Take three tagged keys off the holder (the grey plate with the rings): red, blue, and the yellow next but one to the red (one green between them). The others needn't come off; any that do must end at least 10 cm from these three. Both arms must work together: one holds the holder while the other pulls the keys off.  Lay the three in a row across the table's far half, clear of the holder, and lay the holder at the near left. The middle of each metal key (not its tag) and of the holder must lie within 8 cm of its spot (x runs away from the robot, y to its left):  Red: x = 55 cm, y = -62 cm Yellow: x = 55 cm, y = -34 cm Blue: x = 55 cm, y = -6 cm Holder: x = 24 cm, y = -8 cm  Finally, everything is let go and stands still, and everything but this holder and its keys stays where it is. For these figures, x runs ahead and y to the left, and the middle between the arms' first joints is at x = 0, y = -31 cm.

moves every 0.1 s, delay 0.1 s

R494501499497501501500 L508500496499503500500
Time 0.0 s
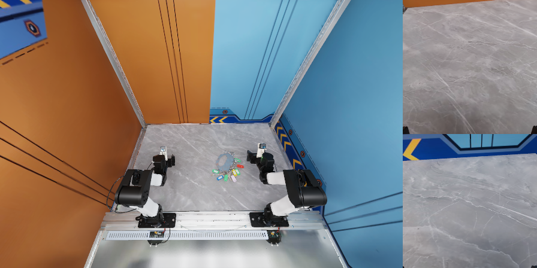C550 R591705382505536593600504494095 L434711380487545589599513508094

R489501499494503502500 L516500492497507501500
R476501498486506504488 L535499483494514502487
R467496500482510507488 L550495476492521502487
R461495499477514508484 L562495469490526503482
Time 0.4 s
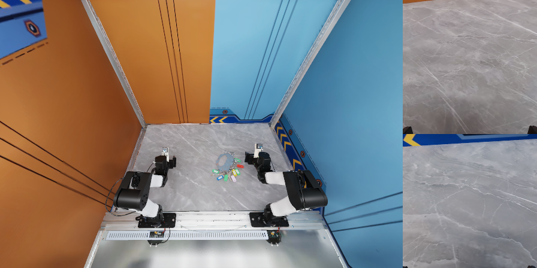C550 R585707381504545589600504493087 L440711377494548588599513500086

R463505492471517509490 L565501464487529504489
R466515484466520508485 L566508460484530505484
R468522480463521507490 L566510460483530506489
R468527477461521506486 L566504462484530506484
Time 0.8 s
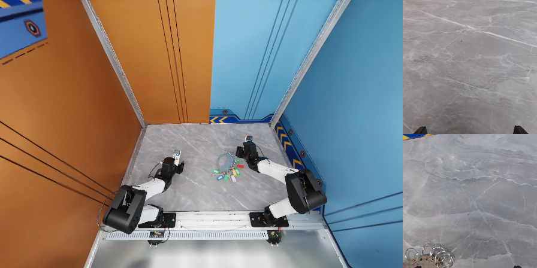C550 R567702385505563578598512484067 L462710366519557580594514469065

R468525474461520505490 L567498465486529505489
R467521473463519505487 L565496465487528504485
R466518472464519505492 L564497465488528504490
R462518470466517505493 L560501466488525504491
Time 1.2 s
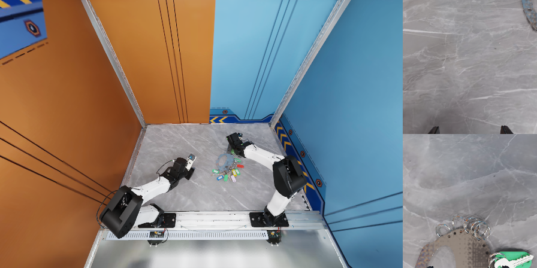C550 R552706384508585552593512466050 L485710355539568562578511439045

R460518470467515504500 L557505467489522504500
R460518469469513503500 L553506469491518504500
R460517470471512503500 L551505472493515503500
R472514472476511501500 L549504476494512501500
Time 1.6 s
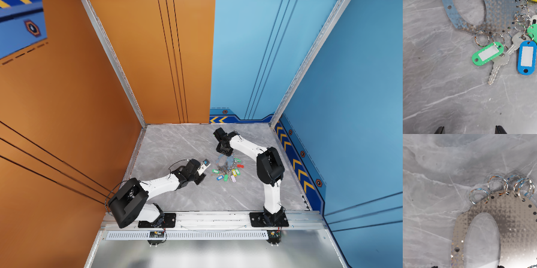C550 R535710382505596528588509454045 L503713344549576544560507420039

R482511473480509500500 L547502479494510500500
R496507477485507498500 L537500485495507500500
R503504481490505497500 L529498489496505499500
R505503485492503497500 L516497495497502499500
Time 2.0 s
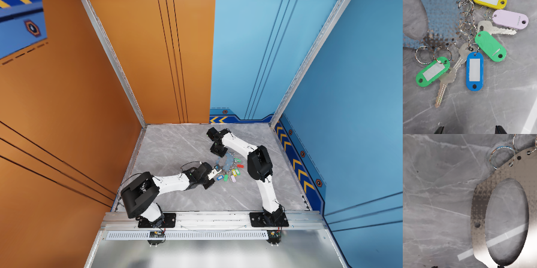C550 R527713379504599515585505447045 L517715336552579533549504413039

R505503487494502497500 L509497498
R505503489495502497500 L505496500
R504502490495501497500 L505495500
R504502490495501497500 L505495500
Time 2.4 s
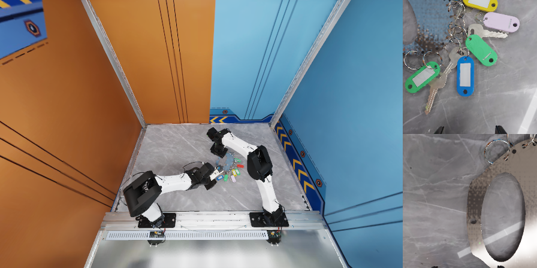C550 R527713378504599513584504446045 L519715335552579531548503412039

R504503490495501497500 L505495501
R504502491496501497500 L505495501
R504502491496501497500 L506495501
R504502491496501497500 L505495501
R504502491496501497500 L505495501
R504502491496501497500 L505495501
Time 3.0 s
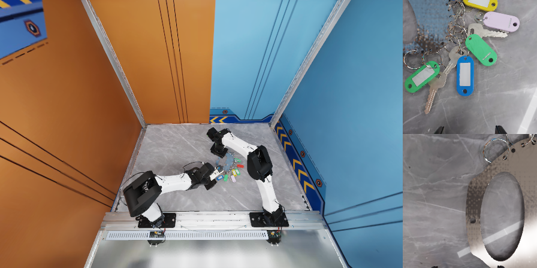C550 R527713377504599512584503446045 L519716335552579531548503412039

R504502492496501497500 L505495501
R503502495497501498500 L505495501
R502502498 L505496501
R501502499 L503498500
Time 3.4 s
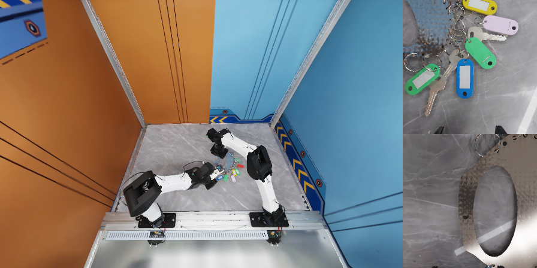C550 R528713375506599510584500445045 L520714336553579531548502412039

hold
hold
hold
hold
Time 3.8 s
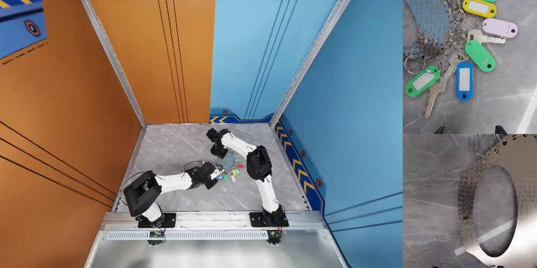C550 R528714375506599509583500445045 L520714336553579531548502413039

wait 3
R501502500 L502501501
R502505501499499499500 L503502502
R503508501 L504502503501500499500
R503511502 L504502503
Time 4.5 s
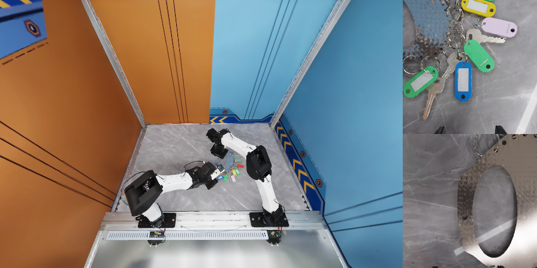C550 R528714375506599509583499445045 L520715336553579530548501412039

R503510502 L506500504
R504511501 L507500506502499498500
R503510501 L507498506502499497500
R504512501 L508497507503499497500
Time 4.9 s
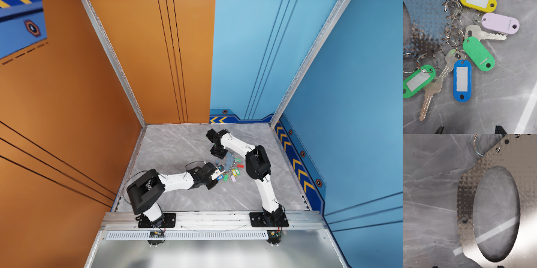C550 R528716375507599508583499445045 L521717336552580530548501412039

R505512503 L509497508503499496500
R506513503 L510498509503499496500
R507513503499498499500 L510500509503499497500
R507513503499498499500 L509500509503499497500
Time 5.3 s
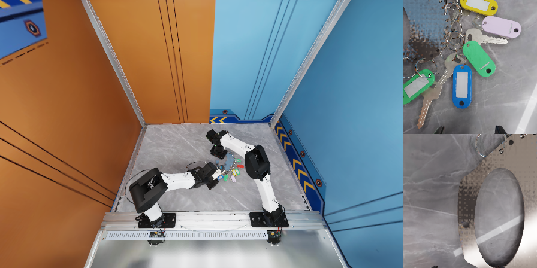C550 R528718376507599508583499445045 L522718337552580530549501413039

R507512503499497499500 L509499509503499497500
R507513503499497499500 L508500509503499497500
R507513503499497499500 L508500509503499497500
R507513503 L508500508503499497500
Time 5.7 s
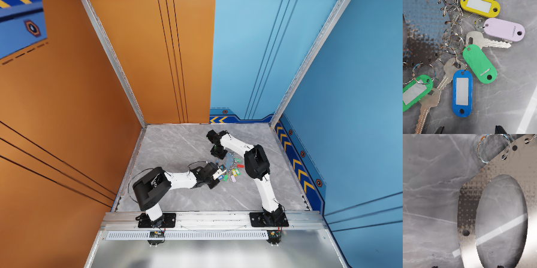C550 R529720377507599508584499446045 L524720338552580530549501413039

R507513503 L508500509503499497500
R507513503 L508501509503499497500
R507513503 L508500509503498497500
R507513503 L507501509503498497500
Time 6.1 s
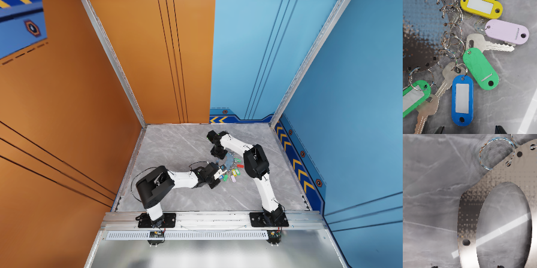C550 R529722378507599508584499446045 L525722339552580530549501413039

R507514503499497500500 L508501509503498497500
R507513503499497500500 L508500509503499498500
R507513503499497500500 L508500509503499498500
R506513503 L508500509503499498500
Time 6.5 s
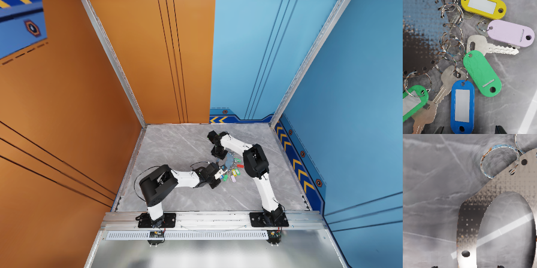C550 R530724379507599508585499447045 L527724340552580530549500413039

R506513502 L507501508503499498500
R505512501 L504503506503499498500
R505511500 L501503504503499498500
R505510500 L500504503503499499500
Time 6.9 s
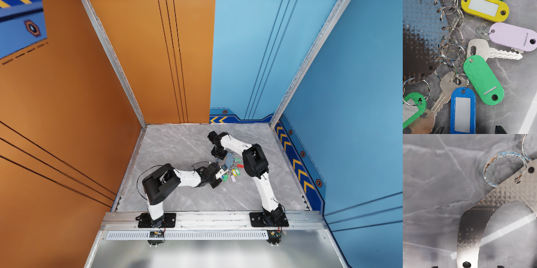C550 R530726380506599508585499447045 L528725341552580530549500413039

R505510499 L497507502
R505511499 L495510500501499501500
R506511499 L493510499
R506511499 L492512498
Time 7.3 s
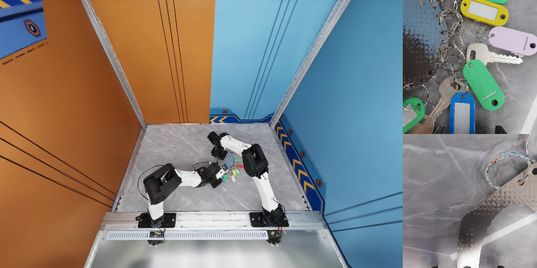C550 R530727380506599508585499447045 L529726341553579530549500413039

R506511499 L491513498
R505511499 L491514498
R505512499 L492514498500499501500
R500500500500500500500 L500500500500500500500
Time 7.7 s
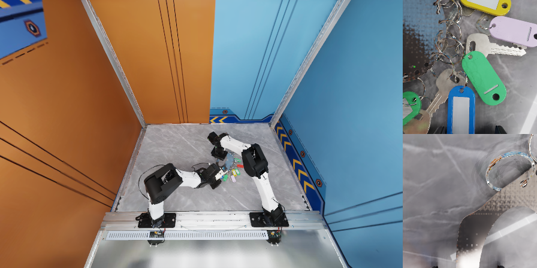C550 R530728380506599508585499448045 L528728340553579530549500413039

L500500500
R500499500
hold
L498501500
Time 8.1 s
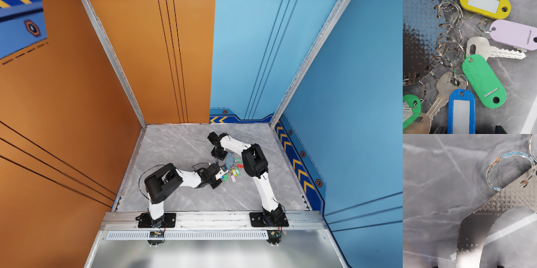C550 R530728380506599508585499448045 L528727340553579530549500413039

L495501501502499500500
L493501502503499500500
L491500502504498500500
L490503502503499500500
L491506501
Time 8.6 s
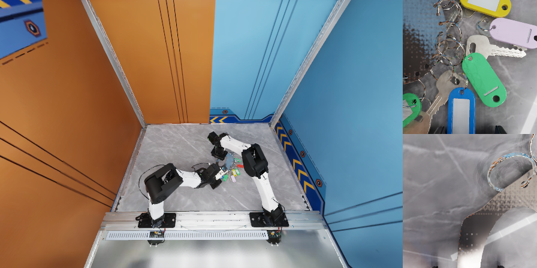C550 R530728380506599508585499448045 L528728340553579531549500413039

L500500500500500500500
L500500500
hold
L498500502
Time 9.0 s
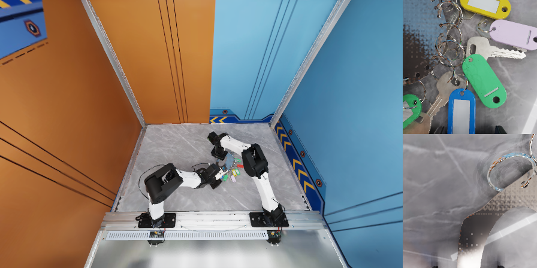C550 R530728380506599508585499448045 L528728341554578531549501413039

L498501502
L498501502
R500500500500500500460 L498501502501499500460
R500500500500500500460 L498501502501499500460
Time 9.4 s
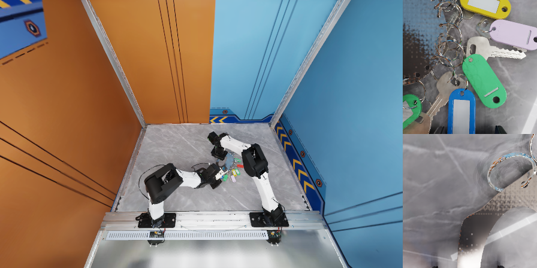C550 R530728380506599508585499448025 L528728341554579531549501413021

R501500500500500500476 L498501502501499500479
R500500500500500500482 L498501502501499500479
R500500500500500500482 L498501502501499500479
R500500500500500500482 L498501502
R500501500 L495500498
L493500493
R502501502501500499490 L488501485499500500490
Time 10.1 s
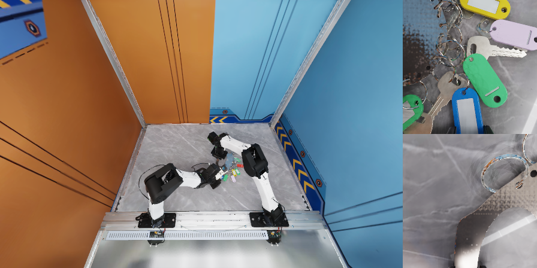C550 R530728380506599508585499448020 L528728341554578531549501413022

R503502504503500498490 L483501477498501502490
R506502508505500497490 L478503469497502503490
R510503512507499495490 L476504463495503504490
R515503518509498493490 L478505460494504505490
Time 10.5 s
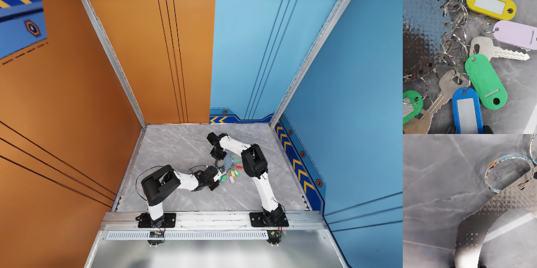C550 R528728378505600506584499446020 L524728338554577534552501415021

R521503523511498492490 L479506457493506505490
R521503523510498492490 L482507465494505505490
R516503517508499494490 L484504480496502504490
R511502509505499495490 L489499490498500502490
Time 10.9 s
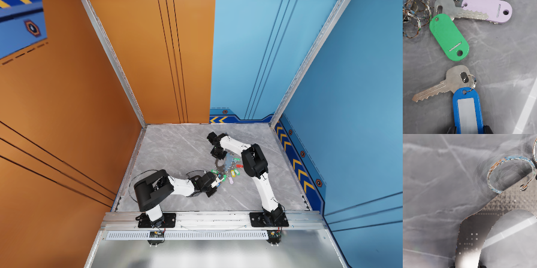C550 R529728380507599510585500447020 L521728329554579530548500412021

R507502503501499497490 L491494495500499501490
R505501500499499499490 L493488498501499500490
R502501496497499500490 L496483501503499499490
R502501496 L497486500
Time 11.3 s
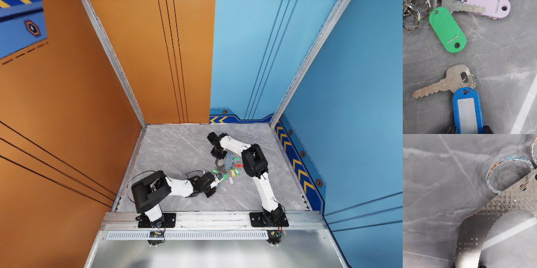C550 R529728381507599510585500447020 L520726328553579529549500413021

R502501497 L497491500
R502501498 L497495500
R503501498 L497495500
R503501498 L497495500
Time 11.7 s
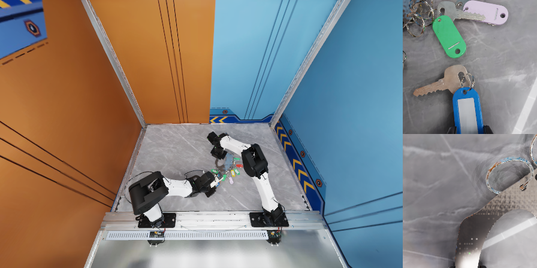C550 R529728381506599510585500447020 L520725328554579530549500413021

R503501498 L497495500
R503501497 L498495500
R503501498 L498495500
R503501498 L498495500
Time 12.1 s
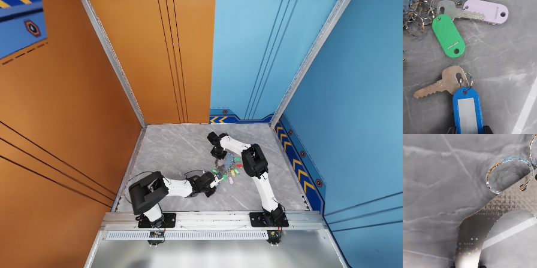C550 R529728381506599510585500447020 L519725328554579530549500413021

R503501498 L498495500
R503501498 L498494500
R503501498 L498495500
R503501498 L498496500
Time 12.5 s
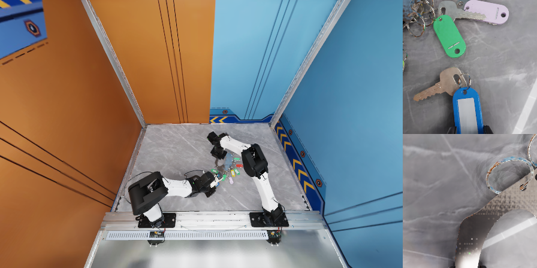C550 R529728381506599510585500447020 L519724328554578531549501413021

R503501498 L498498500
R502501498 L498499499
R502501498
R502501498
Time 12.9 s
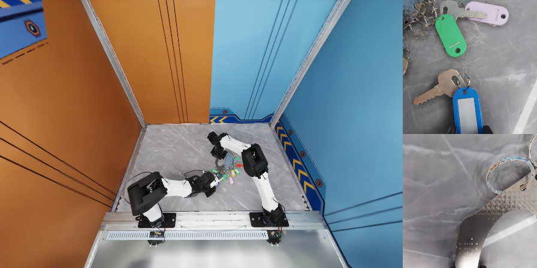C550 R529728380506599509585500448020 L519724328554578531549501413021

R502501498 L499498500
R502502498
R502501498
R502501498
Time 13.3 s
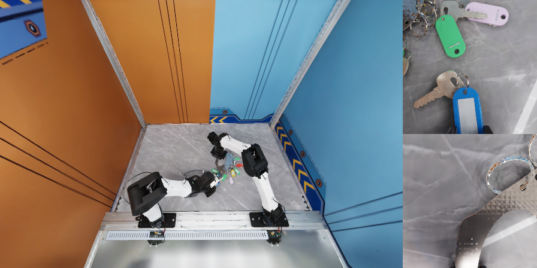C550 R529728380506599509585500448020 L519724328554578531549501413021

R502501498
R502501498
R502501498
R502501498
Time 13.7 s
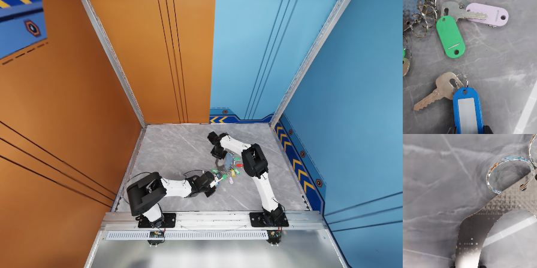C550 R529728380506599509585500448020 L519723328554578531549501413021

R502501498
R502501498
R502501499
R502501499
R502501498
R502501499
R502501499
R502501499
R502501499
R502501499
R501501499
R501501499
R501501499
R501501499
R501501499
R501501499
R501501499
R501501499
R501501499
R501500499500500500526 L496496500
R501500499500500500526 L493492500
R501499499500500500521 L481487506500498500490
R497498503 L472484512500496500490
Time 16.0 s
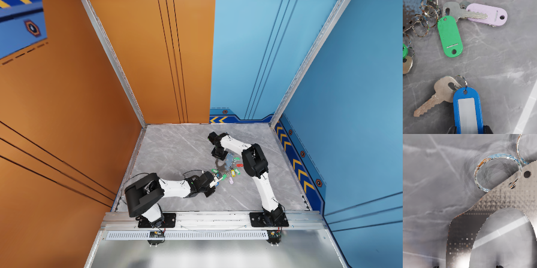C550 R531728379507600506585497447044 L518720328554578532550501413021

R494492503503500502500 L457488526499490501490
R494487502503500502500 L449493536498487501490
R493475500503499502500 L443500542497484502490
R492464500503498502500 L442503544497484502490
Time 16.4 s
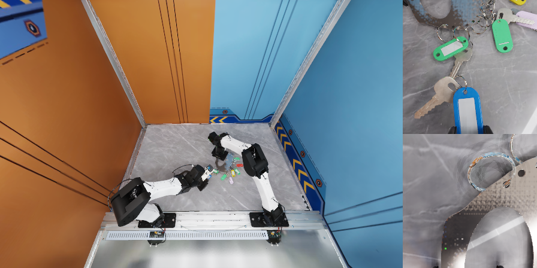C550 R532728378508600505585496447044 L504715339550576541562502422021

R494459501506493504500 L444502544497485501490
R496458502509487505500 L447500546498485500490
R501464501511480507500 L454499551498486499490
R504469503513475508500 L461498558499487499490
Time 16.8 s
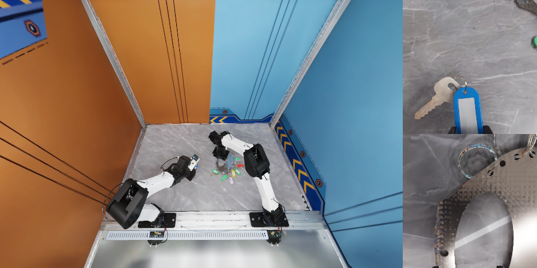C550 R534723375509600503588493453044 L483716354537578550579502438021

R506475507515472510500 L469498567500488498490
R504478512516470511500 L473499571500489498490
R502479515517469511500 L474499574501489498490
R499478517518468512500 L474498576502488498490
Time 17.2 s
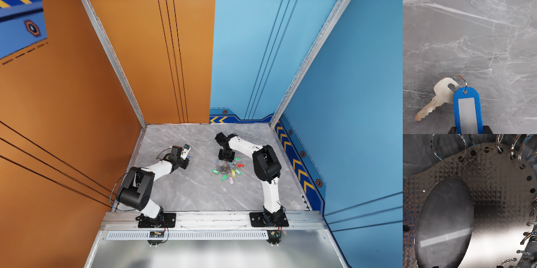C550 R541721370505600506597496474044 L471717374527579554588502453021

R499478516519467512500 L472499575502487498490
R499477516519467512500 L470501574501486498490
R499477516519467512500 L471506566500487498490
R499476517519467512500 L472510558499488498490
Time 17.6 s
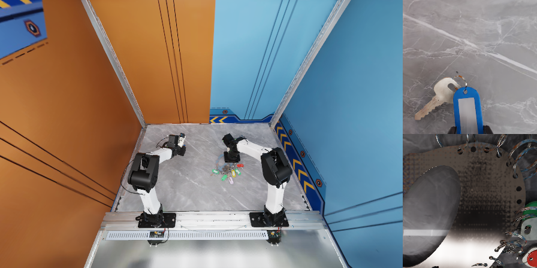C550 R547720369497599511600503502044 L462716399520577560594502465021

R500477516519466511500 L478516542498491498490
R500477515520466511500 L483520531497494499490
R500477514520466511500 L488522519497496499490
R500477513520466511500 L492521513498497499490
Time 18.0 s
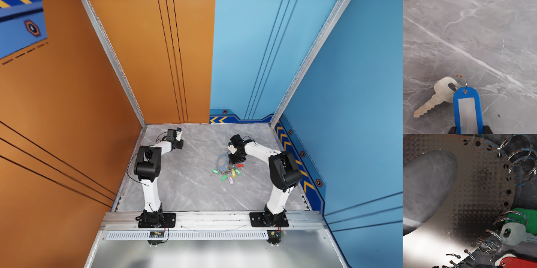C550 R553720367487598513595509529044 L456720411516578561596502473021

R500477514520466511500 L494519509
R500477513520465511500 L495516510
R501478512519465511500 L495512511502498498490
R501478511519465510500 L495512509
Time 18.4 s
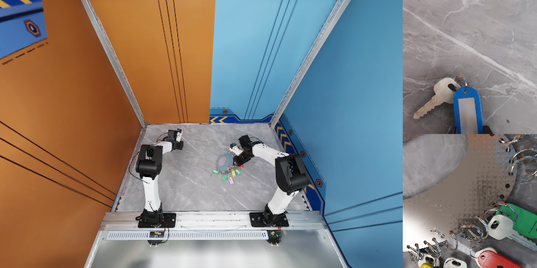C550 R559719366476596514582513555044 L456724412516579560596501473021

R504480509519465510500 L495511507500498498523
R506482506519465510500 L495510506500498499523
R511485502518465510500 L495508505500498499520
R514488500518465509500 L495507505
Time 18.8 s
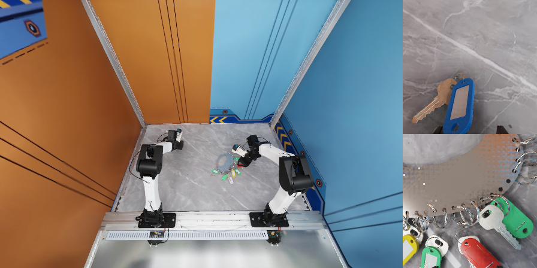C550 R565719366465593512563513577044 L456725413516578560596502473042

R515490498518465509500 L495502504
R515492497517466508500 L494496503
R509494498515471507500 L497485500
R504495499512476506500 L500474496499499499500
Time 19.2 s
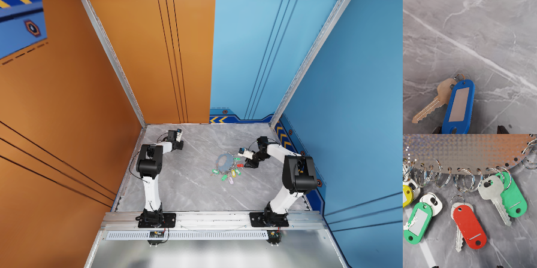C550 R573718363457590510539508592044 L456725413516578560596502473043

R496495503510483506500 L516469488497501500500
R493493506509489505500 L532466482496503501500
R491491509508493505500 L551475475494505502500
R492491510508496504500 L563484470491507503500
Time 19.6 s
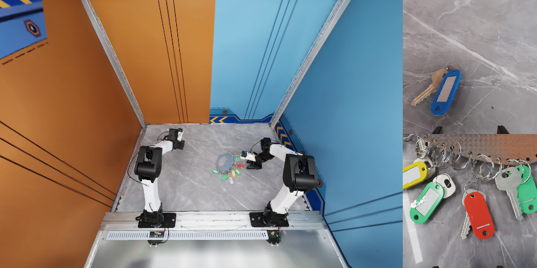C550 R575719361454589506525506597044 L460719408515581557596503471043

R492491510507497504500 L564491467489506503500
R493492511507498504500 L560493466489504504500
R493492511507498504500 L558492467489503504500
R493492511507498504500 L558493466489503505500
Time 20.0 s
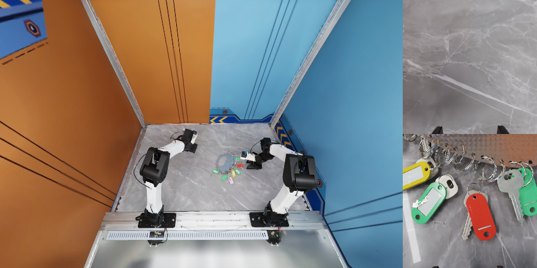C550 R575719361454588506523506597044 L484717396518587546591503459043

R493492511507498503500 L556496468489502505500
R493492511506498503500 L553505467488501505500
R493492511506499503500 L547518468487500506500
R493492511506499503500 L542524468487499507500
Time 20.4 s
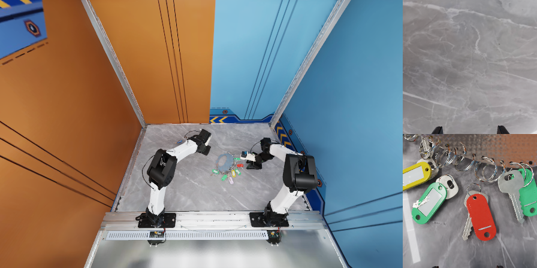C550 R575719361453588506523506597044 L509711385520590539587502450043

R493492511507499503500 L538523471489498507500
R493492511507499503500 L537520474491498506500
R493492511507499503500 L528516481493497505500
R493492511507499503500 L519515487494497504500
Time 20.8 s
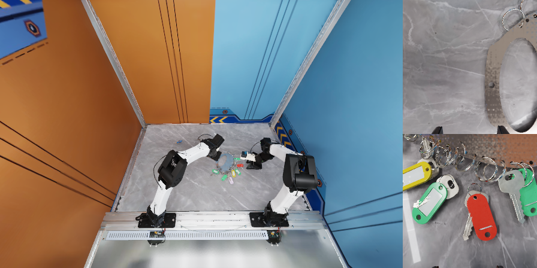C550 R575719361453588506523506597044 L522715377518593532585502447043

R493492511507499503500 L505514494495496504500
R494492510506499503500 L497512499496496503500
R496493508505499502500 L494511501497496503500
R497494506504499502500 L495511502497497503500
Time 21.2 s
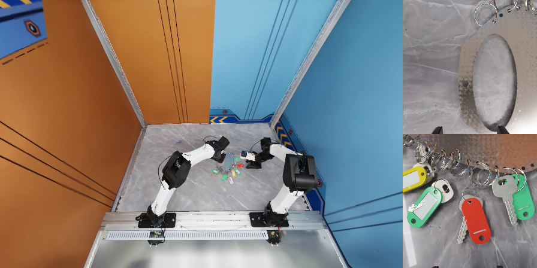C550 R574718362452587508523503597044 L527716373517594530585501447043

R498494505503499501500 L495510502497497503500
R498495504503499501500 L496510502498497503500
R498495504 L496510503498497503500
R499495504 L496510503498497502500
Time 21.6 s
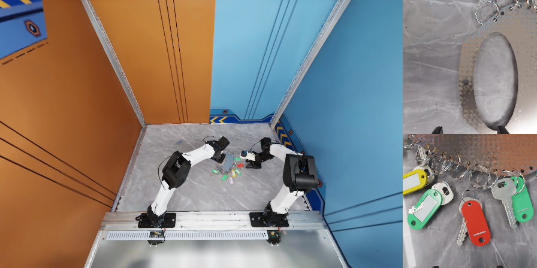C550 R574718362451587508523503597044 L526716373517594529585502447043

R499495504 L497510503498497502500
R499495504 L497510503498497502500
R498495504 L497510503498497502500
R498495504 L497510503498498502500
R498495504 L497510503498498502500
R499495504 L497509502498498502500
R499495504 L497507503498498502500
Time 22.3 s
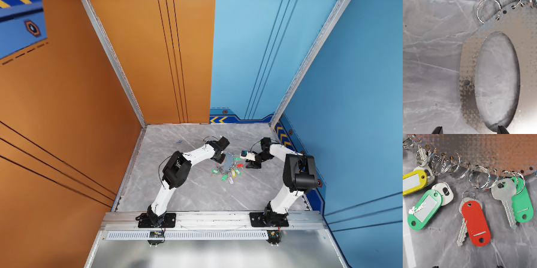C550 R574718362451587508523503597044 L526717373516594529585502448043

R499495503 L497506503498498502500
R499495503 L497506503498498502500
R499495503 L497506502
R500495503 L496507502498498502500
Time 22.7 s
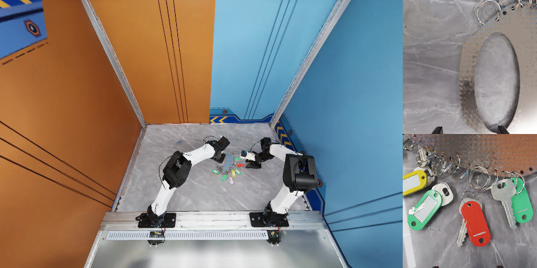C550 R574718362451587508523503597044 L527717373516594529585502448043

R500495503 L496507502
R500495503 L497507502
R499495503 L497507502
R499495503 L497507502
R500496503 L497507502
R500496503 L497507502
R500497503 L497506502
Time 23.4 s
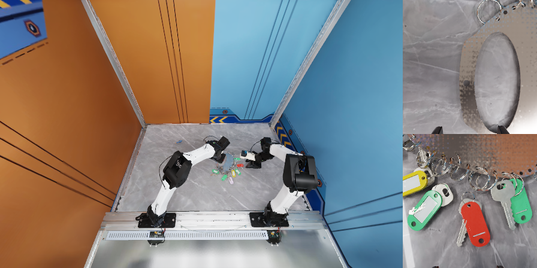C550 R574718363451586509522503597044 L527718373515595528585502448043

R500497503 L497503502
R500497503 L497500502
R500497503 L498499502
R500497503 L498499502
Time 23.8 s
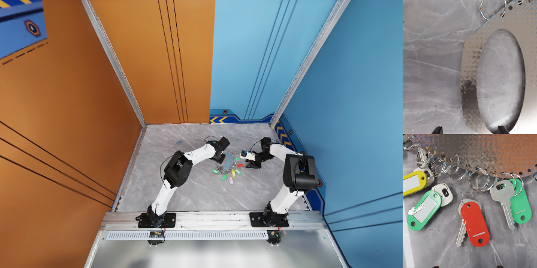C550 R574718363451586509522502597044 L526719373514595527586502449043

R500497502 L498499502
R498498503501498500500 L499501504
R497500503500496500500 L501502506501500499500
R495502503499494500500 L503504507
R494506501498493500500 L504506508
R493510496496493501500 L505504508
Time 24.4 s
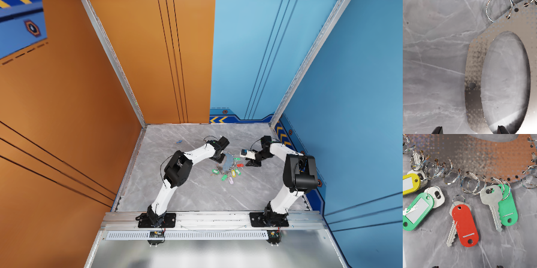C550 R573716366451586512519498598044 L526720374513595527586502449043

R494513494494493501500 L505503509
R494513495494492500500 L505502509502501498500
R494512496495491500500 L506503509502501498500
R493513496496490500500 L506505509
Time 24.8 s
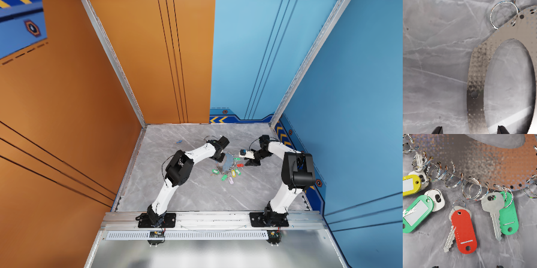C550 R572717367450586508512498599044 L526721376513595527587502450043

R493515494495489500500 L507505510502501498500
R494514494495490500500 L507504509502501498500
R494514494495490500500 L507503509502501498500
R494514494495489500500 L507504509502502498500
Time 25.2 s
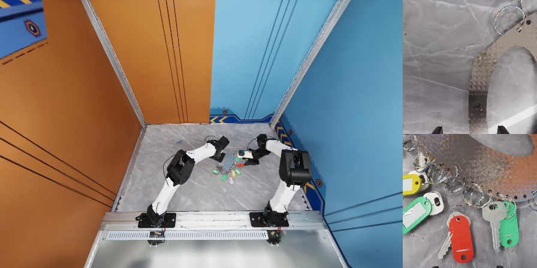C550 R570718368449586503503498600044 L526723378513595527587502451043

R495514494495491500500 L507503508502502498500
R494515493494490500500 L506504508502502498500
R494515492494489499500 L507504508502502498500
R495514493494491499500 L507503508502502498500
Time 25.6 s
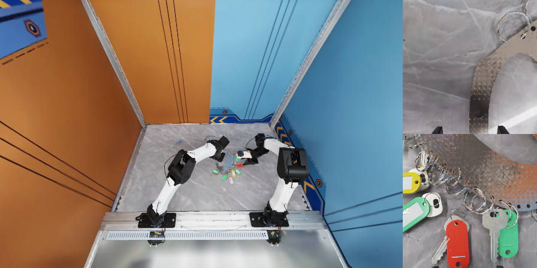C550 R569720369449586499493497600044 L527725379513595528587502451043

R497514491494494499500 L506504506501502498500
R500515489494497499500 L503505503
R500516489494498499500 L502507501501503499500
R500518488494499499500 L502508499500503500500
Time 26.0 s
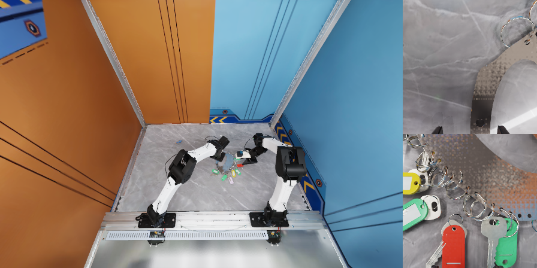C550 R568721369449586497487496599044 L527726381513595528587502451043

R500520488494499499500 L500512497
R500521488494499499500 L498514495498503501500
R500521488493499499500 L497516494498503501500
R500522487493499499500 L498517495498503501500
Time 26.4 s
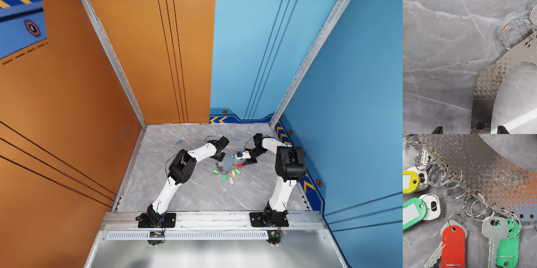C550 R568722369449586497487496599044 L527727381513595528587502451043

R500523486493499499500 L499517496
R500524485493500499500 L500516497
R501521485493500499500 L500514497
R500500500500500500500 L500500500500500500500
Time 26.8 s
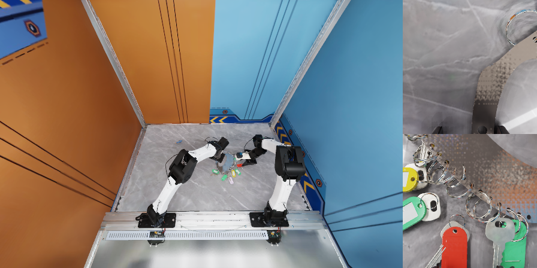C550 R568724369449586496486496599044 L527729380513595528587503451043

R500500500 L500500500
hold
hold
R500501497
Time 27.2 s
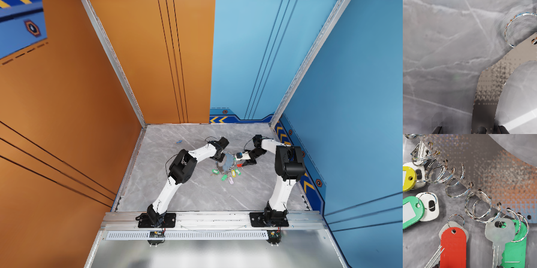C550 R568725369449586497486495599044 L527728381513595528587502451043

R500501497
R501502494496500499500
R501503491494501499500
R502503489493501499500
R503505487491501498500
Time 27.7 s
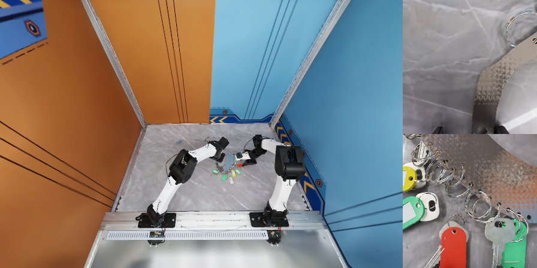C550 R568724369449586496486496599044 L527729380512595527587503451043

R503507487490502498500
R503510489492502498500
R503514489493501498500
R503517490493501498500
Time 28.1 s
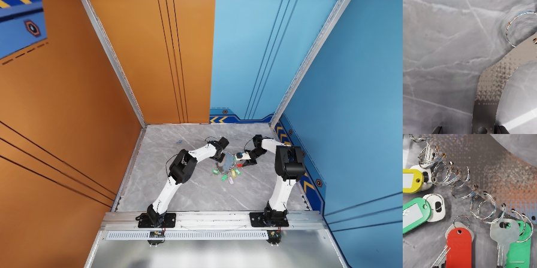C550 R568724368449586495486498599044 L527729380512595527587503451043

R503520489494501498500
R503523488493501498500
R502524487493501498500
R502524487493501498500
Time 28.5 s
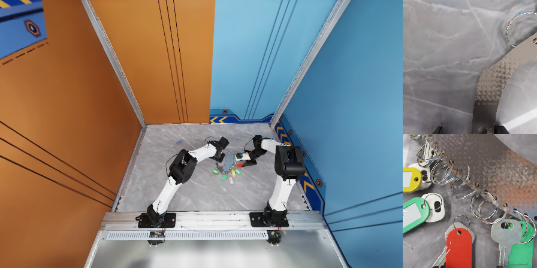C550 R568725368449586495486498599044 L527729380512595527587503451043

R502524487493501498500
R500500500500500500500
R500500500
hold
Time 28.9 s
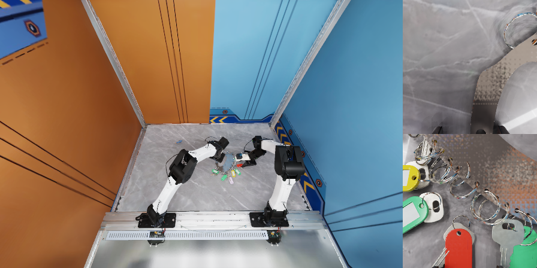C550 R567726368448586496487497599044 L527729380512595527587503451043

hold
R501501499
R501501499
R501501499
R501501499
R501501499
R501501499
R501502498
R501502498
R501502498
R501502498
R501502498
R501502498
R501502498
R501502498
R501502498
R501499499499500500508
R501496499500500500508
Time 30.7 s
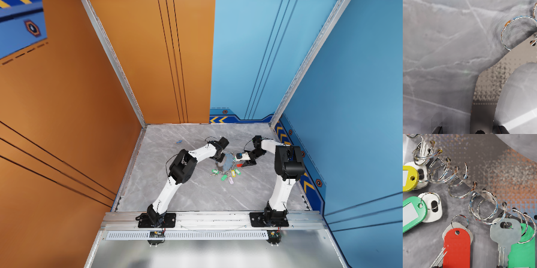C550 R567726368448586496487497599046 L527729380512595527587503451043

R501493501501500500505
R501490502
R501487503
R501486504
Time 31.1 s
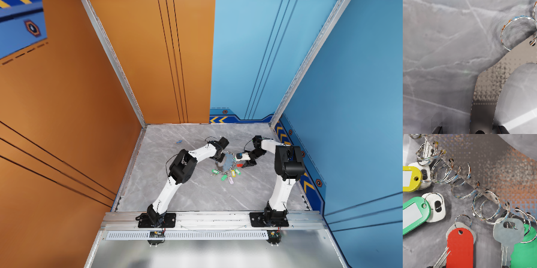C550 R567725368449586495486498599052 L527729380512595527587503451043

R501489501
R501493496500500499500
R501496493
R501498490498501499500
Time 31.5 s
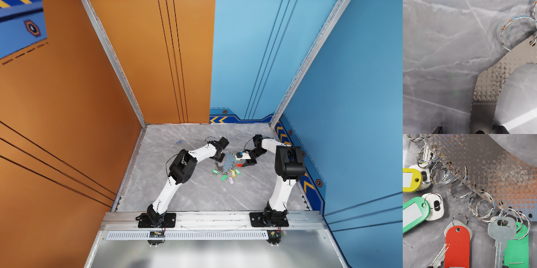C550 R568723368449586496486497599052 L527729380512595527587503451043

R501499488497501499500
R501500487496501499500
R501500486496501499500
R500500485496501499500
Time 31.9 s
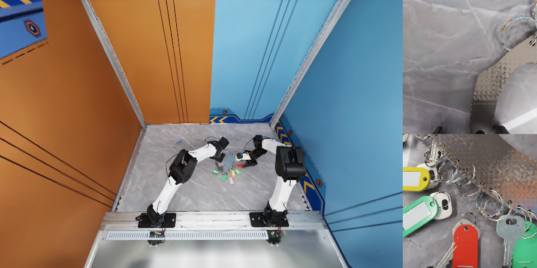C550 R568724366450586494487499599052 L527729380512595527587503451043

R500499487497501500500
R500497488497501500500
R500497488497501499500
R500500490
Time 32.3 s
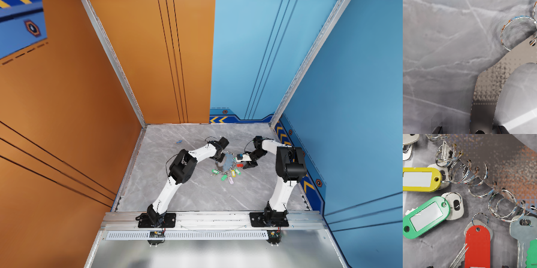C550 R568724364451587492487502599052 L527729380512595527587503451043

R500503492
R499506495
R499509497
R499511498
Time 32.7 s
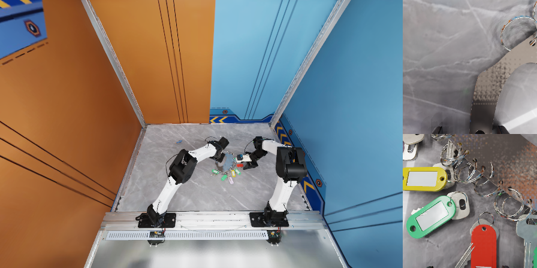C550 R568724363451587492488503599052 L527729380512595527587503451043

R499513498
R499515497
R499517495
R499519494497500501500
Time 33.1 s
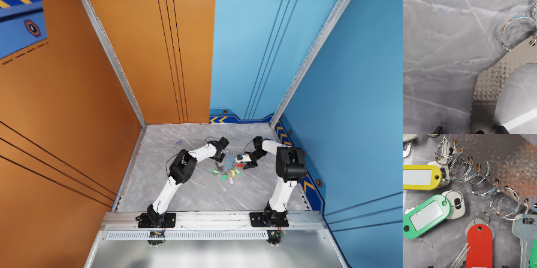C550 R568725364451587493488501599052 L527729380512595527587503451043

R499517494497500501500
R499517495
R499517496
R499516495
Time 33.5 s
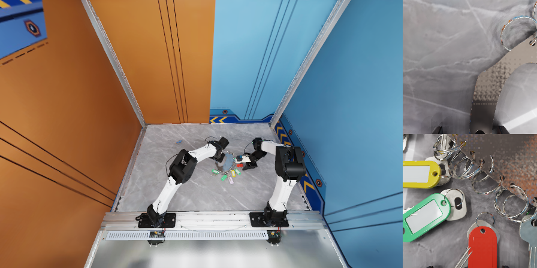C550 R568727364451587492488502599052 L527729380512595527587503451043

R499519495
R500500500500500500500
hold
R500500500
hold
R500500500500500500460 L500500500500500500460
R500500500500500500460 L500500500500500500460
R500500501500500500466 L500500500500500500477
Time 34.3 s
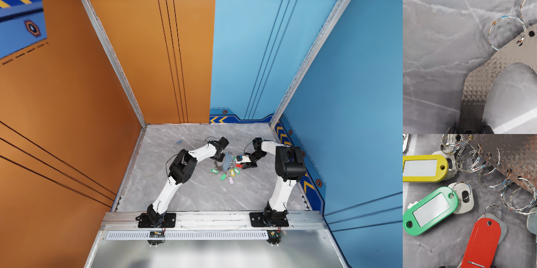C550 R568727363451587492488502599024 L527729381513595527587502451021

R500500502501500500487 L500500499500500500481
R500501502 L501500499500500500481
R500501502 L501501499500500500481
R500501502 L501501498
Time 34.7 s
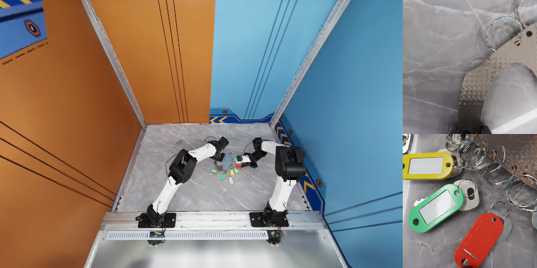C550 R569727363451587492488503599000 L527729381513595528587503451019

R500501502 L501501499
R504500503
R507500503 L501501499
R514500503 L499501498
R519501504501499499500 L497502498500499502490
R525502505501499497500 L494502498500499503490
R527504503500499496500 L492502498500498505490
R525506499498498497500 L489503498499498506490
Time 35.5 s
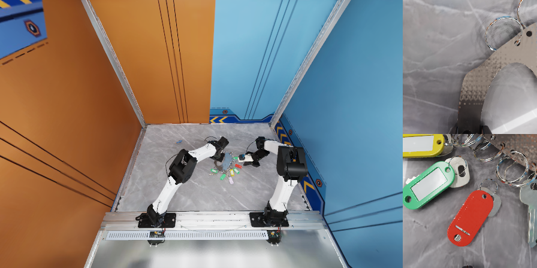C550 R574726366453588495489499599000 L527729381513595528587503451019

R524508496497498497500 L487503497499498507490
R517507495497498498500 L487503497499498507490
R512505495497498499500 L488503497500498507490
R504500495497498502500 L491503498500498505490
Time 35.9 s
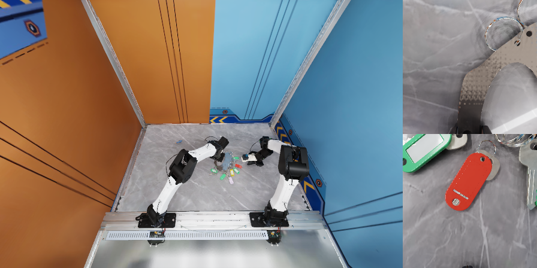C550 R580727367456590496489499599000 L527728381512595527587503451019

R500496495496498504500 L495502498500499503490
R497491494496498505500 L498502498500500501490
R494488494496499506500 L501502499501500499490
R494491493496499506500 L501502499
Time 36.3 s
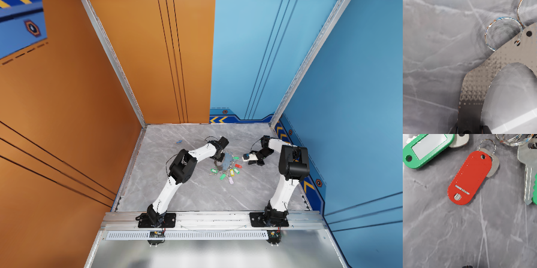C550 R581725367455589495487500599000 L527728381512595527587503451019

R495494494497500505500 L501502498
R496496495498500504500 L500502498
R497497497498500504500 L500502498
R497497497498500504500 L500502498
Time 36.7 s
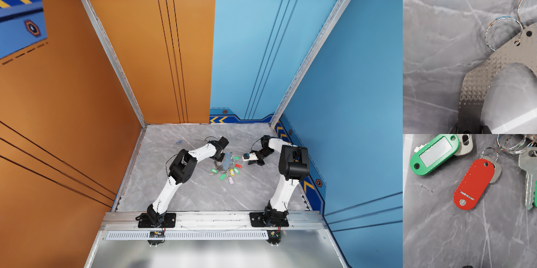C550 R580724366454589493487501599000 L527729381513595527587502451019

R497497497498500504500 L500501498
R497497497499500504500 L500502498
R497497497499500504500 L500502498
R498498498499500503500 L500502498
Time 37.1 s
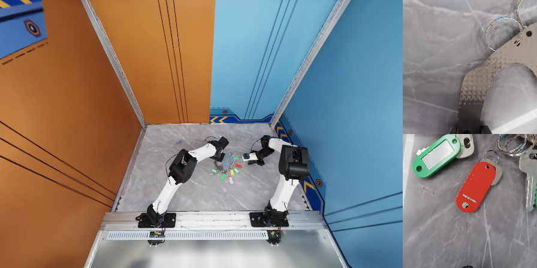C550 R580724366453588493487501599000 L527729381513595528587502451019

R499498498 L500502498
R499498498 L500502498
R499499498 L500502498
R499499498 L500502498
R499499498 L500502498
R499499498 L500502498
R499499499 L500502498
R499498498 L500502498
R499499499 L500502498
L499502498
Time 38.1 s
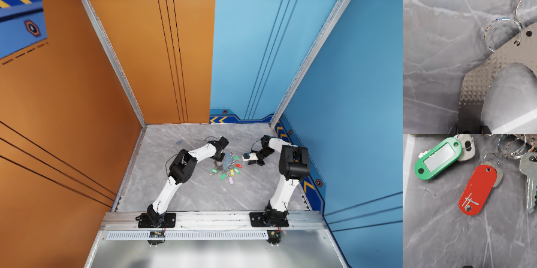C550 R580723365453588493488501599000 L527729381513595528587502451019

L500502498
L500501498
L500501498
L499502498
L499502498
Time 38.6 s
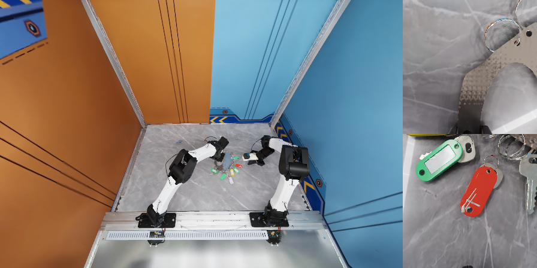C550 R580723365452587493487501599000 L527729381513595528587502451019

L500501498
L500502498
L500502498
R497501499500502500522 L499502498
R494501500500505500522 L499502498
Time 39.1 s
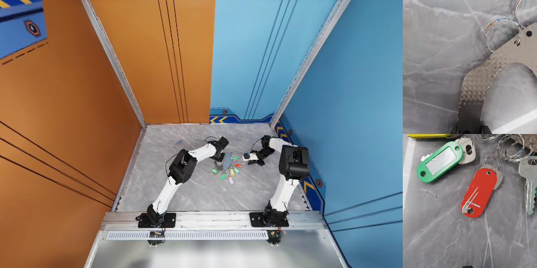C550 R580723365451587493487501599003 L527729381513595528587502451019

R486501500500511500538 L499502498
R478501500500517500523 L499502498
R472497502501522500512 L500501498
R469493508504524500500 L499502498
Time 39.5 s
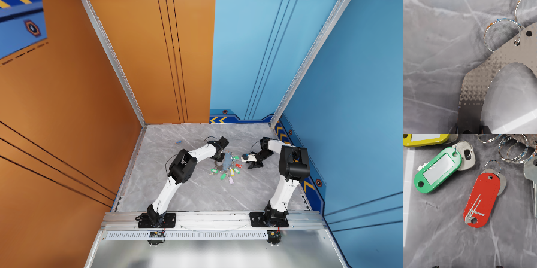C550 R576725363451587494497505600044 L527729381513595528587502451019

R470492512505526500500 L499502498
R472493514505527501500 L500502498
R478494514505523501500 L499502498
R484494515505519501500 L499502498
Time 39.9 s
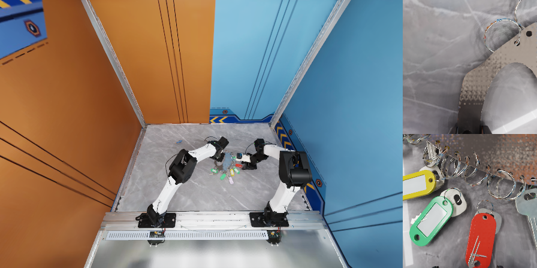C550 R567724362451587504517505598044 L527729381513595528587502451019

R491494514505514500500 L499502498
R496494513505509500500 L500502498
R498494510505506499500 L499502498
R499494508505504499500 L499502498
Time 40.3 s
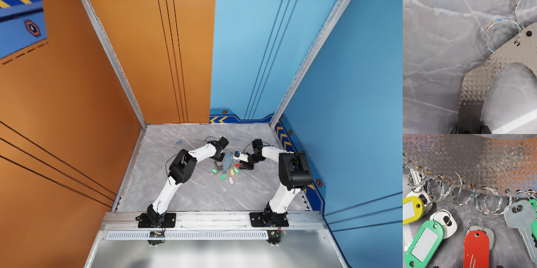C550 R564724364451586509528506596044 L527729381513595528587502451019

R499495507505503499500 L500502498
R499495506505502498500 L499502498
R499495505505501498500 L499502498
R499495505505501498500 L500502498
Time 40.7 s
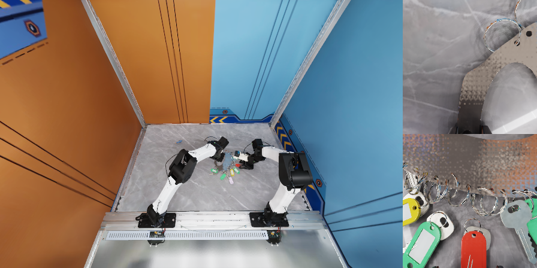C550 R564724365451586510530506595044 L527729381513595528587502451019

R499495505505501498500 L500502498
R499495505505501498500 L499502498
R499495505505501498500 L499502498
R499495505505501498500 L500502498
R500495505505501498500 L499502498
R501497505503501499500 L500502498
R501500503 L500501498
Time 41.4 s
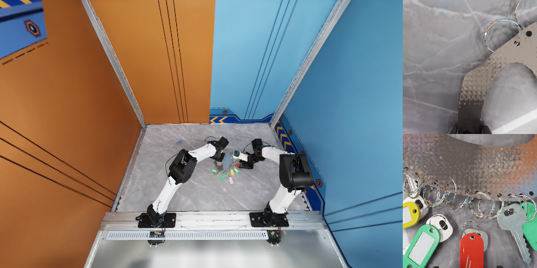C550 R564723365451586513530502595044 L527729381513595528587502451019

R501501502 L499502498
R501501502 L499502498
R501501502 L500502498
R501501502 L499502498
R501501502 L499502498
R501501501 L499502498
L499502498
L499502498
L499502498
R501504499 L499502498
R501507498 L499502498
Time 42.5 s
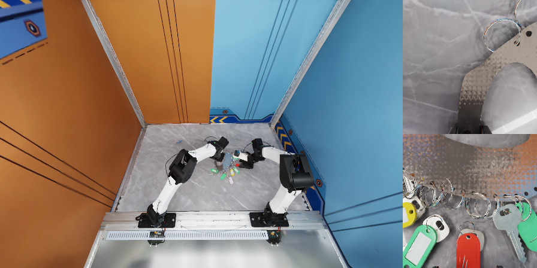C550 R564723366452586514531501595044 L527729381513595528587502451019

R501509496 L499502498
R501511495498501500500 L499502498
R501509497 L499502498
R501510498 L499502498
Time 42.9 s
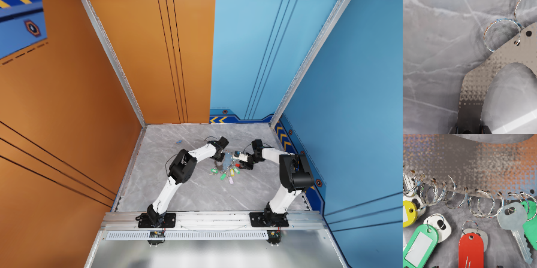C550 R564724365452586515531501595044 L527729381513595528587502451019

R501512498 L499502498
R501515497 L499502498
R500517496497500500500 L500502498
R500517497497500500500 L499502498
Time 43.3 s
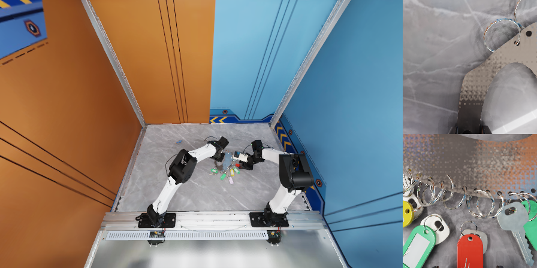C550 R564725365452586515531500595044 L527729381513595528587502451019

R500515497 L499502498
R501514497 L499502498
R501515497 L499501498
R500500500500500500500 L499502498
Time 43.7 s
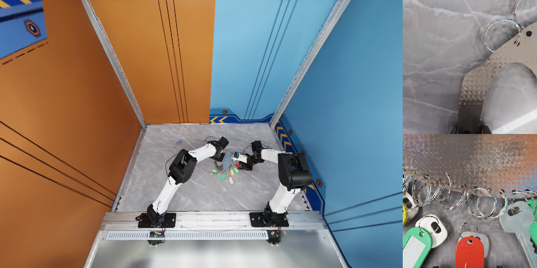C550 R564727365452586515531501595044 L527729381513595528587502451019

R500500500 L499502498
L499502498
L499502498
R501501500500500500460 L499502498
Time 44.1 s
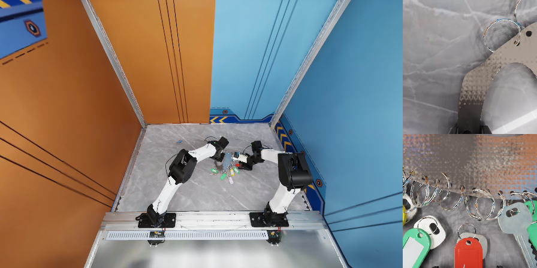C550 R564727366452586516531500595044 L527729381513595528587502451019

R501501499500500500460 L499502498
R501501500500500500478 L499502498
R500501499500500500481 L499502498
R500501499500500500481 L499502498
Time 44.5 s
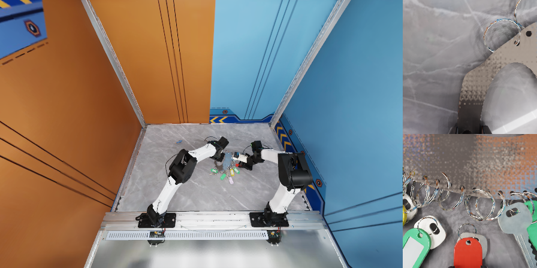C550 R564727366451586516531500595021 L527729381513595528587502451019

R500501499500500500481 L499502498
R504500498 L499502498
R508500497 L499501498
R513501494499500499490 L498502498500500502490
R519501492 L496502499500499503490
R525502489498499497490 L493502500501499504490
R530503487498499495490 L489503501501498506490
R529504487498499495490 L485503502501497507490
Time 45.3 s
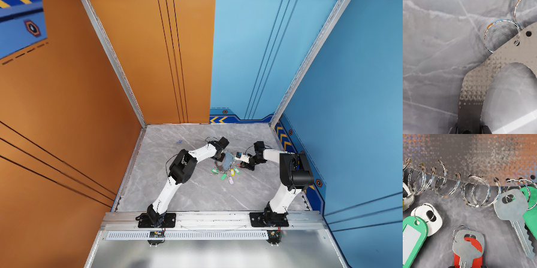C550 R569727365452586516533500594021 L528728381514595528587502451019

R524504485498497495490 L483503502501497509490
R517504486498497496490 L483503502501497509490
R512503487497497497490 L483503502501497509490
R505499489498497499490 L487503501501498507490
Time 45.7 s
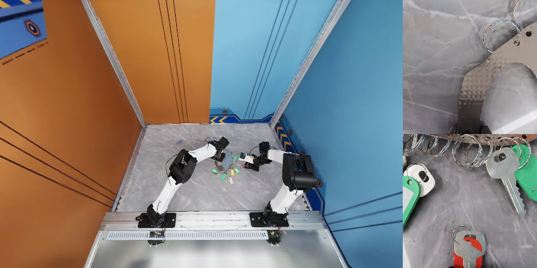C550 R575727364454587517533499594021 L528728381514595528587502451019

R501495491498497501490 L490502500500498505490
R499489493499498503490 L495502499500499502490
R497484496500498504490 L498502498499500501490
R497484498501498504490 L498502498
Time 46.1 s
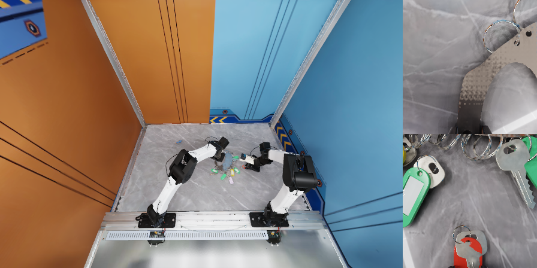C550 R576727362454588515532501595021 L528728381513595529587502451019

R496487500501498503490 L498502498
R497490501501498503490 L498502498
R497491502502498503490 L498502498
R497491503502498503490 L498502498
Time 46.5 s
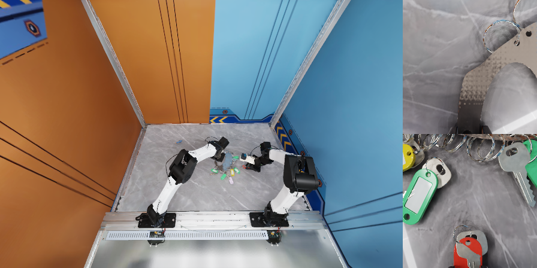C550 R576725361454588514532501595021 L528728381513595529587502451019

R497491503502498503490 L498502498
R497491503502498503490 L498502498
R497491503502498503490 L498502498
R497491503502498503490 L498502498
R497491503502498503490 L498502498
R497491503502498503490 L498501498
R497491503502499503490 L498501498
R498493503502499503490 L498501498
R498495502 L498502498
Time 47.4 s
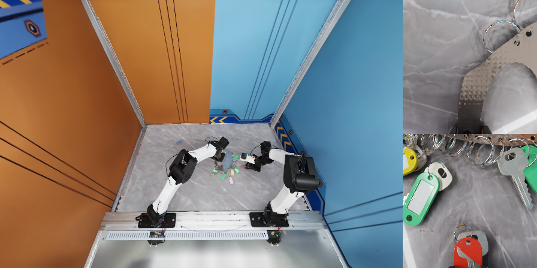C550 R575724362453587514532501595021 L528728381513595529587502451019

R499497501 L498502498
R499497501 L498502498
R499498501 L498501498
R499498501 L498501498
R500498501 L498501498
R500498501 L498502498
R500498501 L498501498
R499498501 L498501498
R499498501 L498501498
R499498501 L498501498
L498501498
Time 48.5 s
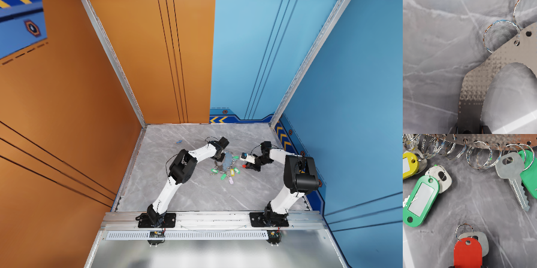C550 R575723362452586515531501595021 L528728381513595528587502451019

L498502498
L498501498
L498501498
L498502498
L498502498
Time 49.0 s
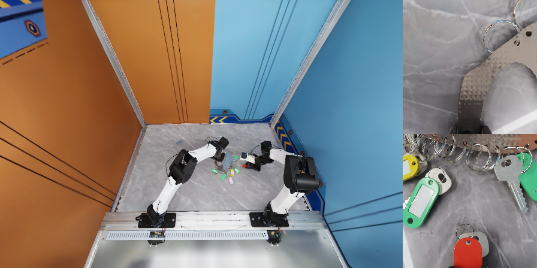C550 R575723362451586515531501595021 L527728381513595528587502451019

L498501498
L498501498
L498501498
L498501498
L498501498
L498501498
L498501498
L498501498
L498501498
L498501499
L498501499
L499501499
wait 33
R502497504500502500490
R503494507500504500490
R506489519500509500490
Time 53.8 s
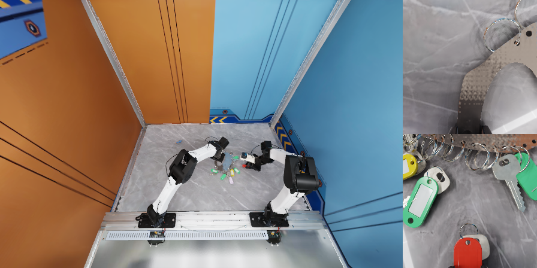C550 R575723362451586515531501595021 L527729381513595528587503451019

R508486528500514500490
R511489541499522500490
R515495547497528500490
R518505554496533499490
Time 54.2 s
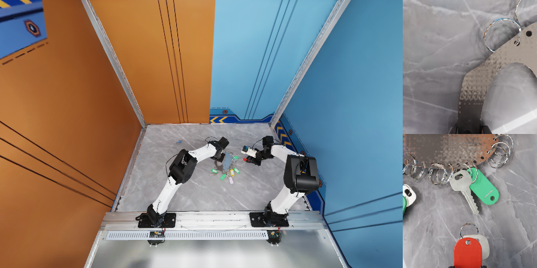C550 R577716372453585525543497590021 L527729381513595528587503451019

R521511558495536499490
R522512562496538499490
R522510565497539499490
R522509566498539499490
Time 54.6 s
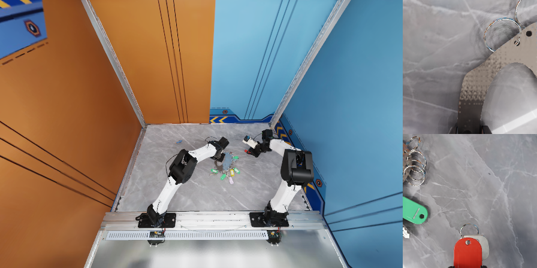C550 R583716389462586535569500572021 L527729381513595528587503451019

R521509565499539499490
R518513558499533499490
R515517550499527499490
R512523538500519498490
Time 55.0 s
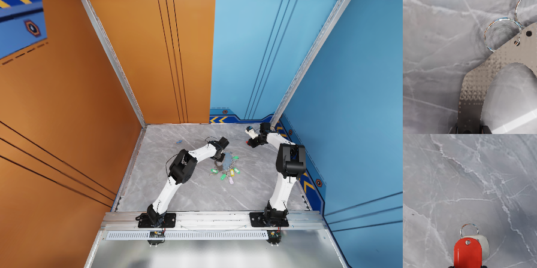C550 R589716408476586545589501546021 L527729381513595528587503451019

R509526528500513498490
R505527519500508498490
R503524516501505498490
R502520514502503498490
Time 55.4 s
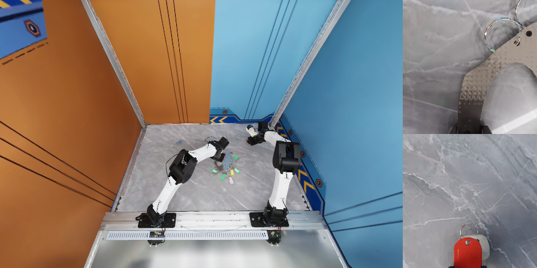C550 R591721414481587545593502536021 L527729381513595528587503451019

R501519513503502498490
R501516512503502498490
R501516511503502498490
R501514509503502498517
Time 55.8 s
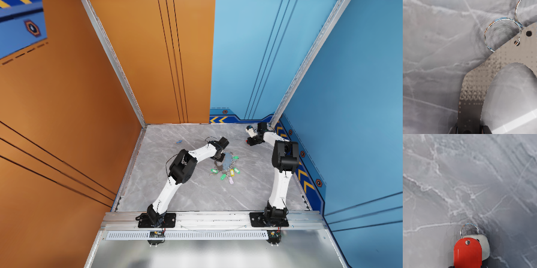C550 R592724415481587545594502535021 L527729381513595528587503451019

R501513508502502498517
R500513506501502498514
R500513505501502498500
R501507504
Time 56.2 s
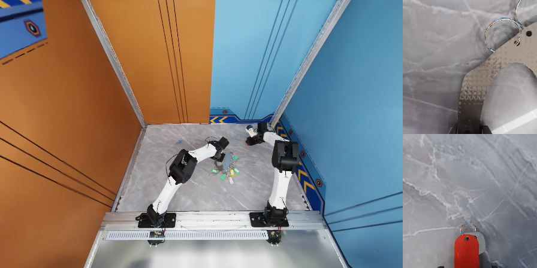C550 R592724416481586547594502535036 L527729381513595528587503451019

R501502503501502498500
R500491498501502498500
R499480493501503498500
R490475478502505498500
R481472465504506498500
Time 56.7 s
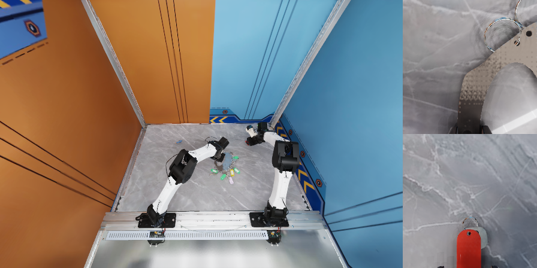C550 R591722414481587545594502535036 L527729381513595528587503451019

R470480452505508499500
R464486451508509499500
R464492451509511499500
R465492453510512499500
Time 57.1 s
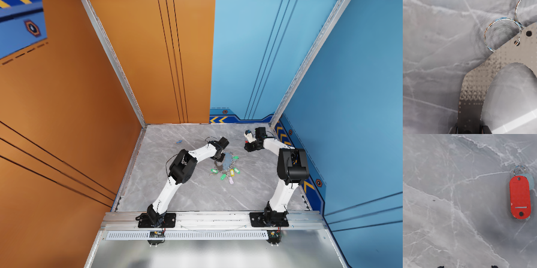C550 R581717394483588545595503532036 L527729381513595528587503451019

R467490455512514500500
R468489456513515500500
R469491457512515501500
R471493459511515501500
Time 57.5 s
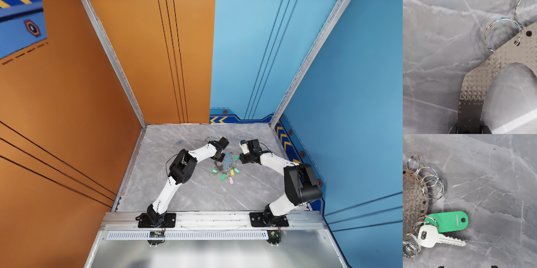C550 R568715373485586550596501526036 L527729381513595528587503451019

R474498462510515501500
R477502463509515501500
R480505465508514501500
R482505468508514501500
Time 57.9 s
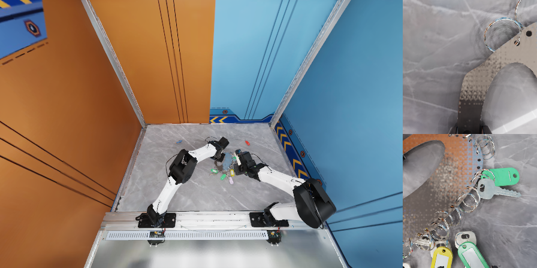C550 R556715355487583554597501522036 L527729381513595528587503451019

R489503477508514501500
R495502485507513500500
R503501496506512500500
R507501502505510499500
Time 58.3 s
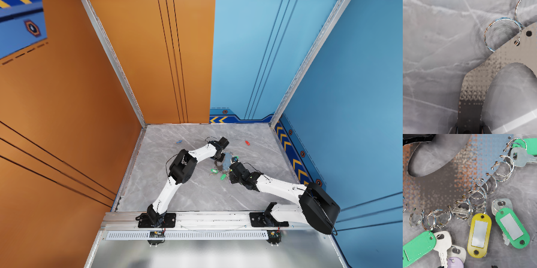C550 R549717345488582557598502518036 L527729381513595528587503451019

R508501504505508499500
R507501504504506498500
R506501504504505498500
R505501504504504498500
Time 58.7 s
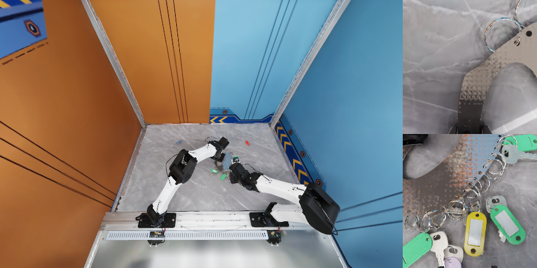C550 R550717345491581558599502514036 L527729381513595528587503451019

R505501504505504498500
R505500504505504498500
R504501504504504498500
R504501504504503499500
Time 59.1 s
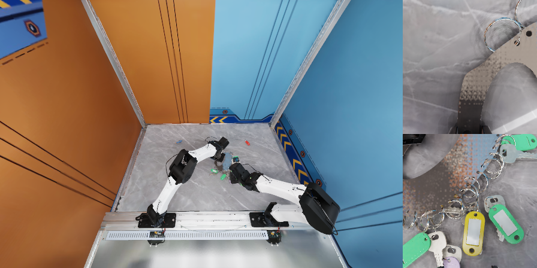C550 R550717345491581558599502513036 L527729381513595528587503451019

R504501504504503499500
R504501504504503499500
R503501504504503499500
R503501504504503499500
R503500505504503499500
R502499505504503499500
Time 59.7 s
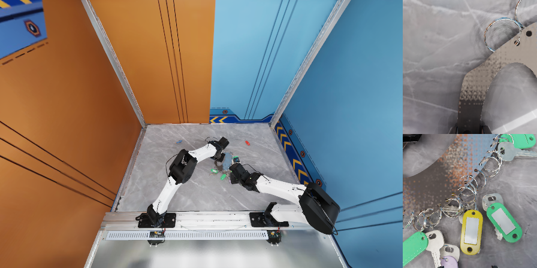C550 R551717345492581558599501512036 L527729381513595528587503451019

R502499505504503499500
R501499505504502500500
R501499505504502500500
R501499504504502500500
R501499505504502500500
R501499505504502500500
R500498505504502500500
R500498505504502500500
R501499505504502500500
R500500508505503500500
R500501510505504500500
R499502513505505500500
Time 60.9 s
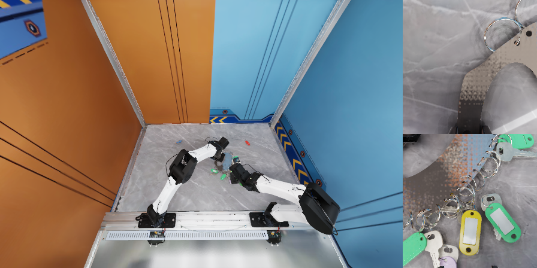C550 R551717345492581558599501512036 L527729381513595528587503451019

R500504513504506500500
R499504514504506500500
R497501516505506501500
R497499517506506501500
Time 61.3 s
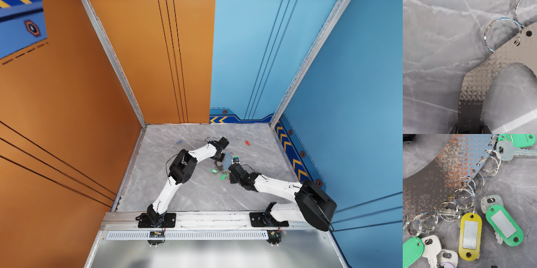C550 R551719346494581558599500510036 L527729381513595528587503451019

R497498518506507501500
R497498519506507502500
R497498518506507502500
R498499518506507501500
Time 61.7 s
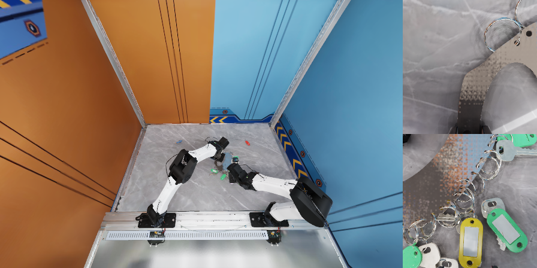C550 R550721348496581558600500507036 L527729381513595528587503451019

R498500518506507501500
R497499518506506501500
R498500518506506501500
R498500518506507501500
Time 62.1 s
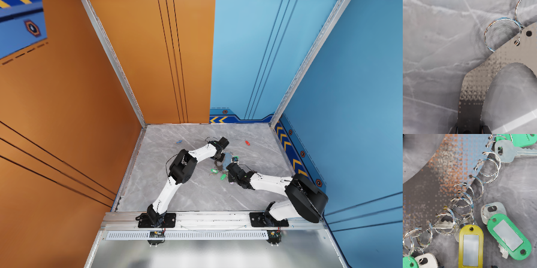C550 R550723349497581558600500505036 L527729381513595528587503451019

R498500517506507501500
R499500514505506501500
R501501511505505500500
R502502509505504500500
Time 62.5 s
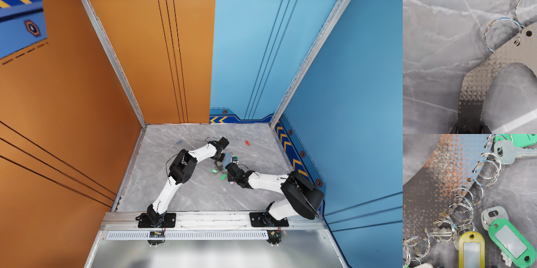C550 R550724351498581559600500502036 L527729381513595528587503451019

R504504508504504499500
R505506506503504499500
R508509503502504498500
R508509502502503498500
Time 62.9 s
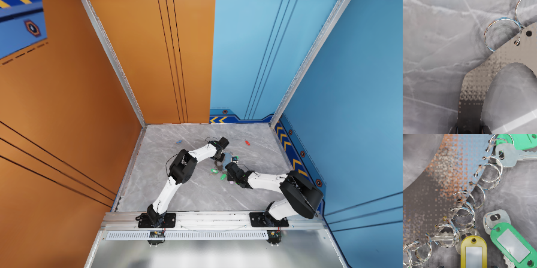C550 R549724351498580559600501502036 L527729381513595528587503451019

R508511502502503498500
R507511503502503498500
R506512503502503498500
R505509503503503498500
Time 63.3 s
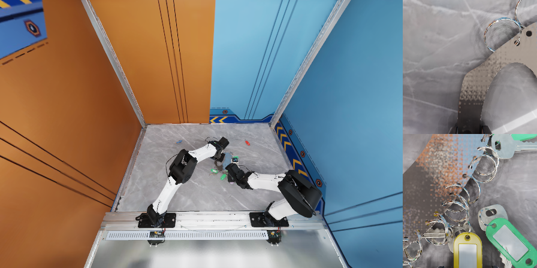C550 R551727350499581559600500501036 L527729381513595528587503451019

R504509504503503498500
R505512502502503498500
R506513501502503498500
R500500500500500500500
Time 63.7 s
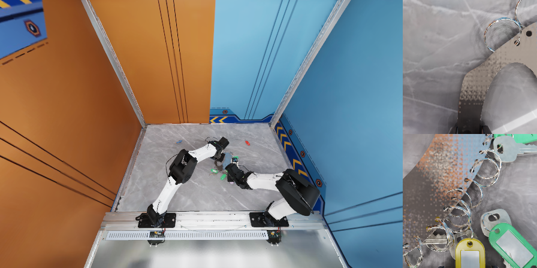C550 R550727352499580561600501501036 L527729381513595528587503451019

R500500500500500500500
hold
hold
hold
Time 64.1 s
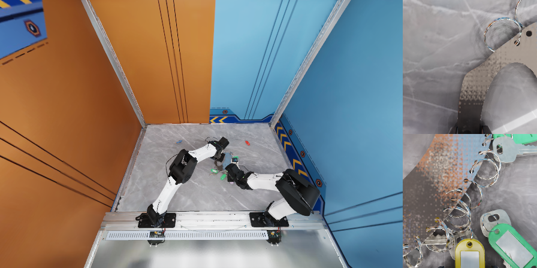C550 R550727352498579561600502501036 L527729381513595528587503451019

R500501501500500499464
R500500501500500500464
R500501501500500500480
R500501500500500500480
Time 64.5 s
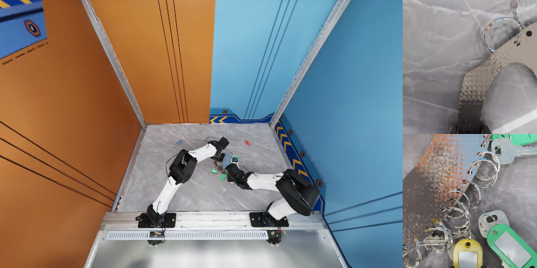C550 R550727352499579561600501500021 L527729381512595528587503451019

R500501500500500500480
R500500496
R500500492
R500501483 L500501502501500499490
R502502476498501500490 L500501504503499499490
R502504469497501499490 L499501509505498499490
R502505466496501499490 L498501515507496498490
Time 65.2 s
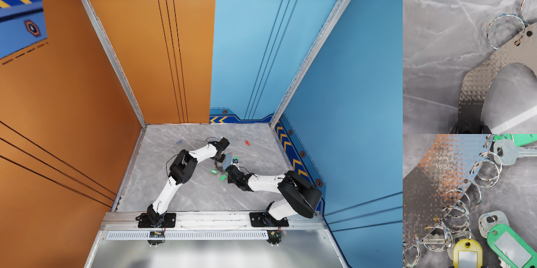C550 R550727349499579561600501500021 L528729379512596526585503448019

R502507465495501500490 L496502522509494498490
R502508464494501500490 L494502528511492497490
R500507470494500501490 L493501530511491497490
R502505481497501500490 L494501525509493497490
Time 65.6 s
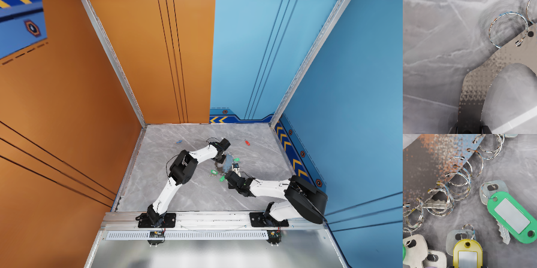C550 R550727340498581558600501502021 L528729379512595528585505447019

R506500492500503499490 L496501516505495497490
R506495498502503499490 L497501509501496498490
R506489502504502499490 L497501505499496498490
R504484505506502499490 L497501501497497498490
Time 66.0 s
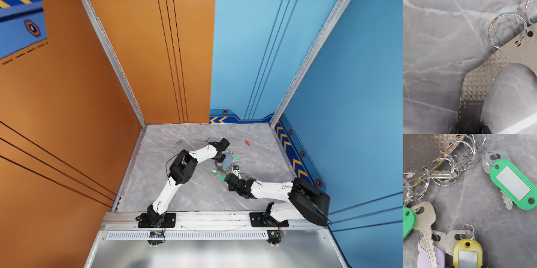C550 R550727337498582557600502501021 L528729380512595530586505449019

R504487505505502499490 L497500501497497498490
R503492505505502498490 L497500502497497498490
R502495505504501498490 L497500502497498498490
R501495506504501498490 L497500502497498498490
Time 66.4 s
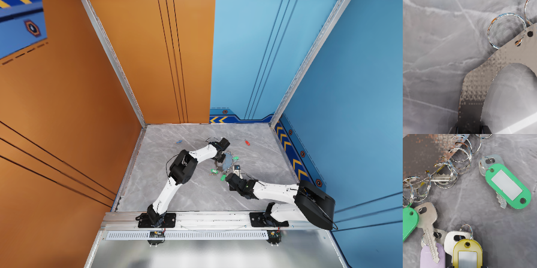C550 R550724337497581558600503501021 L528729380512595530586505449019

R501495506504501498490 L497500502497498498490
R501495506504501498490 L497500502498498498490
R501495506504501498490 L497500502498498498490
R500495506504501499490 L497501502498498498490
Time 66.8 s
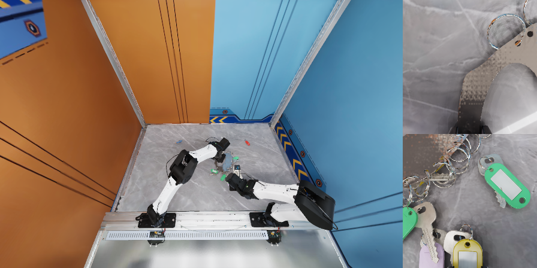C550 R551724337498581558600502501021 L528729380512595530586505449019

R500495506504501499490 L497500502498498498490
R500495506504501499490 L497500502498498498490
R500495506504501499490 L497500502498498498490
R500495506504501499490 L497500502498498498490
R500495505504501499490 L497500502498498498490
R499496505503501499490 L497500502498498498490
R498496504 L497500502498498498490
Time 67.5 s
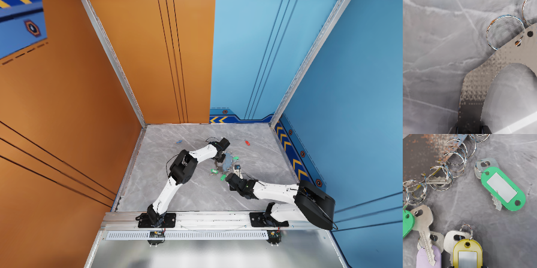C550 R551724337499580559600501500021 L528729380512595530586505449019

R497497503 L497500502498498498490
R498499501 L497501502498498498490
L497500502498498498490
L497500502498498498490
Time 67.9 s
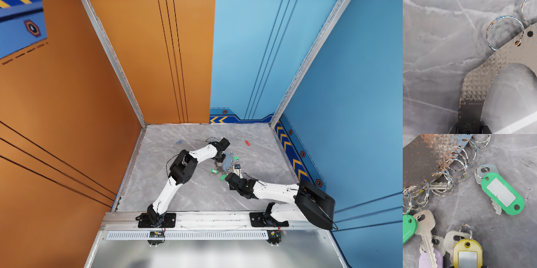C550 R551723338499580561600501499021 L528729380512595530586505449019

L497500502498498498490
L497500502498498498490
L497500502498498498490
L497500502498498498490
L497500502498498498490
L497500502498498498490
L497500502498498498490
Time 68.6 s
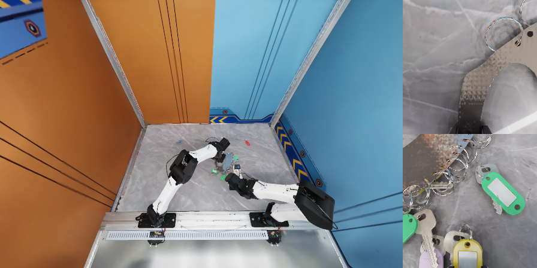C550 R551723338500579561600501500021 L528729380512595530586505449019

L497500502498498498490
L497500502498498498490
L497500502498498498490
L497500502498498498490
L498500502498498498490
L497500502498498498490
L498500502498498498490
L497500502498498498490
L497500502498498498490
L497500502498498498490
L497500502498498498490
L497500502498498498490
L497500502498498498490
L497500502498498498490
L497500502498498498490
L497501502498498498490
L497500502498498498490
L497500502498498498490
L496497501498498498490
L495493501498498498490
R500496502 L492483499498498498490
R500492504 L488474498498498498490
R499483508 L480468494498497497490
R500477510 L471462490499495497490
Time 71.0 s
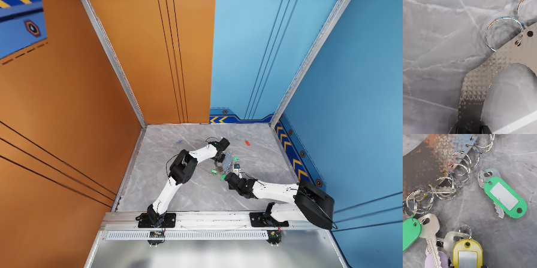C550 R549722339499579561600502499021 L526729380511595528586505450019

R499476521 L460461485501493496490
R498479528498498498490 L456461484503491494490
R492490543497496498490 L454462485506489492490
R486500553496494497490 L457462490509488490490
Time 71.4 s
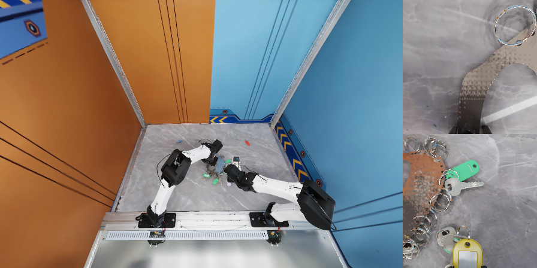C550 R548713348499577564600504496021 L509728370502598521589508455019

R481506563496492497490 L460463494511487488490
R475503569498491500490 L462463496512487487490
R472500572500490502490 L463464498514487487490
R471499573500490502490 L464464499515487487490
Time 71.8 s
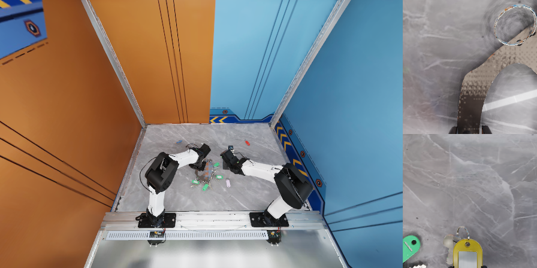C550 R543714369502579561600500497021 L489727359496598518593510465019

R472501572500491501490 L465465501515487487490
R473501572499491501490 L464467501515487488490
R477504568498492500490 L463469500515488488490
R480506565497492500490 L461472498515488489490
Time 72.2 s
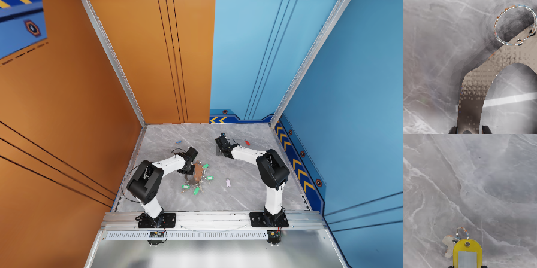C550 R533714395498577563600502501021 L470724351495598519597510479019

R484512553496493499490 L460474498514489490490
R488517542495493499490 L460475499514490491490
R493523525494494498490 L464479499513493491490
R496527515494495498490 L467483497512495492490
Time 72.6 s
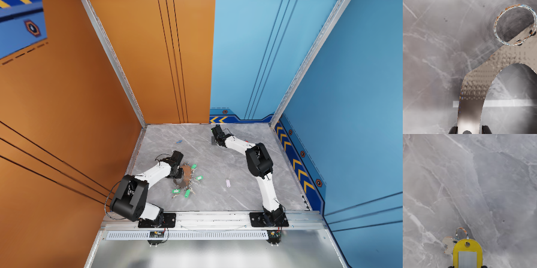C550 R527716416495577564600502504021 L452722344492597521599509495019

R499526506495496499490 L477489500511499492490
R501526502495496499490 L485494504511501493490
R503524499496496499490 L496497510512504493490
R502519500497497500490 L502497517514504493490
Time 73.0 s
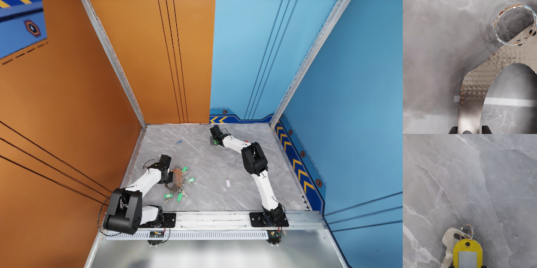C550 R526722418496579562600501506021 L440724337491598519600509502019

R501513501499497501490 L507495524515504493490
R501511502499497502490 L509493528516503493490
R501509501499497501520 L510494529516503494490
R502510499498497501520 L510496527515503494490
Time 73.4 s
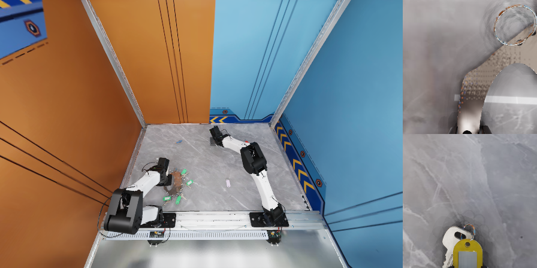C550 R526724419496579562600501506022 L439728336493598519600507500019

R503509499498497501518 L509496524513502494490
R503508499498497501500 L508497520511502495490
R503504498498497500500 L508495518510502495523
R503500496497497500500 L508495518510502495523
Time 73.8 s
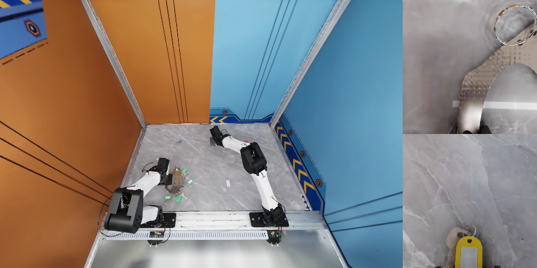C550 R525724419495578562600501506040 L439729338494597522600507500020

R503490494497497500500 L508494518510502495520
R500500500500500500500 L500500500500500500500
R500500500 L500500500
R499498502 L500499500
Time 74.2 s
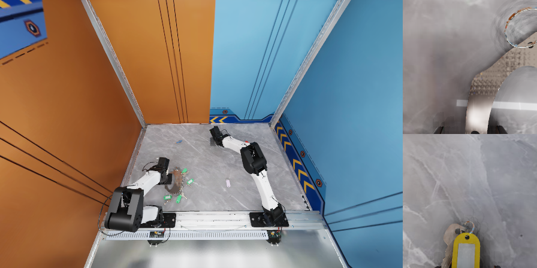C550 R526725418496579561600500506040 L438728338490597521600510500040

R501499502 L501498500
L501497500
L501496500
L501496500
L501496500
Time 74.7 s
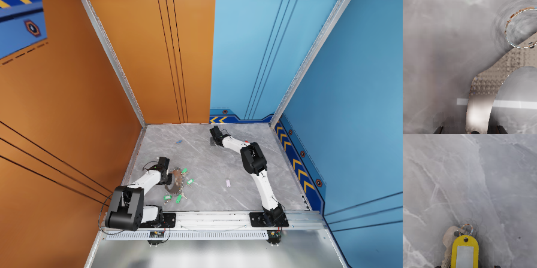C550 R526724419496579562600500506040 L438728338490597521599510500041

L501496501
L502496501
R500501498 L501496501
R499500498 L501496501
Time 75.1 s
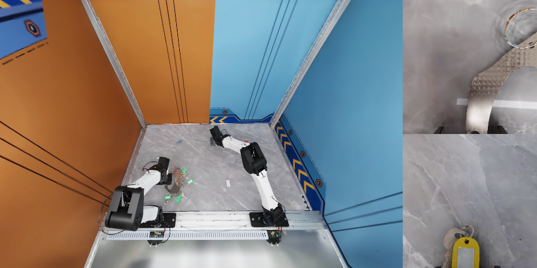C550 R526725419496578562600500506040 L438728338490597521599510500041

L502496501
R499498499 L501496501
R499498499 L501496501
R499498499 L502496501
R498497500 L501496501
R498497500 L501496501
R498497500 L501496501
R498497500 L501496501
R498497500 L502496501
R499497500 L502496501
R499497500 L501496501
R499497500 L501496501
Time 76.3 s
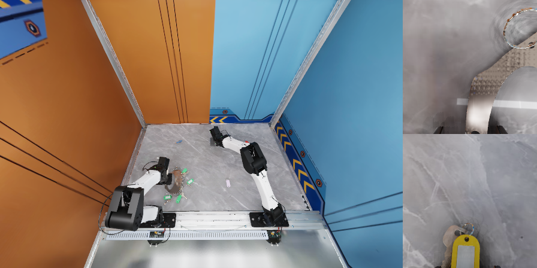C550 R526725419496579562600500506040 L438728338490597521599510500041

R499497500 L501496501
R500497500 L502496501
R500497500 L501496501
R500497500 L501496501
R500497500 L501496501
R500497500 L501496501
R500497500 L502496501
R500497500 L502496502
R500497500 L502496504503500499500
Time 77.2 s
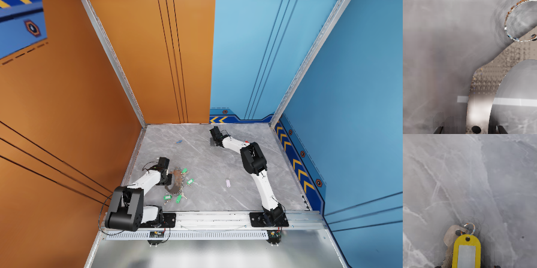C550 R526725419495579562600501507040 L438728337490598519599510500041

R500497500 L502496505503500499500
R500497500 L502496506504500499500
R500497500 L502496506504500499500
R500497500 L502496506504500499500
R500497500 L502496506504500499500
R500498500 L502496506504500499500
R500497500 L502496506504500499500
R500498500 L502496507504500499500
R500498500 L502496508504500499500
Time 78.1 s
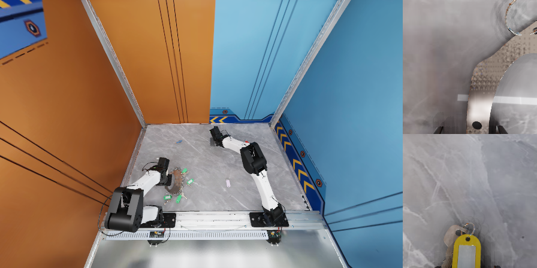C550 R526725419495579562600501507040 L437728336490598518599510500041

R500498500 L502497508504500499500
R500498500 L502497508504500499500
R500497500 L502497508504500499500
R500498500 L502496508504500499500
L502496508504500499500
L502497508504500499500
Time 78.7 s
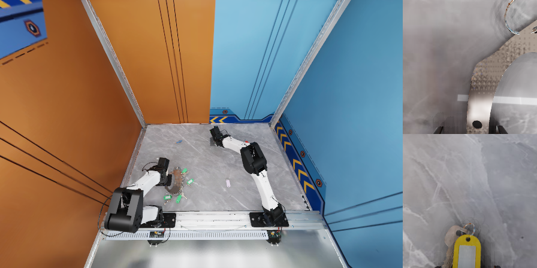C550 R526725419495578562600501507040 L437728336490598518599510500041

L502497508503500499500
L502497508503500499500
L502497508503500499500
L502497508503500499500
L502497508503500499500
L502497508503500499500
L502497507503500499500
L502498506
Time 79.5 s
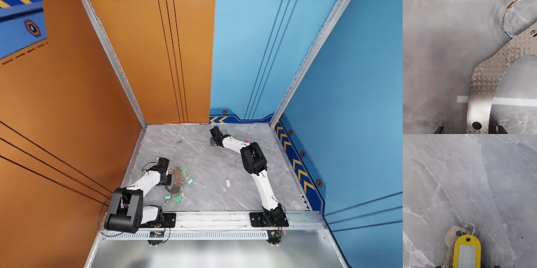C550 R526725419495578562600501507041 L438728336490598520599510500041

L502498505
L502498504
L501498503
L501498503
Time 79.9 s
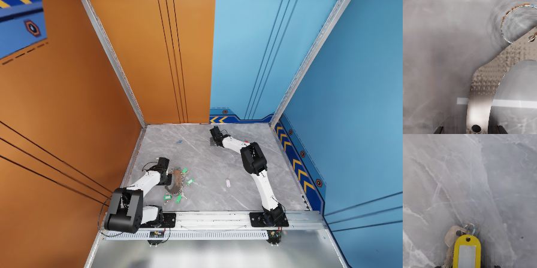C550 R526725419495578562600501507041 L438728337490597521599510500041

L501498503
L501498503
L501498503
L501499503
L501499503
L501499502
L501499502
R501495499 L501495502
R500489497 L501491501
R501477491 L501481501
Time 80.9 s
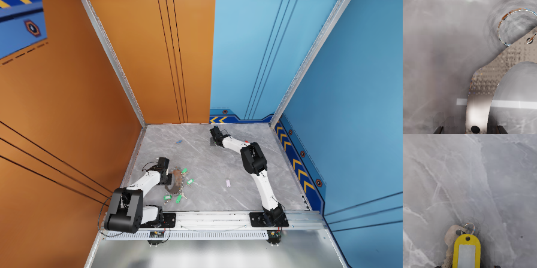C550 R526724418495579562600501507041 L438727338490597521600510500041

R501468485 L500473499
R503464476 L500465497
R503464470 L499462493
R501475471 L499461489495500500500
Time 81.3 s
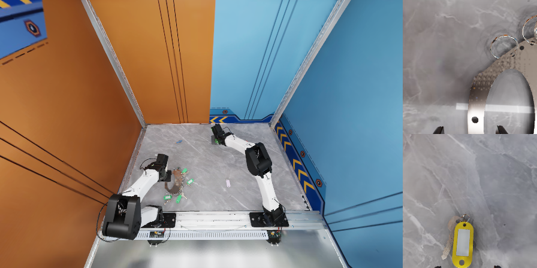C550 R527711413494578563600502507041 L438716341491596526600509501041

R501485477 L498461487494500500500
R502498487498502498500 L498469486494500500500
R504507493497503498500 L498477485494500501500
R504509497498503498500 L498490485494500501500
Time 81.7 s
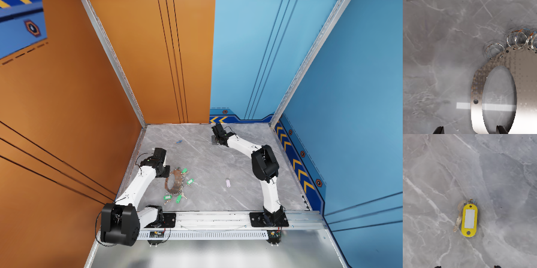C550 R527705407493578562600502508041 L438705341491596526600509501041

R503508499498502498500 L498496488495500501500
R502507500 L498499491496500501500
R502507500 L499498494
R501506501 L499498495
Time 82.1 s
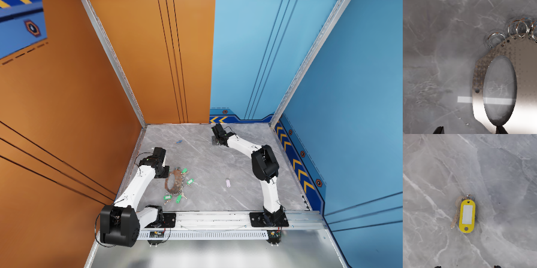C550 R527706407494579561600501508041 L438704339491597523600509501041

R501506502 L499498496
R501506502 L499498497
R500506502 L499498497
R501505502 L499498497
R500505502 L499498497
R501505502 L499498497
R501505502 L499498498
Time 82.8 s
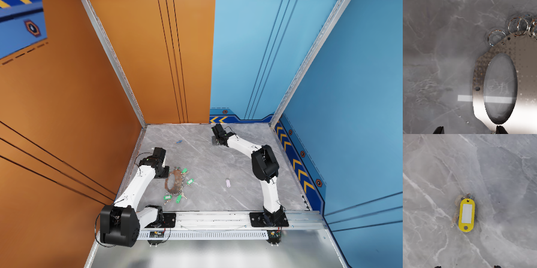C550 R527706406494579561600501508041 L438704338491597522600509501041

R500505502 L499498499
R500505502 L499498499
R500506502
R500505502
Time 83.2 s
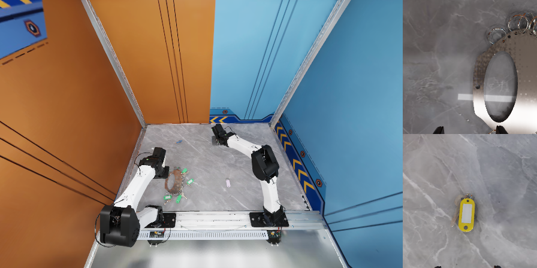C550 R527706406494579561600501508041 L438704338491597521600509501041

R501505502
R500505502
R500505502
R500505502
R501505502
R500505502
R500505502
R500505502
R500505502
R500505502
R500505502
R499505502
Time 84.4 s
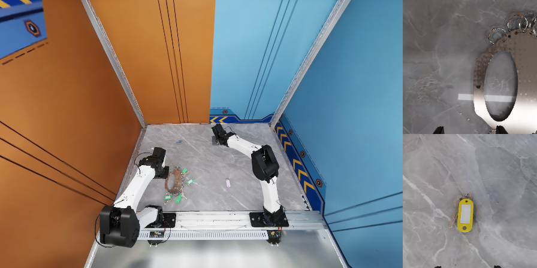C550 R528706407495579561600501507041 L438704338491597521600509501041

R499505501
R499505501
R499506501
R499506501
R499506501
R499506501
R498506501
R499506501
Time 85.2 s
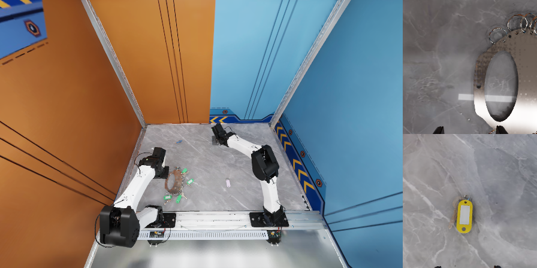C550 R528706407496578562600501506041 L438704338490597521600510501041

R499505500
R499504500
R499503500
R499504500
R500503500
R500503500
R500503500
R500503500
R500503500
R500503500
R500503500
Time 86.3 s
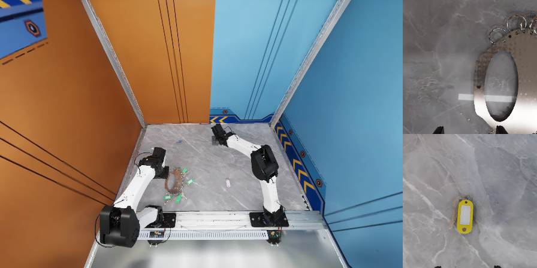C550 R527706407496579561600500506041 L438704338490597521600510501041

R500502500
hold
hold
hold
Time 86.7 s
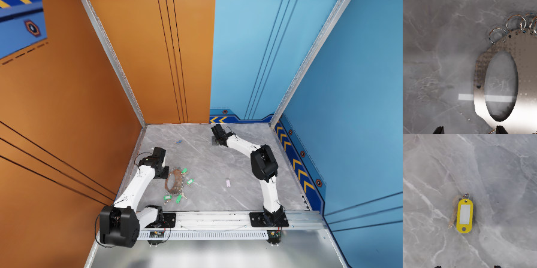C550 R528707407496579561600500506041 L438704338490597521600510501041

hold
hold
hold
hold
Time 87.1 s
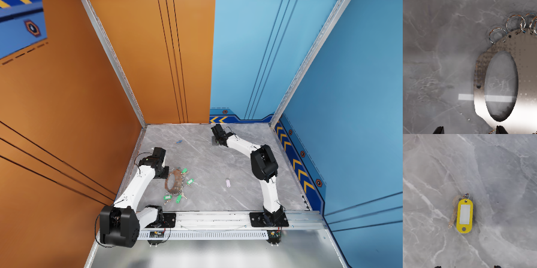C550 R528707407496579561600500506041 L438704338490597521600510501041

hold
hold
hold
hold
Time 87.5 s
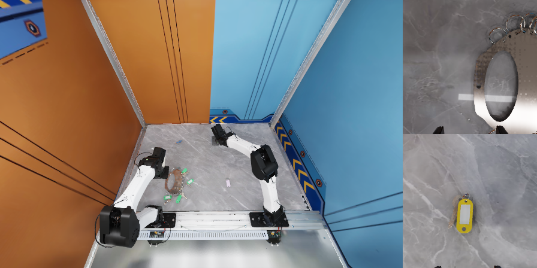C550 R528707407496579561600500506041 L438704338490597521600510501041

hold
hold
hold
hold
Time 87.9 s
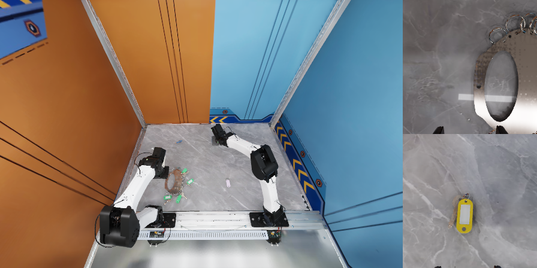C550 R528707407496579561600500506041 L438704338490597521600510501041

done
